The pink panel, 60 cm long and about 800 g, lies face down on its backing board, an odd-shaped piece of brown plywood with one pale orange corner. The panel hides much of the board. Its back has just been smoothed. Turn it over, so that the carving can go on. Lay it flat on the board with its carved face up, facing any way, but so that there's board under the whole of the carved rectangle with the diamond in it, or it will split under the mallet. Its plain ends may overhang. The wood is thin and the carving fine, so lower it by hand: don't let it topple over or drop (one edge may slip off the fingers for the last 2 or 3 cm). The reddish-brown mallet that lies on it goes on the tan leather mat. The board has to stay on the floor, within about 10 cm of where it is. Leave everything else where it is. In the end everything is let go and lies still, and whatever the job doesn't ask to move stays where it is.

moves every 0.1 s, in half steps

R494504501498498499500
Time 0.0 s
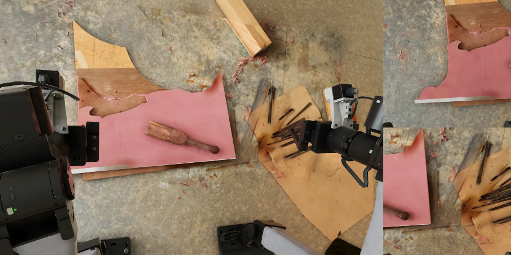C569 R617637287497589546600500506092 L481636274497589546600500508092

R490506500498494499500
R478516503495488496500
R468526502494482495500
R451536504492474491500
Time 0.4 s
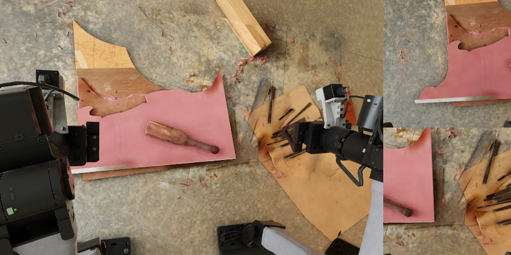C569 R614638287495590544599500511092 L481636274497589546600500508092

R444542507490468490500
R437546512492464488500
R436550513490462487500
R453538514494472488500
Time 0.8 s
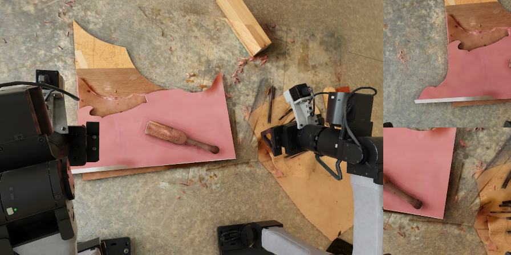C569 R603646286491593536596498529092 L481636274497589546600500508092

R452538513494470488500
R447540512493468487500
R454536510493472489500
R451542510492470488495
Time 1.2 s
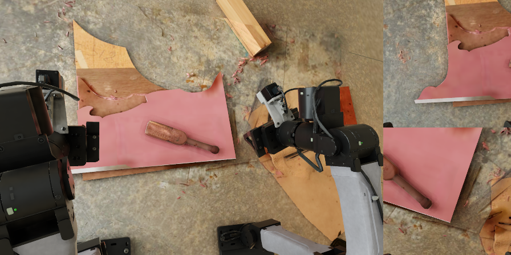C569 R593653288489595529589496546091 L481636274497589546600500508092

R449546510492468488495
R454538507493472489500
R448544507492470488500
R447546509490466487500
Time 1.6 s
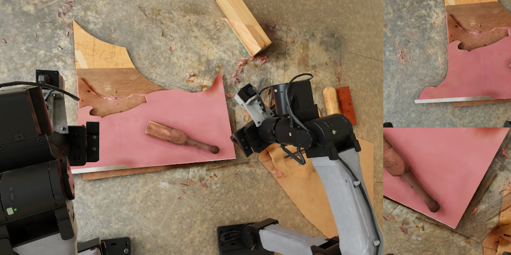C569 R585659288489597523580495560088 L481636274497589546600500508092

R454538507492470488500
R451542507492468488500
R445540508493466489500
R452532506495470491500
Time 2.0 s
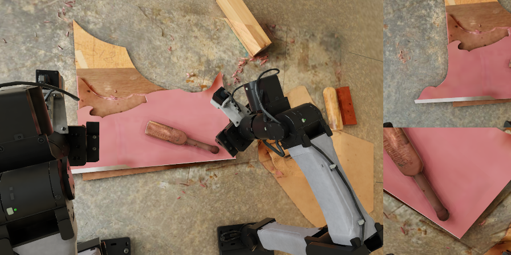C569 R576666289491598515569495572088 L481636274497589546600500508092

R448538507493468489500
R443536511493466489500
R451526510495470491500
R444530509493468492494
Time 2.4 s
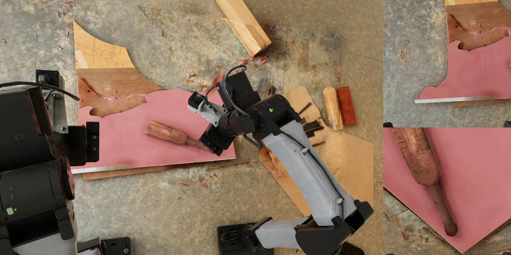C569 R568674289494599508556497583086 L481636274497589546600500508092

R444530509492466491494
R450524509493470492500
R453528504492470491500
R463522501493474492500
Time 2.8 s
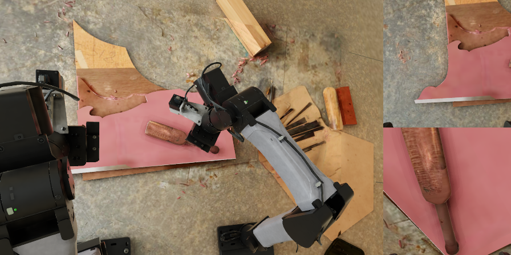C569 R560678291495600504545498589082 L481636274497589546600500508092

R465518503493476492500
R474516497493480492500
R480514497493482492500
R485512493493484492500
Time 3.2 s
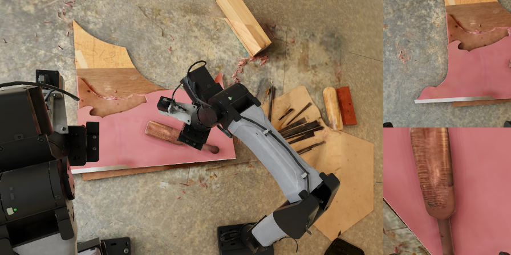C569 R555682292497600502536499593082 L481636274497589546600500508092

R487510494493486492500
R489510491493486492500
R492508491493488492500
R492508491492488491500
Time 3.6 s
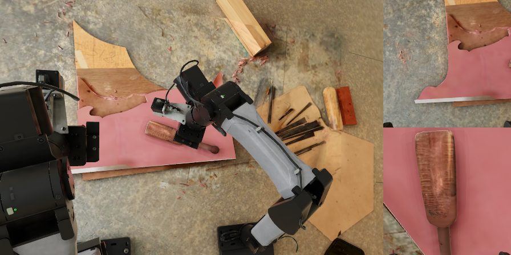C569 R552683292497600502531499595082 L481636274497589546600500508092

R490508490492488491500
R496508489492490491500
R502506484492492491500
R507502485492496491500
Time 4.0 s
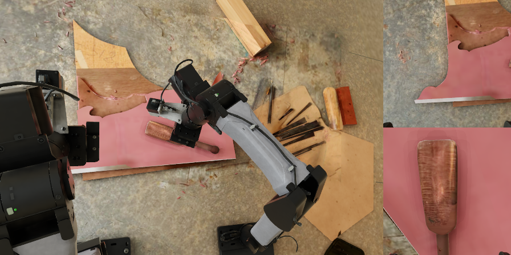C569 R550685293497600501528499596082 L481636274497589546600500508092

R508500486493496492500
R508500486493496492500
R510500485492496491500
R510502485492496491500
R510502485492496491500
R510502485493496492500
R510502485492498491500
R510502485492498491500
R510502485492498491500
R510502485493498492500
R508502486493498492500
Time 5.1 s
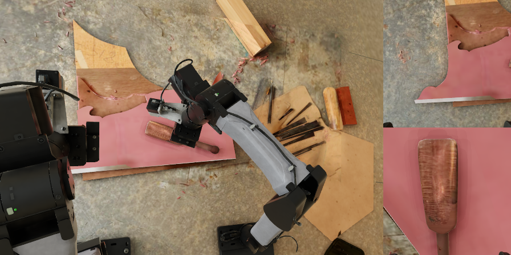C569 R550684293498600501528500596082 L481636274497589546600500508092

R508502486493498492500
R507502488493498492500
R506502487495498493500
R504500488494498495500
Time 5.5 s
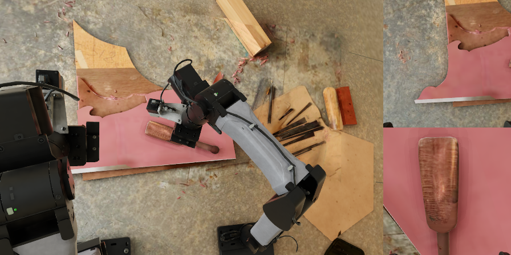C569 R550684293499600501527500596082 L481636274497589546600500508092

R506500489494498495500
R507500488494498495500
R507500488494498495500
R507502488495498493500
R507502488495498493500
R507502488495498493500
R507502488494498495500
R507502488494498495500
R506502489495498496500
R505502491495498496500
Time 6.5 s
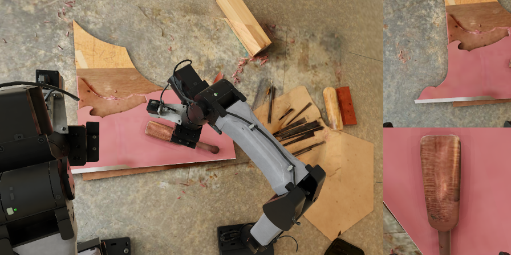C569 R550684292499600500527500596082 L481636274497589546600500508092

R503502492495498496500
R503514492495498496500
R502528491495498496500
R502556491497496498492
R499578492497496498492
R497578495
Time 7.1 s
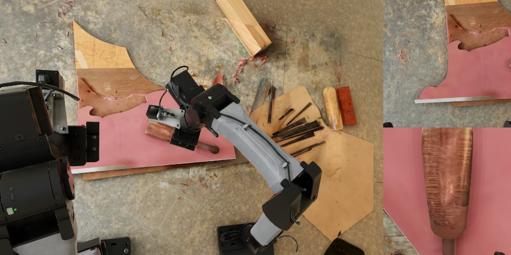C569 R552692290502600497527503596075 L481636274497589546600500508092

R489566504
R489556507503496502500
R491550505
R493546502
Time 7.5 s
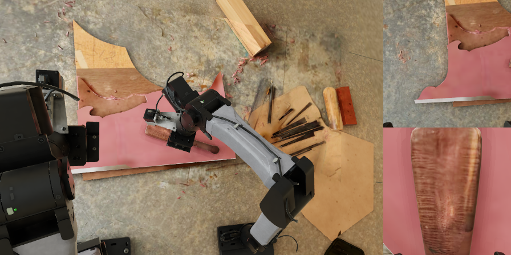C569 R551699291501600497526502596075 L481636274497589546600500508092

R496538502
R497532500
R498530499
R500532497
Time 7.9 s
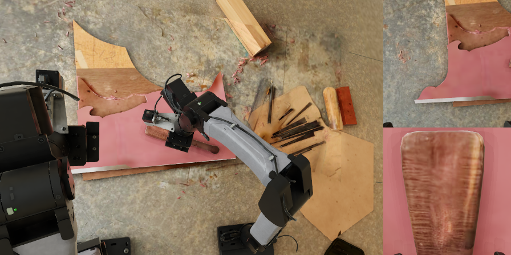C569 R550702291500600498526501597075 L481636274497589546600500508092

R501534496
R501530496
R501526496
R501520496
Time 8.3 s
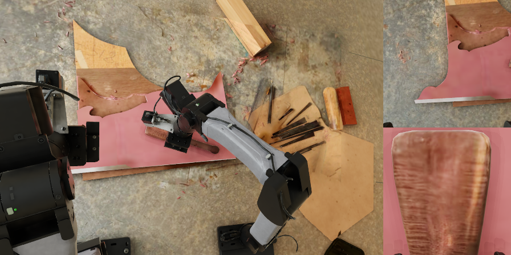C569 R550705291500600498526501597075 L481636274497589546600500508092

R501518496498496499481
R502516494498496499481
R502516494498498499490
R503516492
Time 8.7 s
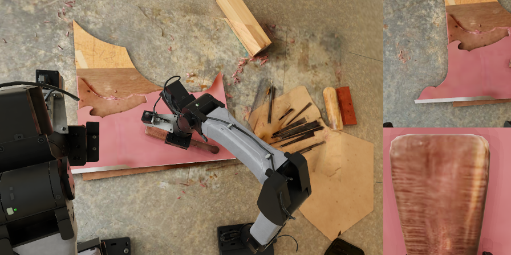C569 R550705291500600499525501597056 L481636274497589546600500508092

R503514492
R503514492
R502512494498498499461
R502512494497498498461
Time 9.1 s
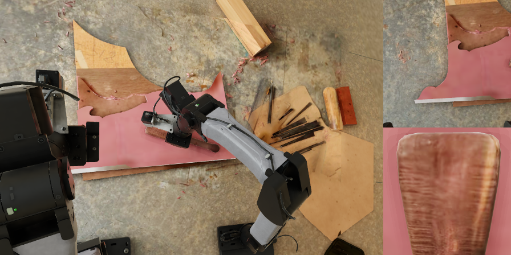C569 R550705291500600499525501597045 L481636274497589546600500508092

R504512495498498499473
R503512492497498498472
R502512494497498498472
R503512492
R504512495
R503512492
R505512494
R503512492
R503512492
R502512494
R504512495
R505512494
R502512494
R503512492
R505512494
R502512494
R503512492
R502512494
R504512495
R503512492
R503512492
R502512494
R505512494
R503512492
R502512494
R503512492
R503512492
R504512495
R503512492
R502512494
R502512494
R502512494
R505512494
R503502492
R503492492
R509466492
R515442491
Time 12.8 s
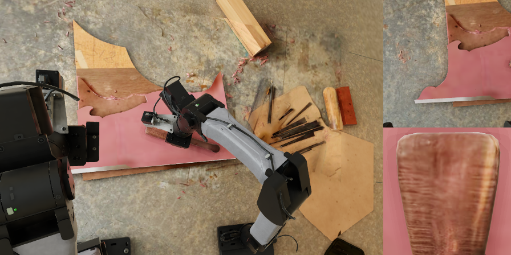C569 R550705291501600498525502597045 L481636274497589546600500508092

R538418487498502499490
R561402484500504500490
R583402476502508501490
R598410476503510502490
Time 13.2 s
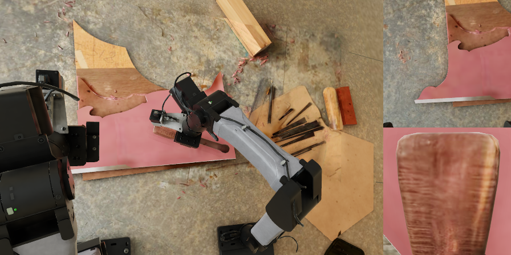C569 R555697290501600497526502597045 L481636274497589546600500508092

R604432468502510501490
R603454464498510499490
R600464464498510499490
R600466467500510500490
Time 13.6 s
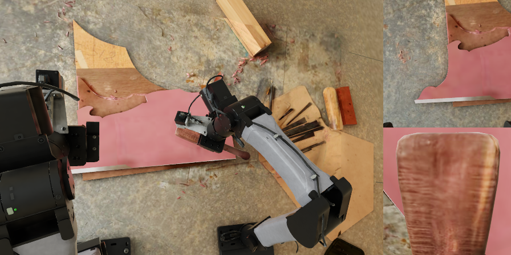C569 R570691287501600497533503595045 L481636274497589546600500508092

R571468475503506500490
R568474475504506501490
R574480474504508501490
R588484470502510501490
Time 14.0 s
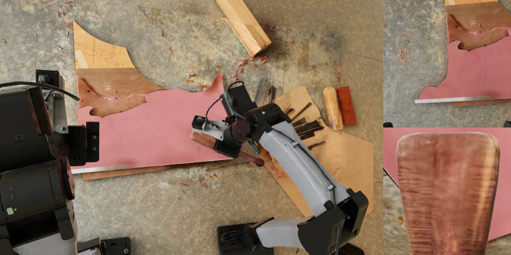C569 R581690283502600496537503593045 L481636274497589546600500508092

R569480483506510502490
R565480482508508503490
R570484479506508502490
R584486475506510502490
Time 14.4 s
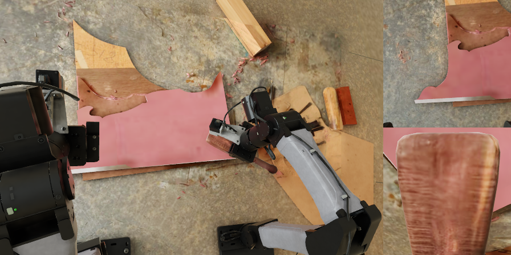C569 R595690280502600495545504589045 L481636274497589546600500508092

R565484485508508503490
R562486483508506503490
R566486481508506503490
R580488476506510502490
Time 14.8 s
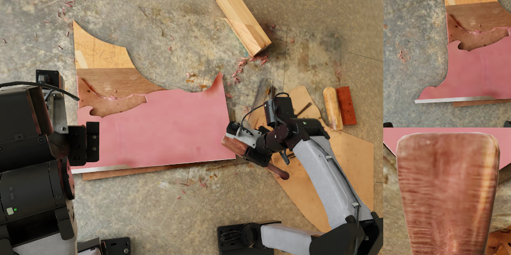C569 R607690278501600495551504586045 L481636274497589546600500508092

R562486483509506502490
R558488482507504501490
R565490480507506501490
R581490478507510501490
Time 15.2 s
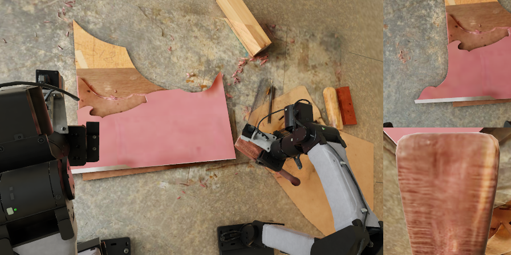C569 R618690275500600494556504583045 L481636274497589546600500508092

R564490484507506501490
R559490483508504499490
R565490482508504499490
R580492476508508499490
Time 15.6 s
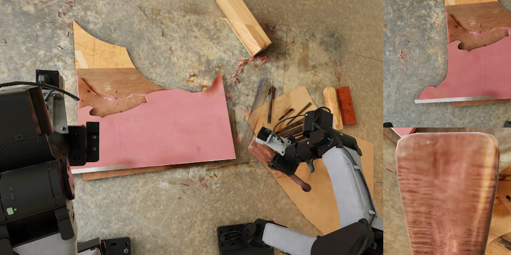C569 R629691272499600495561505579045 L481636274497589546600500508092

R562490483508506499490
R560492486508504499490
R565492485506504499490
R580494482506508499490
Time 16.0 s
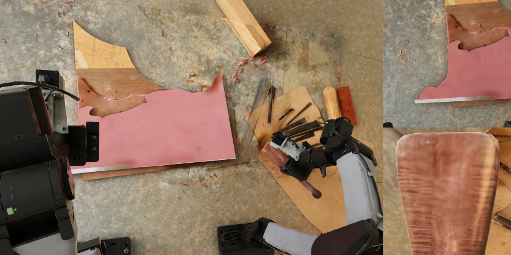C569 R640691269499600495566504575045 L481636274497589546600500508092

R563494488506506499490
R565490495507504498490
R572488496508506496490
R589488494507510498490
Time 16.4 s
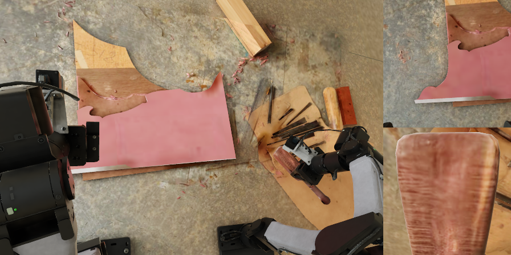C569 R651692266498600495570505571045 L481636274497589546600500508092

R571490495507508498490
R568494495507504498490
R570496492505504497490
R583498489505506497490
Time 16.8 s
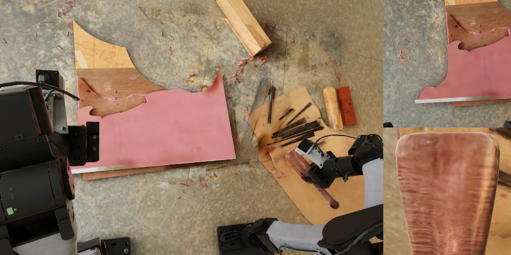C569 R661693264497600495574505567045 L481636274497589546600500508092

R591508488507508495490
R588518488507504495490
R577520490507502495490
R576528491507500495490
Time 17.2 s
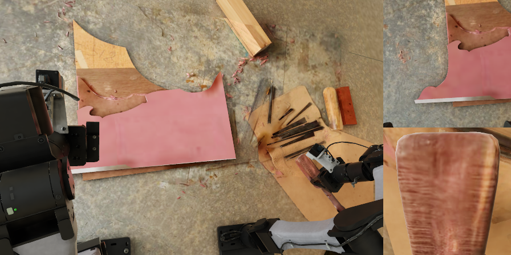C569 R673699261496600496577506564045 L481636274497589546600500508092

R572528496507498495490
R567526497507498495490
R557524499508498493490
R546520500508498493490
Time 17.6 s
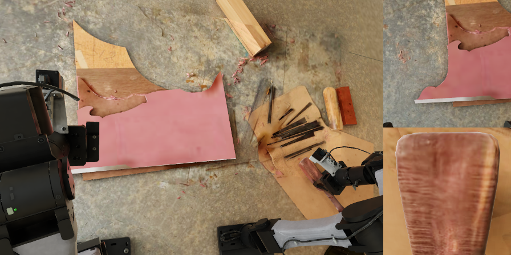C569 R681705259496600496577505564045 L481636274497589546600500508092

R539516503505498494490
R532514502507498495490
R526504503507500495490
R523500500505500494490
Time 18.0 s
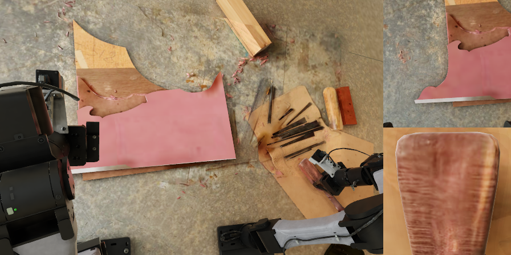C569 R684709259497600497576505565045 L481636274497589546600500508092

R517502501505500497490
R514508501
R511512499
R510510497
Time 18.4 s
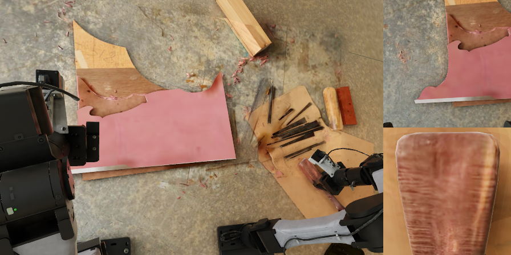C569 R685711259498600497576503565045 L481636274497589546600500508092

R507508498
R505506497
R505506497
R504506495
R504506495
R504506495
R504506495
R504506495
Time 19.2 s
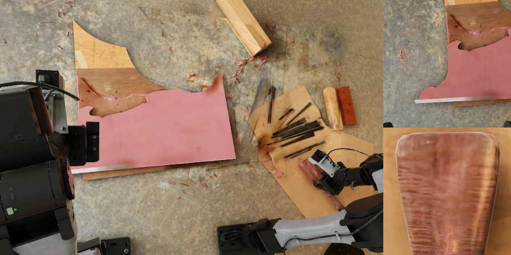C569 R686711260498600498575503566045 L481636274497589546600500508092

R504506495
R502506497
R502506497
R501506496
R501506496
R501506496
R501506496
R501504496500504500504
R501504496
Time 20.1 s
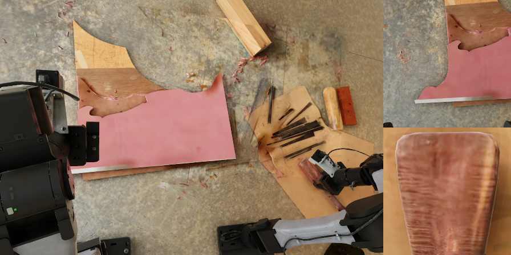C569 R686711260498600498575503566045 L481636274497589546600500508092

R501490496500504500519
R501476496500502500519
R496448502500504500519
R488418508502502501507
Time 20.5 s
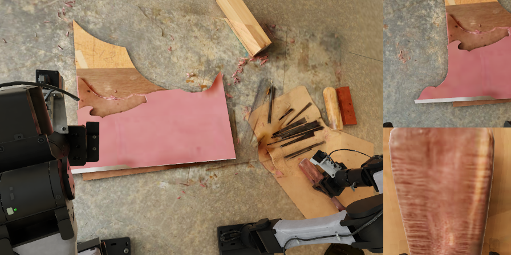C569 R687710259499600498576502565068 L481636274497589546600500508092

R469390524502506501500
R446374536502510501500
R423384546503514502500
R409404550502516504500
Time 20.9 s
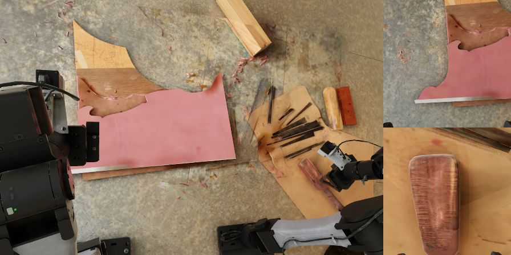C569 R683697266502600500578499563069 L481636274497589546600500508092

R408424545501520508500
R409438548501522508500
R411444552505526507500
R408446555506528505500
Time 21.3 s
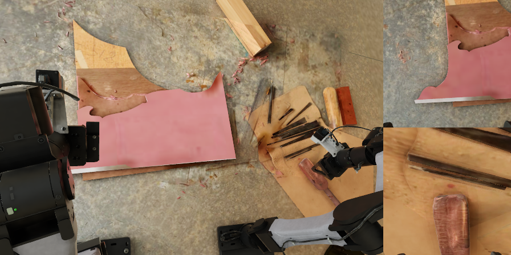C569 R673693273500600499581501559069 L481636274497589546600500508092

R431452535506524505500
R431458535506524505500
R428464540506526505500
R416464551508528503500
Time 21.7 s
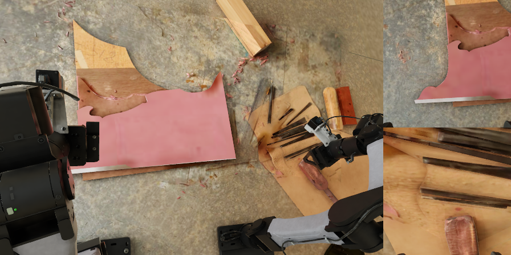C569 R663691281499600500587501550069 L481636274497589546600500508092

R427464541508522503500
R431464539509524505500
R431464542510526503500
R421466552510528503500
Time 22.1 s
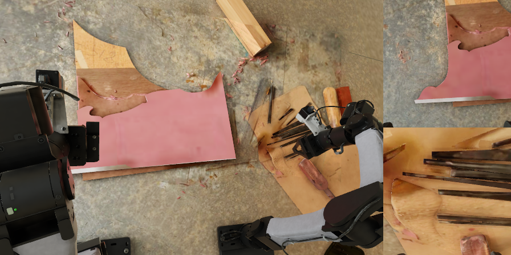C569 R654691288499600501591501542069 L481636274497589546600500508092

R431466545510522503500
R436464549512524501500
R437464554512528501500
R431464565514530501500
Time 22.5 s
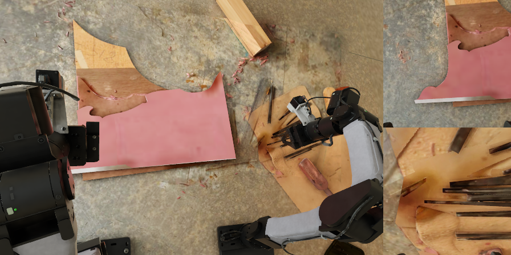C569 R645690293499600502594500535069 L481636274497589546600500508092

R441470552512522501500
R442478551510524503500
R440482557508526503500
R429484567509528505500
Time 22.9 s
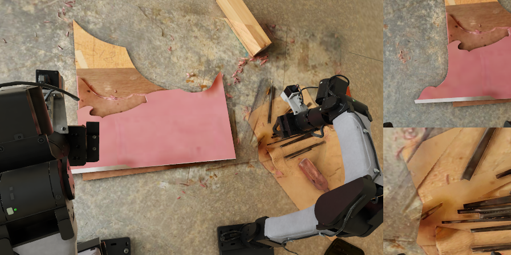C569 R637688300500600505597499526069 L481636274497589546600500508092

R439484554508522503500
R442484551508524503500
R440482557509526502500
R429482567509528502500
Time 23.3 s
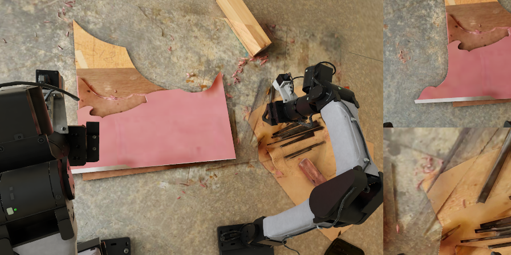C569 R626688310499600508599499516069 L481636274497589546600500508092

R440484550507522501500
R444486548506524499500
R445484551506526499500
R433484562507528501500
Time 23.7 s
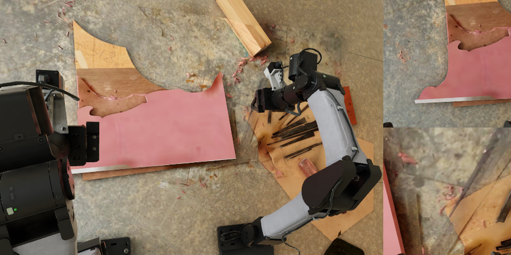C569 R618688317499599511600500508069 L481636274497589546600500508092

R444486542503522500500
R443488537501522498500
R445488538501524498500
R440490544501524498500
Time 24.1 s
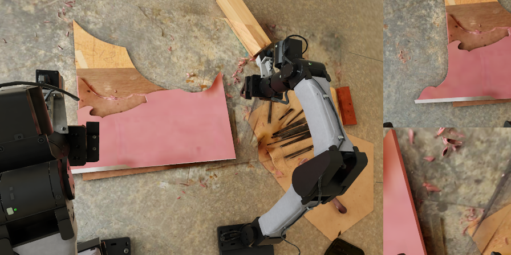C569 R608688327499599514600501499069 L481636274497589546600500508092

R430496544501522498500
R435498540498522499500
R446498533498520496500
R465496518497516495500
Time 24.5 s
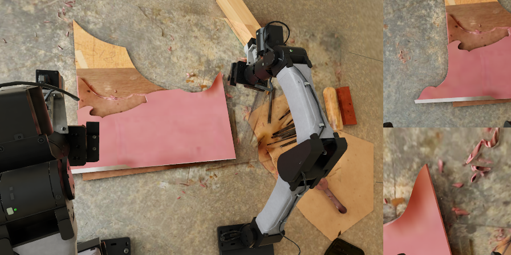C569 R597689336499599516600502492069 L481636274497589546600500508092

R471496508497514495500
R475496506497512495500
R473496509498510496500
R474496507498506496500
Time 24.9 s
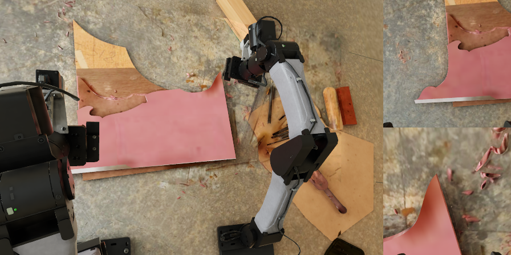C569 R594690339500599516599502487069 L481636274497589546600500508092

R478496503497506495500
R482494501497506495500
R482494501497506495500
R481496498497504495500
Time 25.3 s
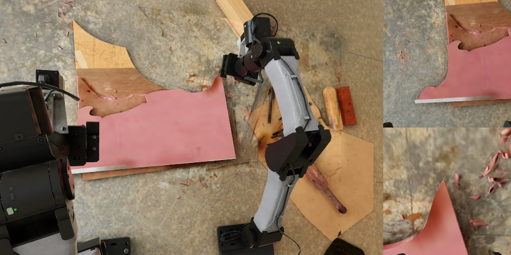C569 R591690341500599516599503486069 L481636274497589546600500508092

R480496499497504495500
R484496495497504495500
R489494494497504495500
R493494489497502495500
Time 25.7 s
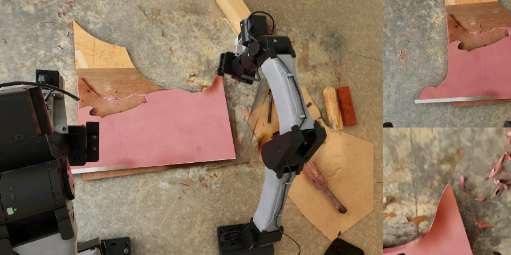C569 R590691342500599516599503485069 L481636274497589546600500508092

R495492491
R495492491
R495492491
R495492491
R495492491
R495492491
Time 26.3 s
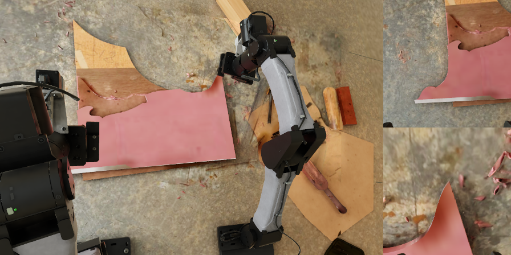C569 R590691341501599515599502485069 L481636274497589546600500508092

R495492493
R495494496
hold
hold
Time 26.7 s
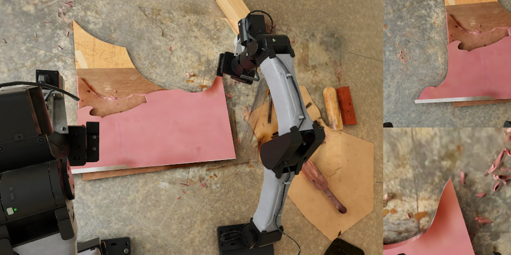C569 R589690341502599515599500484069 L481636274497589546600500508092

hold
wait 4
R499512502
R500522503
R499552507500500500494
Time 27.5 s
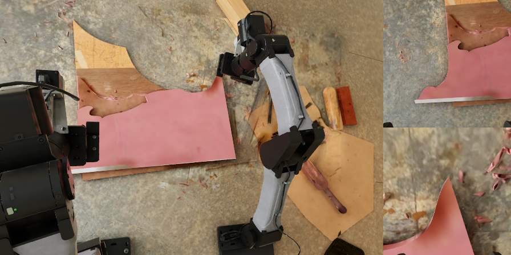C569 R589691340503599514599500484068 L481636274497589546600500508092

R499576507500500500494
R500564513
R498556522507500501500
R499546527510500503500
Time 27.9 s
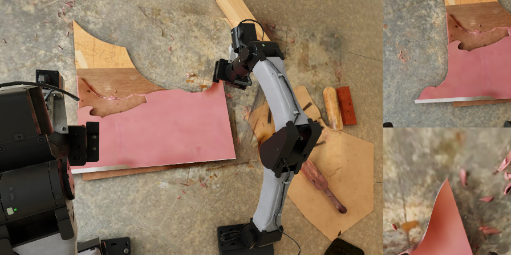C569 R589700340503599511599499484064 L481636274497589546600500508092

R500548523509500502500
R500542516
R500538516
R502534514
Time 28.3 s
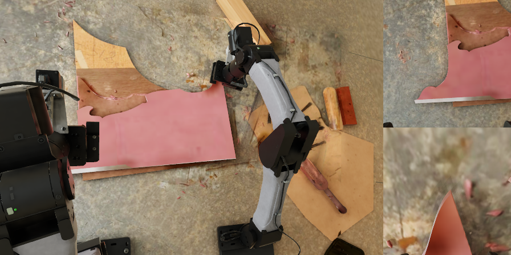C569 R589705341503599513599499484064 L481636274497589546600500508092

R503532512
R503534510
R503528510
R504528508
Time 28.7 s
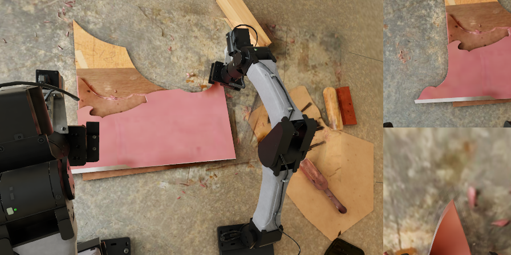C569 R589708342503599513599499484064 L481636274497589546600500508092

R504528508
R505528507
R505524507
R505520504
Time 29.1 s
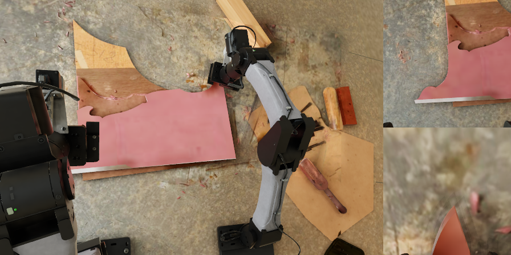C569 R589710342503599514599500484064 L481636274497589546600500508092

R505516504502500501481
R505514504502500501481
R506514502502500501490
R506514502
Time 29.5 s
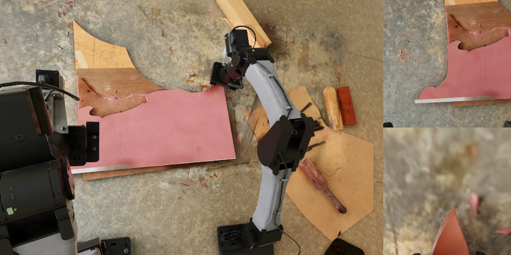C569 R589710343503599514599499484045 L481636274497589546600500508092

R505514504
R503514502
R503514502502500501468
R503514502502500501468
R503514502500500503470
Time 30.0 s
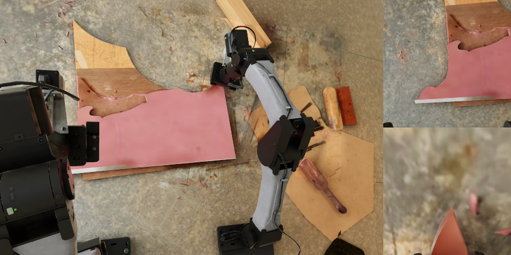C569 R589711343503599514599499484043 L481636274497589546600500508092

R503514502500500503470
R503514502500500503470
R503514502
R503514502
R502512501
R497512500
R497512500
R497512500
R497512500
R497512500
R497512500
R497512500
R497512500
R497512500
R497512500
R497508500
R497504500503498502490
R498494499506498502490
R498484499509500502490
R500470497513500503490
R501456496516500502490
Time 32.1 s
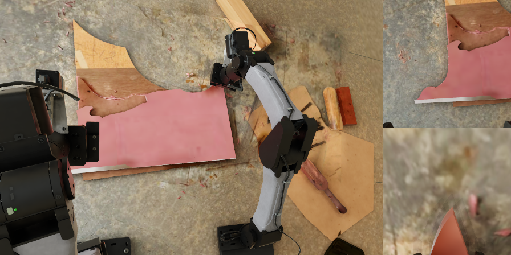C569 R589710343503598518599500484043 L481636274497589546600500508092

R502440494520500503490
R501426496522500505490
R501414496525500504490
R498402499528498504490
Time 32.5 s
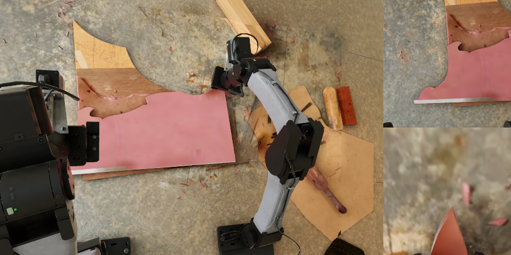C569 R590710340503598521598501482043 L481636274497589546600500508092

R498398506529498505490
R497396513529498505490
R498402519526496505490
R497408520525496504490
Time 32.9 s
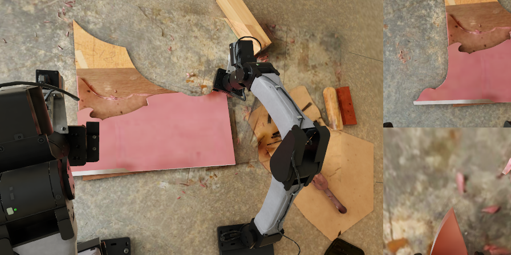C569 R591708338503597524598502481043 L481636274497589546600500508092

R497414520522496505490
R495414519522496505490
R495414519522496505490
R495414519522496505490
R495414519522496505490
R495414519522496505490
R495418519520496503490
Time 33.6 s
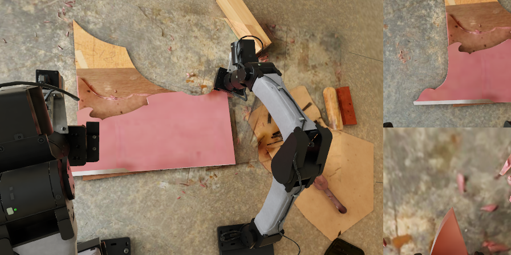C569 R590706338502597526598502482043 L481636274497589546600500508092

R495430516519496502490
R496452515514498501490
R499470512510500500490
R501476511508500499490
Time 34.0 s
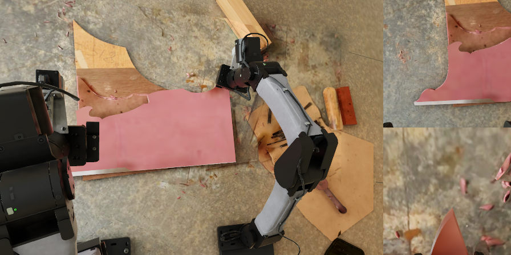C569 R590700339501595530598505483043 L481636274497589546600500508092

R501476511508500499490
R501476511508500499490
R501476511508500499490
R501476511508500499490
R501476511508500499490
R503476510507500501490
R503480510507500501490
R502486507
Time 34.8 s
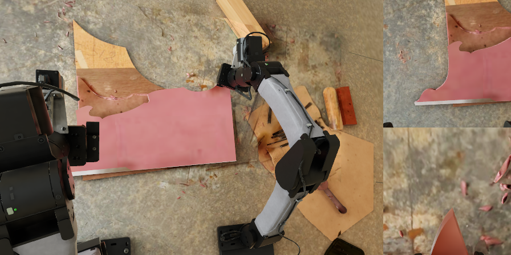C569 R590698340500595532599505484043 L481636274497589546600500508092

R501492506
R501496506
R501496506
R501496506
R500492503
R500488503506502499490
R501478498510502500490
R502468494514502501490
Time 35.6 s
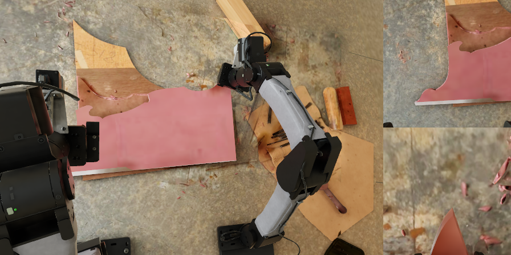C569 R590696340500594535599506484043 L481636274497589546600500508092

R507454488520502501490
R508448483524504501490
R510440477529504502490 L504500501500504500500
R511436476532504502490 L508502503500506500500
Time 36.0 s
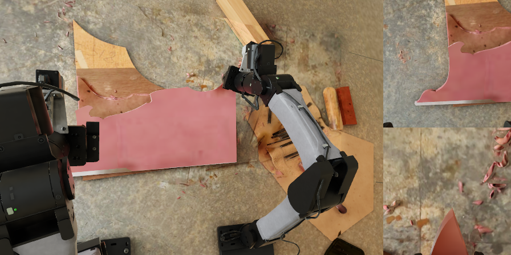C569 R591686336499588547598510484043 L481636274497589546600500508092

R511434473533504503490 L516502505499514502500
R510434472536504503490 L524504509499520502500
R510436472536504503490 L540506514497532500495
R508434471539504503490 L549508516497540500495
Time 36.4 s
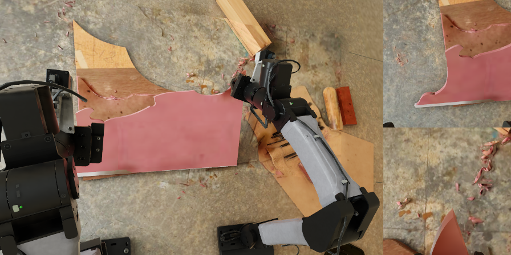C569 R593675328498579561598515485043 L484637275499589545600501500089

R506434469539502503490 L562510518496550499495
R505434468542502502490 L568510518496556499500
R502434468543502504490 L574508516497560500500
R502436468543502504490 L575506511498560499500
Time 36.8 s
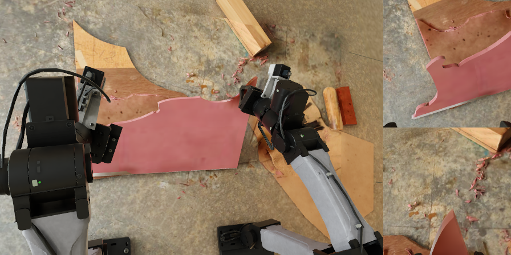C569 R595665319497567575597519487043 L493639278509590542597502475086

R502440466543502504490 L579502506498560499500
R501442463543502504490 L577502505500560497500
R501444460543502504490 L578502501500560497495
R501446457543502504490 L579504496498560496495
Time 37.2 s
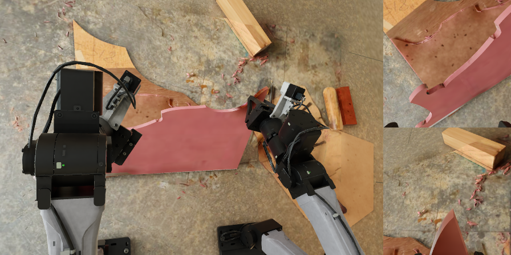C569 R596656309496550586597523491043 L503640280519590538586503449082

R501450457543500504490 L580504492498562496500
R500452454543500504490 L581504490498562496500
R500456454542500505490 L581504485498562496500
R502460453540502504490 L580504482499560494500
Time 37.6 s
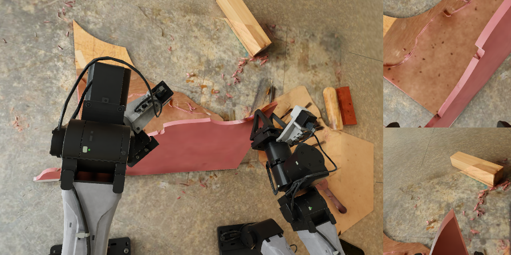C569 R597649297494532595597526497043 L514642280529590531568504426081

R503464454539502505490 L580504479498560493495
R506468454538504504490 L580504476498560493495
R505472455535504504490 L580504474498560493495
R505476461532504505490 L574502471499556492500
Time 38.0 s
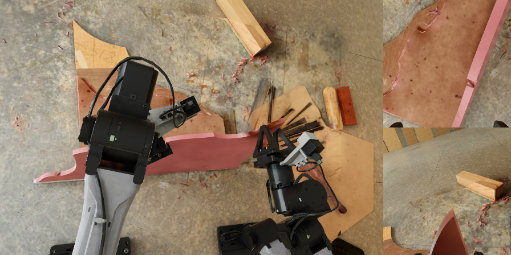C569 R597645287494514599596528502043 L525643279537590523545505411075

R503480477525504504490 L555498475499544492500
R501482486520504503490 L547498476499538492500
R501480488519504502490 L543498478496534492500
R501480488519504502490 L544500476495532493500
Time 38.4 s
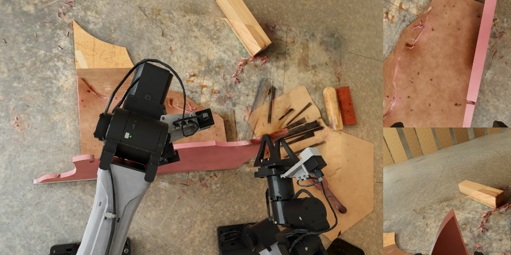C569 R598644282494506600596528505043 L531643277542589519529506404074

R502484494516504502490 L537500479493526492500
R501484496513504503490 L532498479493524492500
R501482498513504503490 L527498478495522493500
R501480496515504504490 L530498478494522495500
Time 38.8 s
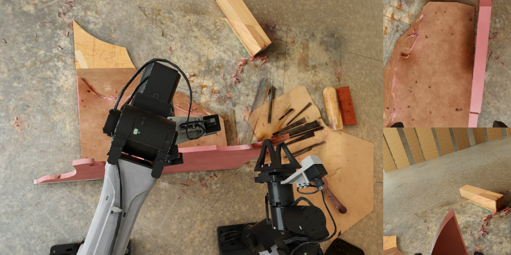C569 R598643279494501600596528506043 L534643276544589515520507402074

R500480497513504503490 L529498477492520494500
R501480498513502503490 L526500480492518494495
R500480500513502503490 L523500480492516494495
R500480503512502501490 L521498481492512494500
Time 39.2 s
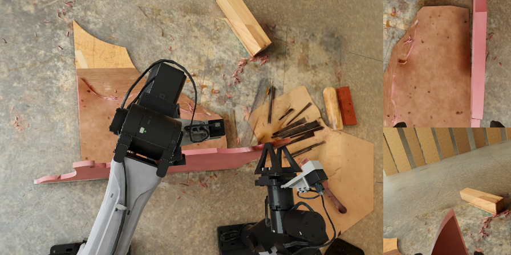C569 R599643277494498600596528506043 L536644275545588513514508401070

R498480506510502503490 L518498481492510494500
R498482509509502502490 L514498483491508495500
R498482509509502502490 L514498483491508495500
R498482509509502502490 L514498483491506495500
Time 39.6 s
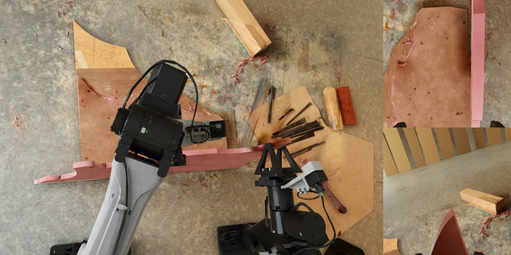C569 R599643277494498600596528506043 L537644275545588513513508401070

R498480509509502502490 L514498483491506495500
R498480509509502502490 L512498484491506495500
R497480508509502502490 L512498484491506495500
R497480508509502502490 L511498483491506495500
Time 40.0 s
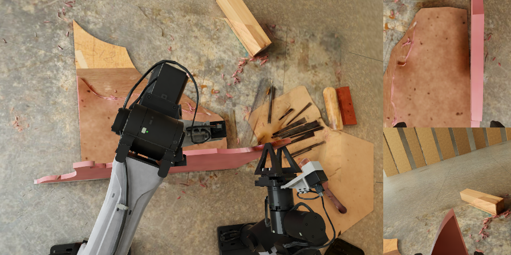C569 R599643277494498600596528506043 L537644275545588513513508401070

R498482509508502503490 L511498483491506495500
R498482509508502503490 L511498483491506495500
R497482508508502503490 L511498483491506495500
R497482508508502503490 L511498483491506495500
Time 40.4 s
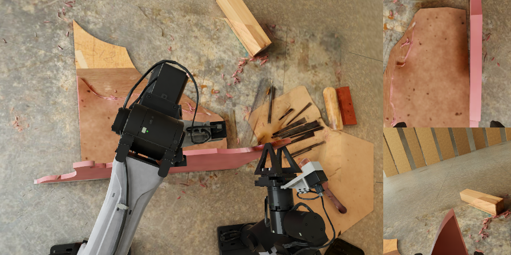C569 R599643277494497600596528506043 L537643275546588511512507401070

R498482509508502503490 L511498486492506494500
R498480509508502503490 L507500491495504496500
R497480508508502503490 L505500494
R497480508508500503490 L502500497
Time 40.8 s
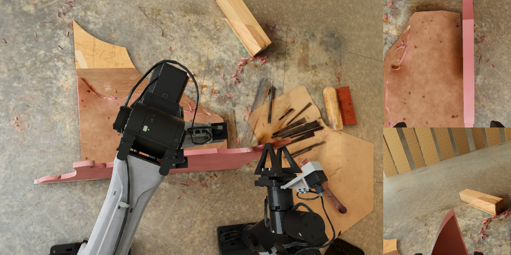C569 R599643277495497600596528506043 L538643274547588509511504401070

R498480509508502503490
R498480509508500503490
R497480508508500503490
R494480508508500503490
R494480508508500503490 L505506494496500502500
R497480508508500503490 L507510491492500504500
R497480508508500503490 L514524483485500509500
R497480508508500503490 L516536480482498514500
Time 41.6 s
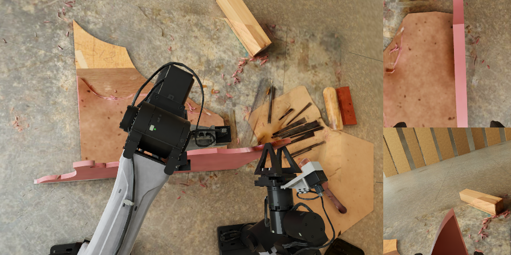C569 R599643277495497600596528506043 L540644272547588506508502400070

R495480506508500503490 L518546481480494515500
R497480508508500503490 L514556483481492518500
R497482508508500503490 L507566491486490517500
R497480508508500503490 L504566501492490514500
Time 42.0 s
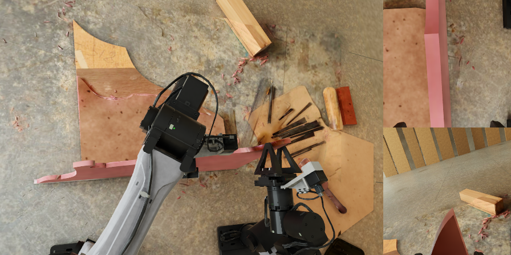C569 R599643277495497600596528506043 L545650267544590495505492400070

R494480508508500503490 L501552511500490510500
R494480508508500503490 L501540518507490508500
R497480508508500503490 L502532520508492506500
R497480508508500503490 L500530516508492506500
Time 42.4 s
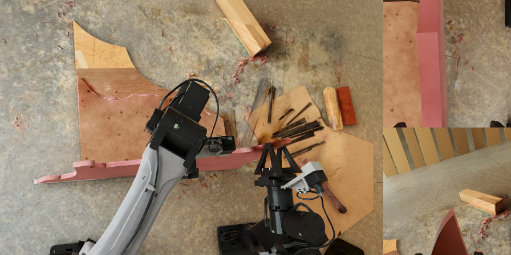C569 R599643277495497600596528506042 L547657267542591492507489401070

R497480508508500503490 L500526516508492506500
R495480506508500503490 L496520515508492506500
R497480508508500503490 L496518515509494505500
R497480508508500503490 L494520513509494505500
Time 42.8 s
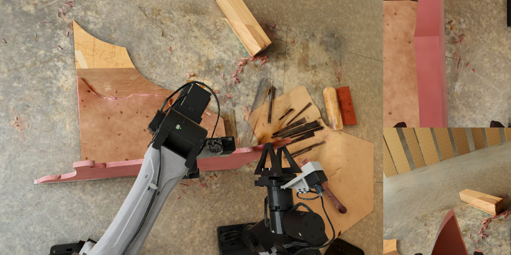C569 R599643277495497600596528506042 L548659267541591492507488401070

R497480508508500503490 L494518511508494506482
R494480508508500503490 L494510511508494506482
R495480506508500503490 L491502511509492505467
R497480508508500503490 L490502513509492505476
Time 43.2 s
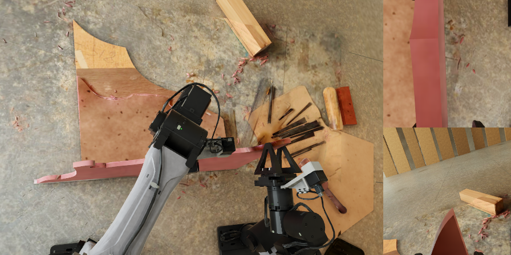C569 R599643277495497600596528506042 L548661267541591492507488401035

R497480508508500503490 L490500513509492505468
R497480508508500503490 L489500511508494506480
R495480506508500503490 L489498507506494505480
R497480508508500503490 L490498500503496502487
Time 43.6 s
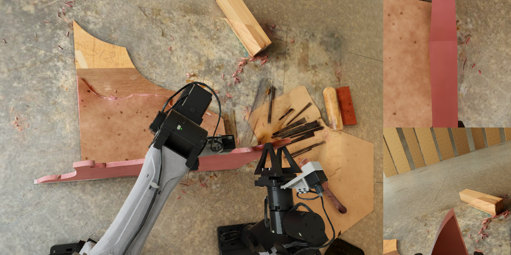C569 R599643277495497600596528506042 L548661268541591495509491401012

R497482508508500503490 L490498500505496504488
R497482508508500503490 L490498500503496502488
R494480508508500503490 L490498500503496502490
R495480506508500503490 L490498500505496504490
R497480508508500503490 L490498500503496502490
R497482508508500503490 L490498500
R497482508508500503490 L490498500505496504490
R497480508508500503490 L490498500505496504490
R495482506508500503490 L490498500
R495482506508500503490 L490498500
R497482508508500503490 L490498500
R497482508508500503490 L490498500
R497482508508500503490 L490498500
R495482506508500503490 L492498501
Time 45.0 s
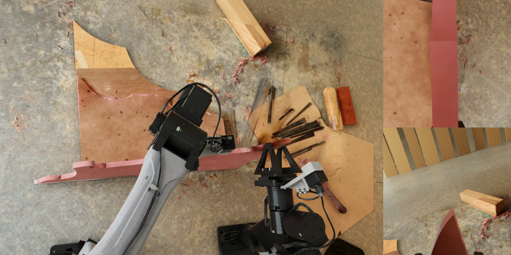C569 R599643277494497600596528506042 L548661268541591496509491401012

R497484508508500503490 L492498501
R498484509506502502490 L492500501
R498484509506502502490 L492500501
R497484508506500502490 L493500499
R499484507506502502490 L493500499
R498484509506502502490 L493500499
R497486508505500504490 L494500501
R499486507505502504490 L492500501
R498486509505502504490 L494500501
R497486508505500504490 L494500501
R499486507505502504490 L494500501
R498486509505502504490 L494500501
R497486508505500504490 L494500501
R499486507505502504490 L494500501
R499484507505502504490 L494500501
R497486508505500504490 L494498501
R499486507505502504490 L496500499
R498486509505502504490 L496500499
R497486508505500504490 L496500499
R499486507505502504490 L496498499
R498486509505502504490 L496500499
R498478506505500504514 L496500499
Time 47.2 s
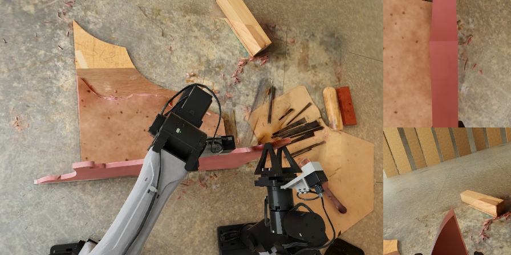C569 R598642277494496600596528507043 L548661268541591497510492401012

R499472504505502504513 L496500499
R499450502505502504522 L496498499
R497438498502500501510
R491428498496498499506
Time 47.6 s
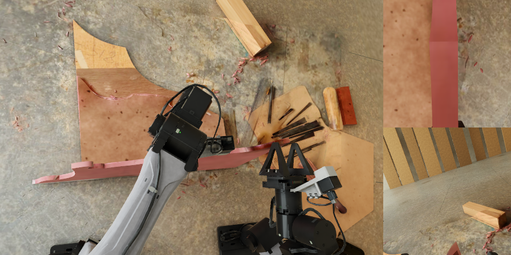C569 R600631275496488599595531508064 L547661268540592497510493401012

R487434500487494494500
R485464506480494489500
R479476507473490486500
R471480508465484483500
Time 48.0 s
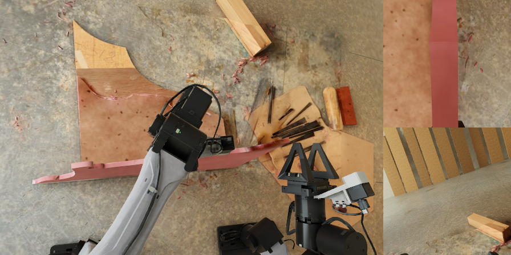C569 R601616272495487599594532509065 L547661268540592497510493401012

R470490509464482484500
R461490505457474484500 L503492500
R453500501448466485500 L504488501501502496490
R451496492442460487500 L510474503503502492490
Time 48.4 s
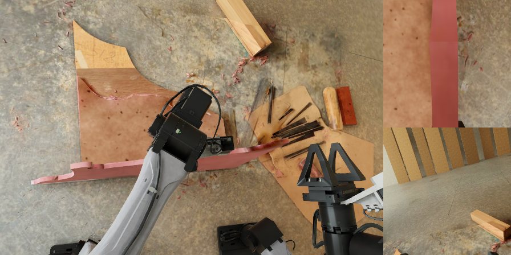C569 R600602270488495599595528513065 L546661268538592497511492401012

R448504485436458490500 L518460504506502487490
R443524473431456497500 L529440508513504480490
R440536466426454500500 L540422511518506474490
R444548461427458506500 L540418514524508473490
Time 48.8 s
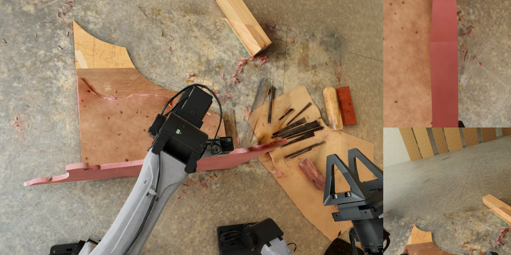C569 R597592264474510596593529522065 L545659267536593497511493401012

R450554463430464508500 L537422511527510475490
R449560465434466509500 L534432509527510478490
R458562479445474508500 L531442509523510477490
R464556484450478509500 L527448514523510480490
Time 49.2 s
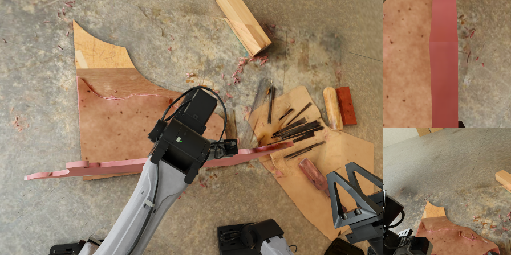C569 R594592257463528589590535527065 L545655267537593502510499400012

R469550488454484510500 L526452515525512481490
R470536489459484511500 L525454520526512483490
R469534491461484510500 L525456520528512481490
R472534493464486510500 L527458521525512481490
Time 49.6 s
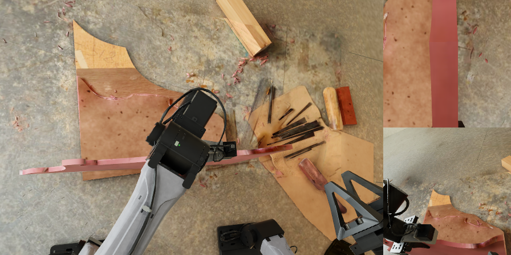C569 R592592253458534584588539528065 L544654267535594506508503400012

R476536501467488510500 L529460521523512480490
R478534503467490510500 L530466524523512480490
R478530503467490510500 L529468525522512482490
R475528503470488509500 L529468525523512480490
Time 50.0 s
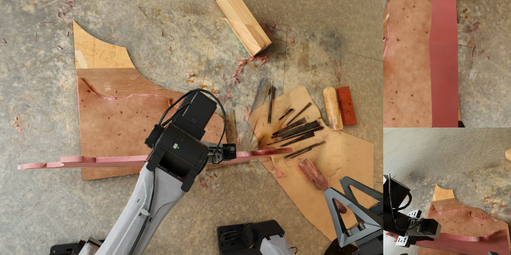C569 R592592251456537582587542527065 L543654267534594507506505400012

R479530507471490508500 L530468526521510481490
R483532512472492506500 L531468525521510481490
R483530515475492506500 L533468526519508479490
R484530518475492506500 L533468526519508479490
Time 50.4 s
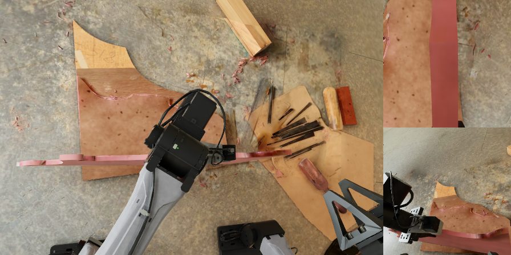C569 R591592250456538581586543526065 L543654267534594507504506400012

R482530516478492505500 L533466526519508479490
R482528516478490505500 L534466524519508479490
R483526515478490505500 L534468524519508479490
R485526516478492505500 L533466526519506479490
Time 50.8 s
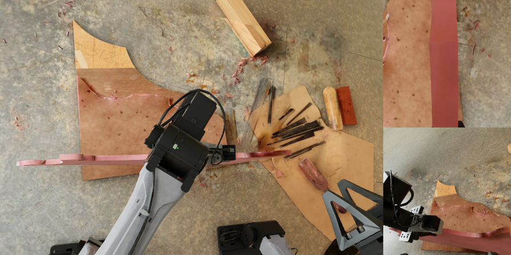C569 R591593250455539581586544526065 L543654267534594507504506400012

R485526516478492505500 L533466526519506479490
R484526518481492505500 L533466526519506479490
R484526518481492505500 L533466526519506479490
R486526517481494505500 L533466526519506479490
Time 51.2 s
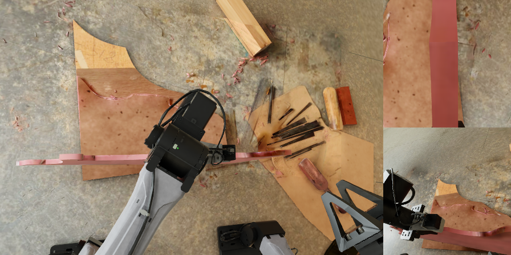C569 R590593249453539579585544528065 L543654268534594508504507400012

R491526521481496505500 L533468523517506478490
R494524523481500505500 L531470522516506480490
R494524523481500505500 L528474520514506483490
R491524521481498505500 L525480517510506485490
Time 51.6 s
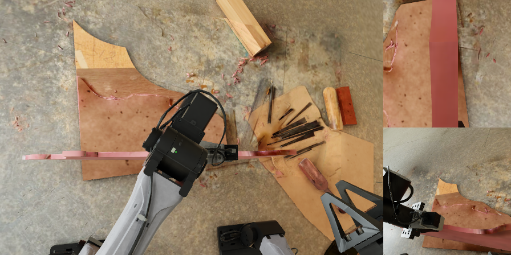C569 R590593249454539579585544528065 L544652269537592511503510401012

R491524521481496505500 L523482516508504486490
R491524521481498505500 L523482516508504486490
R491524521481496505500 L523484516508504486490
R489524520481496505500 L523484516508504486490
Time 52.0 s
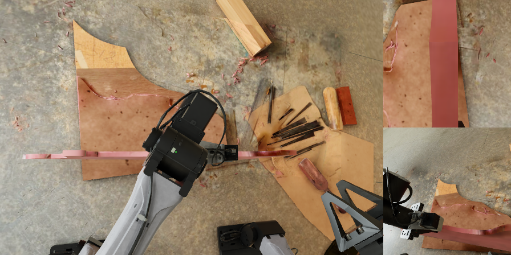C569 R591593250455539580586544527065 L544652269537592511503510401012

R489524520481494505500 L523482516508504486490
R487526520481494505500 L523482516508504486490
R486526517479494507500 L523482516508504486490
R485526516479492507500 L523482516508504486490
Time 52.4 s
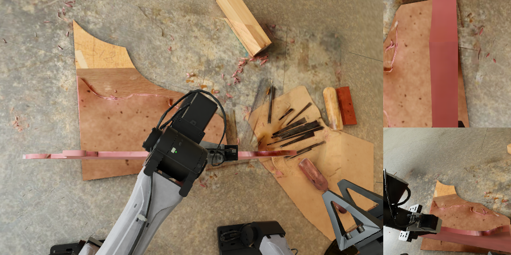C569 R591593250455539581586543527065 L544652269537592511503511401012

R486526517479494507500 L524482514508504486490
R488526518479494507500 L522484515507504488490
R488526518479494507500 L517486514507502491490
R488526518479494507500 L513488510506502492490
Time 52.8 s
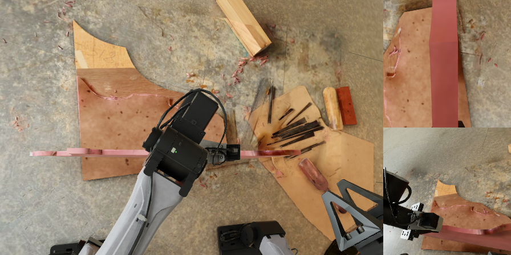C569 R591593250455539580586543527065 L546651269540591512502512401012

R486526517479494507500 L511490509505502494490
R486526517478492505500 L510490510505500494490
R486526517478492505500 L511490509505500494490
R488526518478494505500 L511490509505500494490
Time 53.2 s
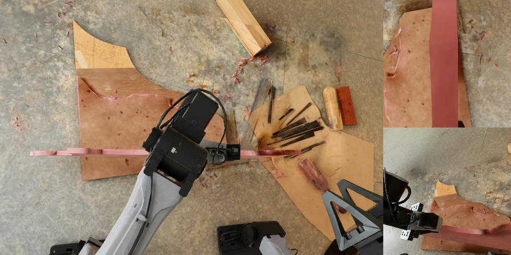C569 R591593250455539580586543527065 L546651269540591512502512401012

R486526517479492507500 L508490509505500494490
R486526517479492507500 L508490509505500494490
R486524517479492507500 L506490515508502493490
R486526517479492507500 L504488521509504492490
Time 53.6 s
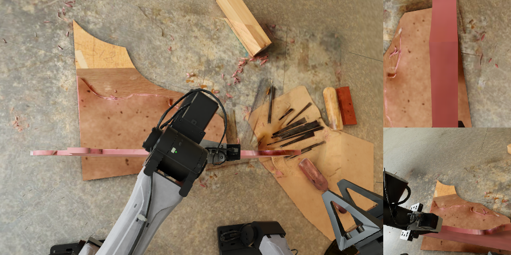C569 R591593250456539581586543527065 L546651269540591512502512401012

R485526516479492507500 L499486537515510491490
R486524517479492507500 L491484554520514491490
R486526517479494507500 L486484573527518491490
R488526518479494507500 L486484588533522490490
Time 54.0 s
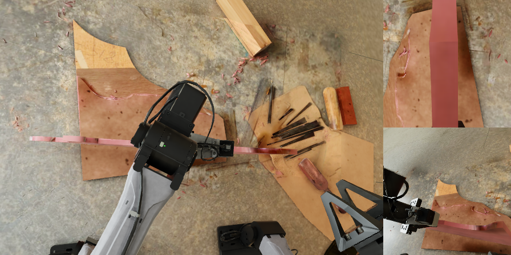C569 R590593249454539579585543529065 L542650274543589515497518402012

R491526521479496507500 L489486601536526490490
R496524525479500507500 L493490609536528490490
R497524523479500507500 L491494615537530491490
R495524522479500507500 L489494617537530491490
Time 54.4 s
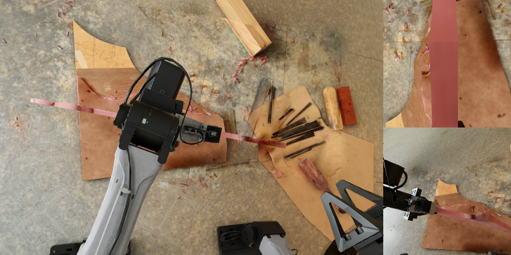C569 R590593249454539580586543528065 L538650284545587521489529405012

R489524520479496507500 L489492614536532490490
R486526517479492507500 L488490613537532489490
R488526518479494507500 L488492605536530487490
R489524520479496507500 L490494597536530487490
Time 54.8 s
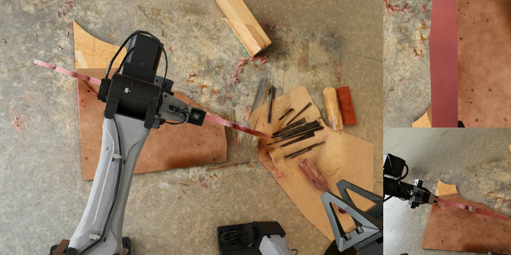C569 R590593249454539580586543528065 L532652299549583526478540411012

R491526521479496507500 L493496586533526488490
R493526522479498507500 L495498583531526486490
R495524522479500507500 L500498571530522485490
R494524523479500507500 L502500565530520485490
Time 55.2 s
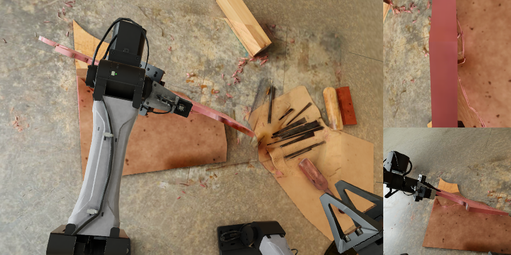C569 R590593249453539579585543529065 L528655307553580528472547416012

R494524523479500507500 L506502551528516484490
R495524522479500507500 L509510540525514484490
R494524523479500507500 L510522529520512485490
R496524525481500505500 L509520520518510486490
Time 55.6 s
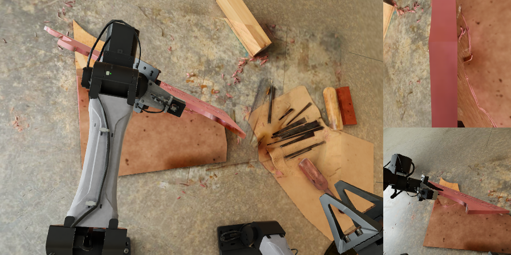C569 R590593249453539579585544530065 L528660309555578529470552420012

R496524525481500505500 L509510517518508486490
R494524523481500505500 L508500516524506486490
R494524523479500507500 L506492512524506486490
R496524525479500507500 L502492504522504485490
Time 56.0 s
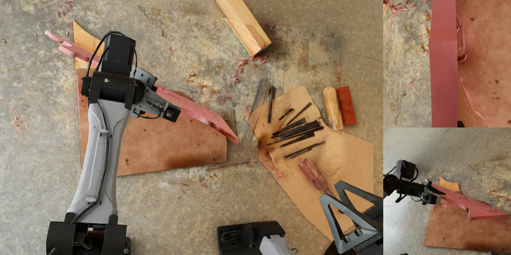C569 R590593249452539579585543530065 L527666308555578530469553421012

R496524525481502505500 L501494496520504485490
R496524525481500505500 L500500490517502485490
R496524525481500505500 L498508483514502486490
R494524523481500505500 L496518476513500487490
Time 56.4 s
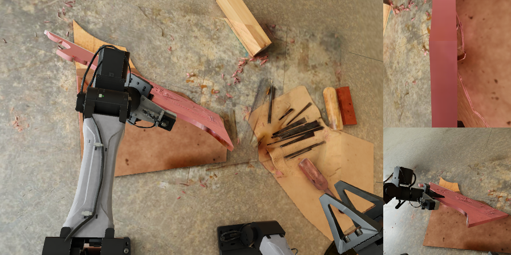C569 R590593249452539579585543530065 L526668306557575535470558424012

R494524523481500505500 L490530467514500486490
R496524525479500507500 L488540460514500486490
R496524525481502505500 L485550455517498485490
R496522525481500505500 L483556454520498485490
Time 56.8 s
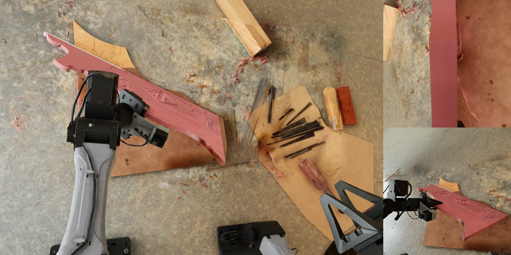C569 R590593249453540579585543529065 L523673299560566544473569433012

R494524523479500507500 L486548466513498487490
R494522523479500507500 L487548472511498489490
R494524523479500507500 L489548476511498489490
R494524523481500505500 L487550474514498488490
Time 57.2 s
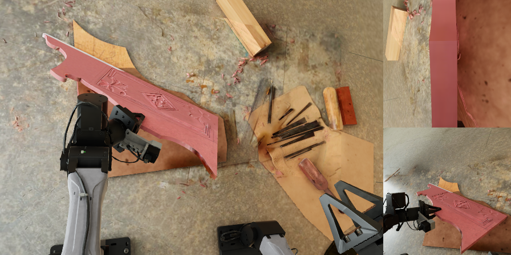C569 R590593249453540579585543529065 L522677294563558552477578441012

R494522523481500505500 L491542480509498492490
R494524523481500505500 L490538484506498492490
R496522525479500507500 L491538485505498494490
R496522525479502507500 L491538485505498494490
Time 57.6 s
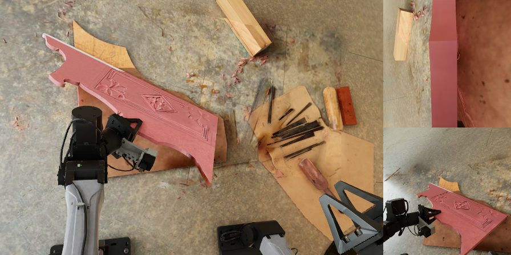C569 R590593249453540579585543529065 L521680292565552555479582447012

R494522523481500505500 L491536485505496494490
R491522521479498507500 L491534485505496494490
R491522521479498507500 L492534488504496495490
R493522522481498505500 L492532488502496494490
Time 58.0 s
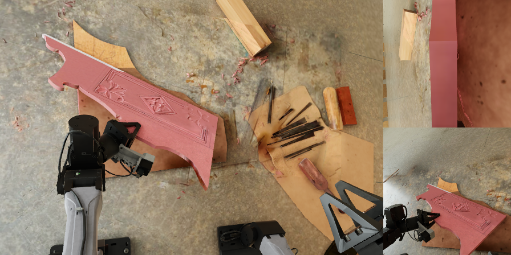C569 R590593249453540579585543529065 L520682290566548558481585452012

R493522522481500505500 L492528491
R494522523481500505500 L492524494
R494522523482500506500 L494522495
R496522525482502506500 L494522495495496496490
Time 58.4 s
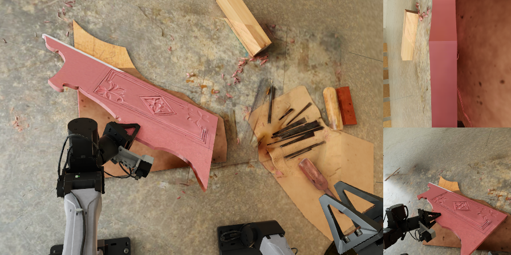C569 R590593249452540578585543530065 L520683290566546559481586453012

R495522526482500506500 L494520495495496496490
R496522525482500506500 L494520495495496496490
R491522524482500506500 L495520496494496498490
R487522520482494506500 L495520496494496498490
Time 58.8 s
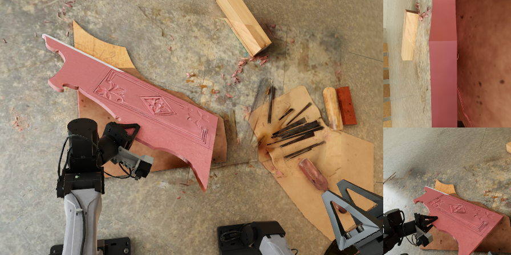C569 R591593250455540580586543527065 L520683290566546559481586453012

R485522519482492506500 L494520498494496498490
R491522521481498505500 L495520496494496498490
R493522522481498505500 L495520496494496498490
R493522522481498505500 L494520498494496498490
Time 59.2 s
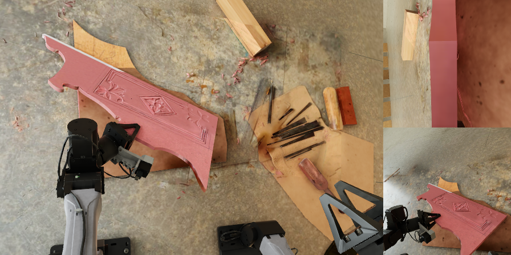C569 R590593249453540579585543529065 L520683290566546559481586453012

R494522523482500506500 L495520496494496498490
R494522523482500506500 L494520498494496498490
R494522523481500505500 L495520496494496498490
R493522522481498505500 L495520496494496498490
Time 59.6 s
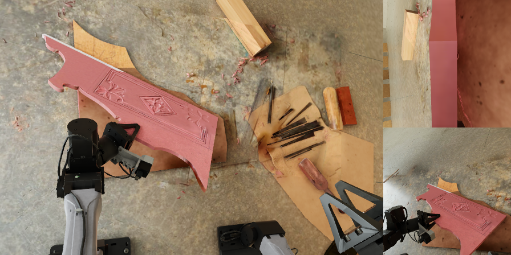C569 R590593249453540579585543529065 L520683290566546559481586453012

R493522522481498505500 L495520496494496498490
R493522522481498505500 L494520498494496498490
R493522522481498505500 L494520498494496498490
R493522522481498505500 L494520498494496498490
R493522522481498505500 L495520496494498498490
R493522522481498505500 L495520496494498498490
R493522522481498505500 L495520496494496498490
R492520519482498506500 L495520496494496498490
R493516509488498506500 L494520498494496498490
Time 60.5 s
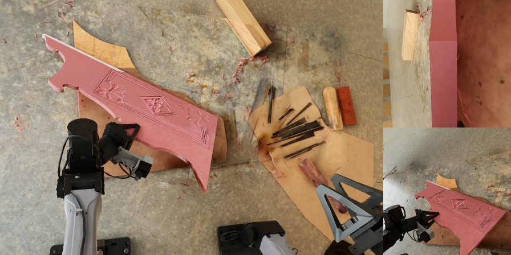C569 R590595253453544577585545526065 L520683290566546559481587454012

R494508498493498505500 L494518498494498498490
R493506492496498505500 L494518498494498498490
R493504492496498505500 L495518496494498498490
R493506492 L494522495495498496490
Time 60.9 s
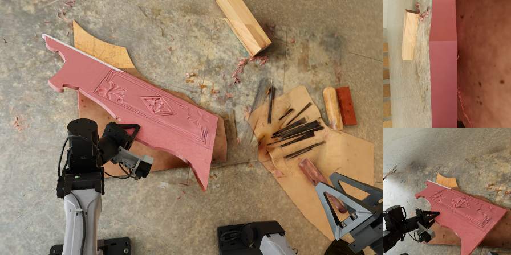C569 R590595253453545576585547525065 L520683290566546559481587454012

R495506493 L493524492498498496490
R501506496 L494530488501498496490
R504504498 L494534485504498495490
R504504498 L494536482505498494490
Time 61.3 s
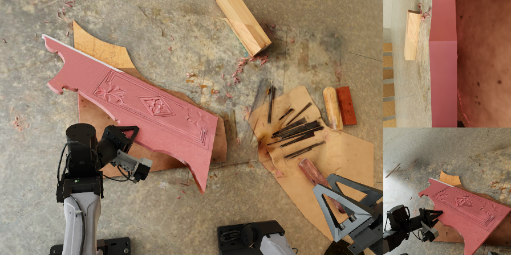C569 R589595252451545575584548526065 L519685288567543561483588457012

R504504498 L493540479506498492490
R502504497 L495538481506498492490
R502504497 L495536483506498492490
R502504497 L496534486501498496514
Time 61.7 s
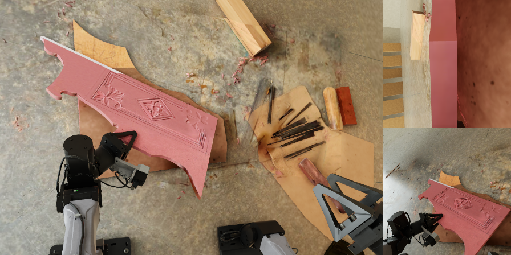C569 R589595252451545575584548526065 L519688286567537564485591462013

R504504498 L496532489496496499500
R504504498 L493540489489492504509
R504504498 L489548489484488508500
R504504498 L484560488480484512507
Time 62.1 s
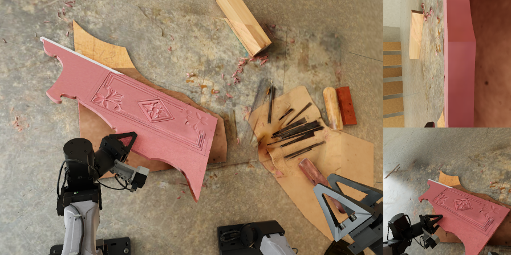C569 R589596252451545575584548526065 L519690285567538564485591462023

R502504497 L482568488478478515509
R501504496 L480576489475476519514
R501504496 L479582488474476520509
R502504497 L480580489472476519513
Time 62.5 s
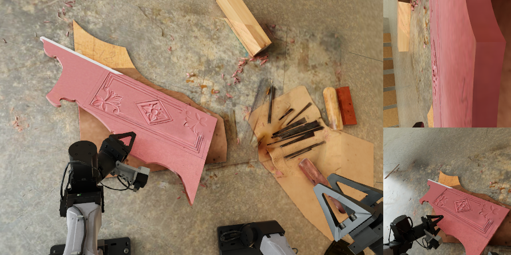C569 R589596252452545575584548526065 L517695285559545567481588457043

R502504497 L479582488469474519508
R502504497 L479582488471474518510
R501504496 L477580487469476516506
R501504496 L476572481472478513506
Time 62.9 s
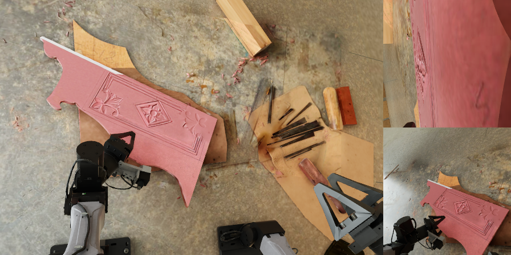C569 R589596253452545575584548525065 L516700285552553567478584451056

R499504494 L473564476476480511500
R499504494 L471556469478482508500
R499504494 L470550461481486505500
R498502496 L469542458482488504500
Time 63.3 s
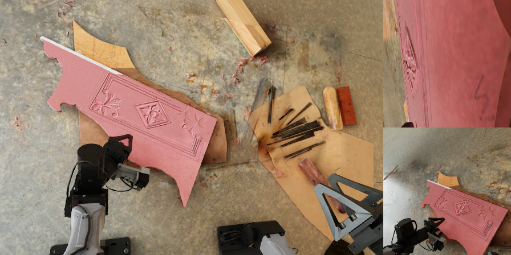C569 R589596252452545576584548525065 L515703283548557567477582447058

R498502496 L468536457485490503500
R498502496 L472530458488494503500
R498502496 L476532456486496502500
R498502496 L482524455487498500500
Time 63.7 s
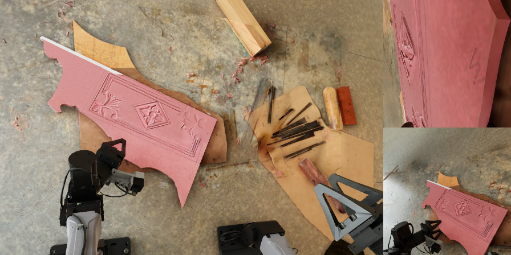C569 R589596252453545576584548525065 L510704279544558568478581446058

R497502498 L483518454486498499500
R498502496 L488496457486500499500
R495502496 L492496453478500498500
R495502496 L501480457471496498500
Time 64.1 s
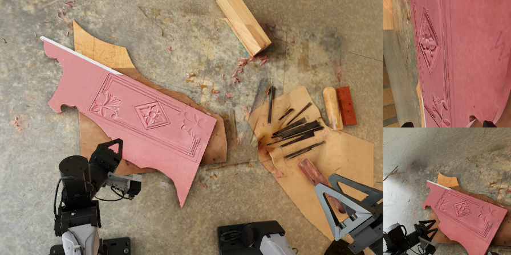C569 R589596252453545576584548524065 L508694278544552573477585453058

R495502496 L504466465468492495500
L510452475465488496500
L512452482459484493500
R506500502 L509482482455482495500
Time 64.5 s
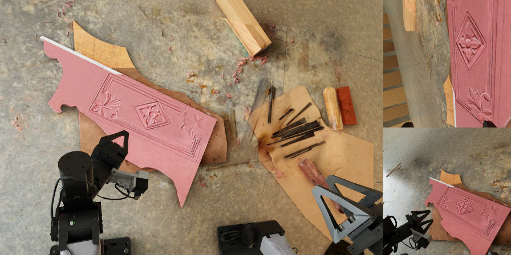C569 R588596252450545574583548527065 L511674280546548575477588458058

R506500502 L498510480454478497500
R506500502 L489546476456478498500
R504500501 L483560476459480501500
L482560481466484501500
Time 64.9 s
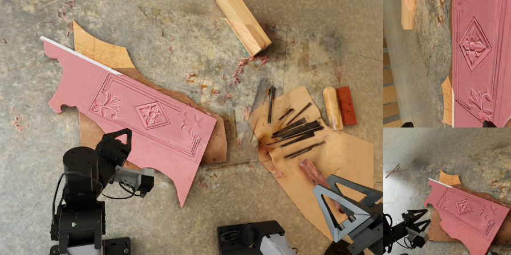C569 R589596252451545575584548526065 L512671279544552573481585451058

L484554485470486502500
L486550486473486502500
R504500501 L486548486475486503500
R504500501 L486548486475488503500
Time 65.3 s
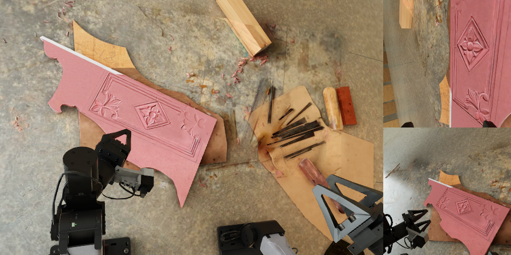C569 R589596252451545575584548526065 L512672279544553573482584450058

R504500501 L486548486475488503500
L487550487475488503500
L487550487475488503500
L487550487475488503500
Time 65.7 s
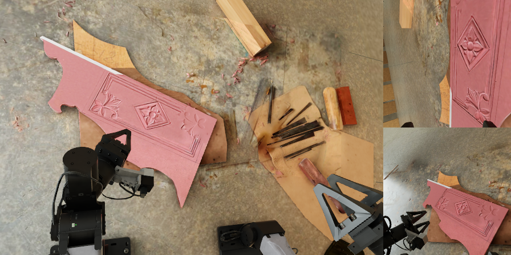C569 R589596252452545575584548524065 L512671279544553573482584450058

L487550487475488503500
R497500498 L487550487475488503500
R497500498 L489546489476490504500
R498500496 L490538490480492502500
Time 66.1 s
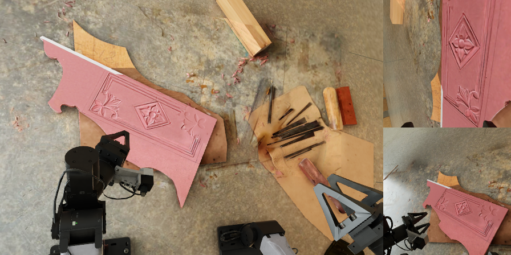C569 R589596252453545576584548524065 L511675278541558571483581444058

L493526492486496502500
L497516495492498501500
R497500498 L497512498494498501500
R497500498 L497510498
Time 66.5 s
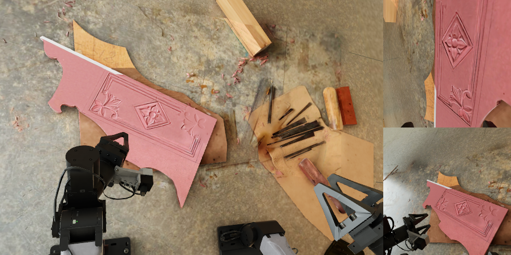C569 R589596252453545576584548524065 L510676278540560569483579441058

R497500498 L497510498
L497510498
L497510498
L497510498
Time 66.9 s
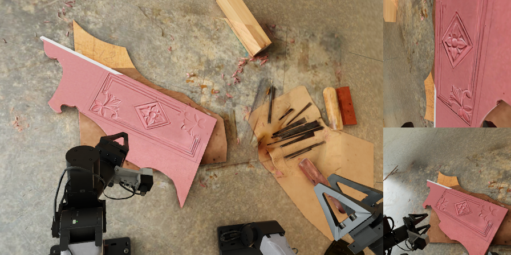C569 R589596252453545576584548524065 L510676278540560570483579441058

L497510498
L498510499
L498510499
L498510499
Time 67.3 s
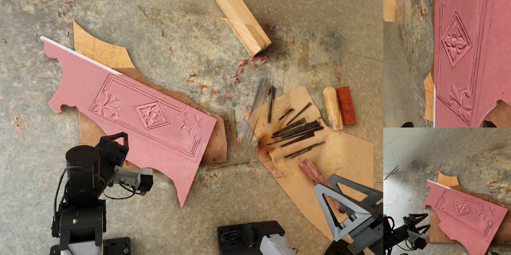C569 R589596252453545576584548524065 L510677278539560569483579441058

L500508497
L500508497
L500506497
L500506497
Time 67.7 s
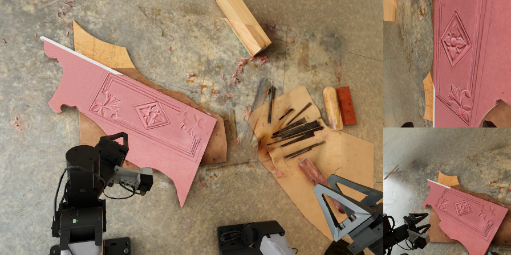C569 R589596252452545575584548524065 L510677278539561569483579441058

L500506497
L500506497
L500506497
L500506497
done
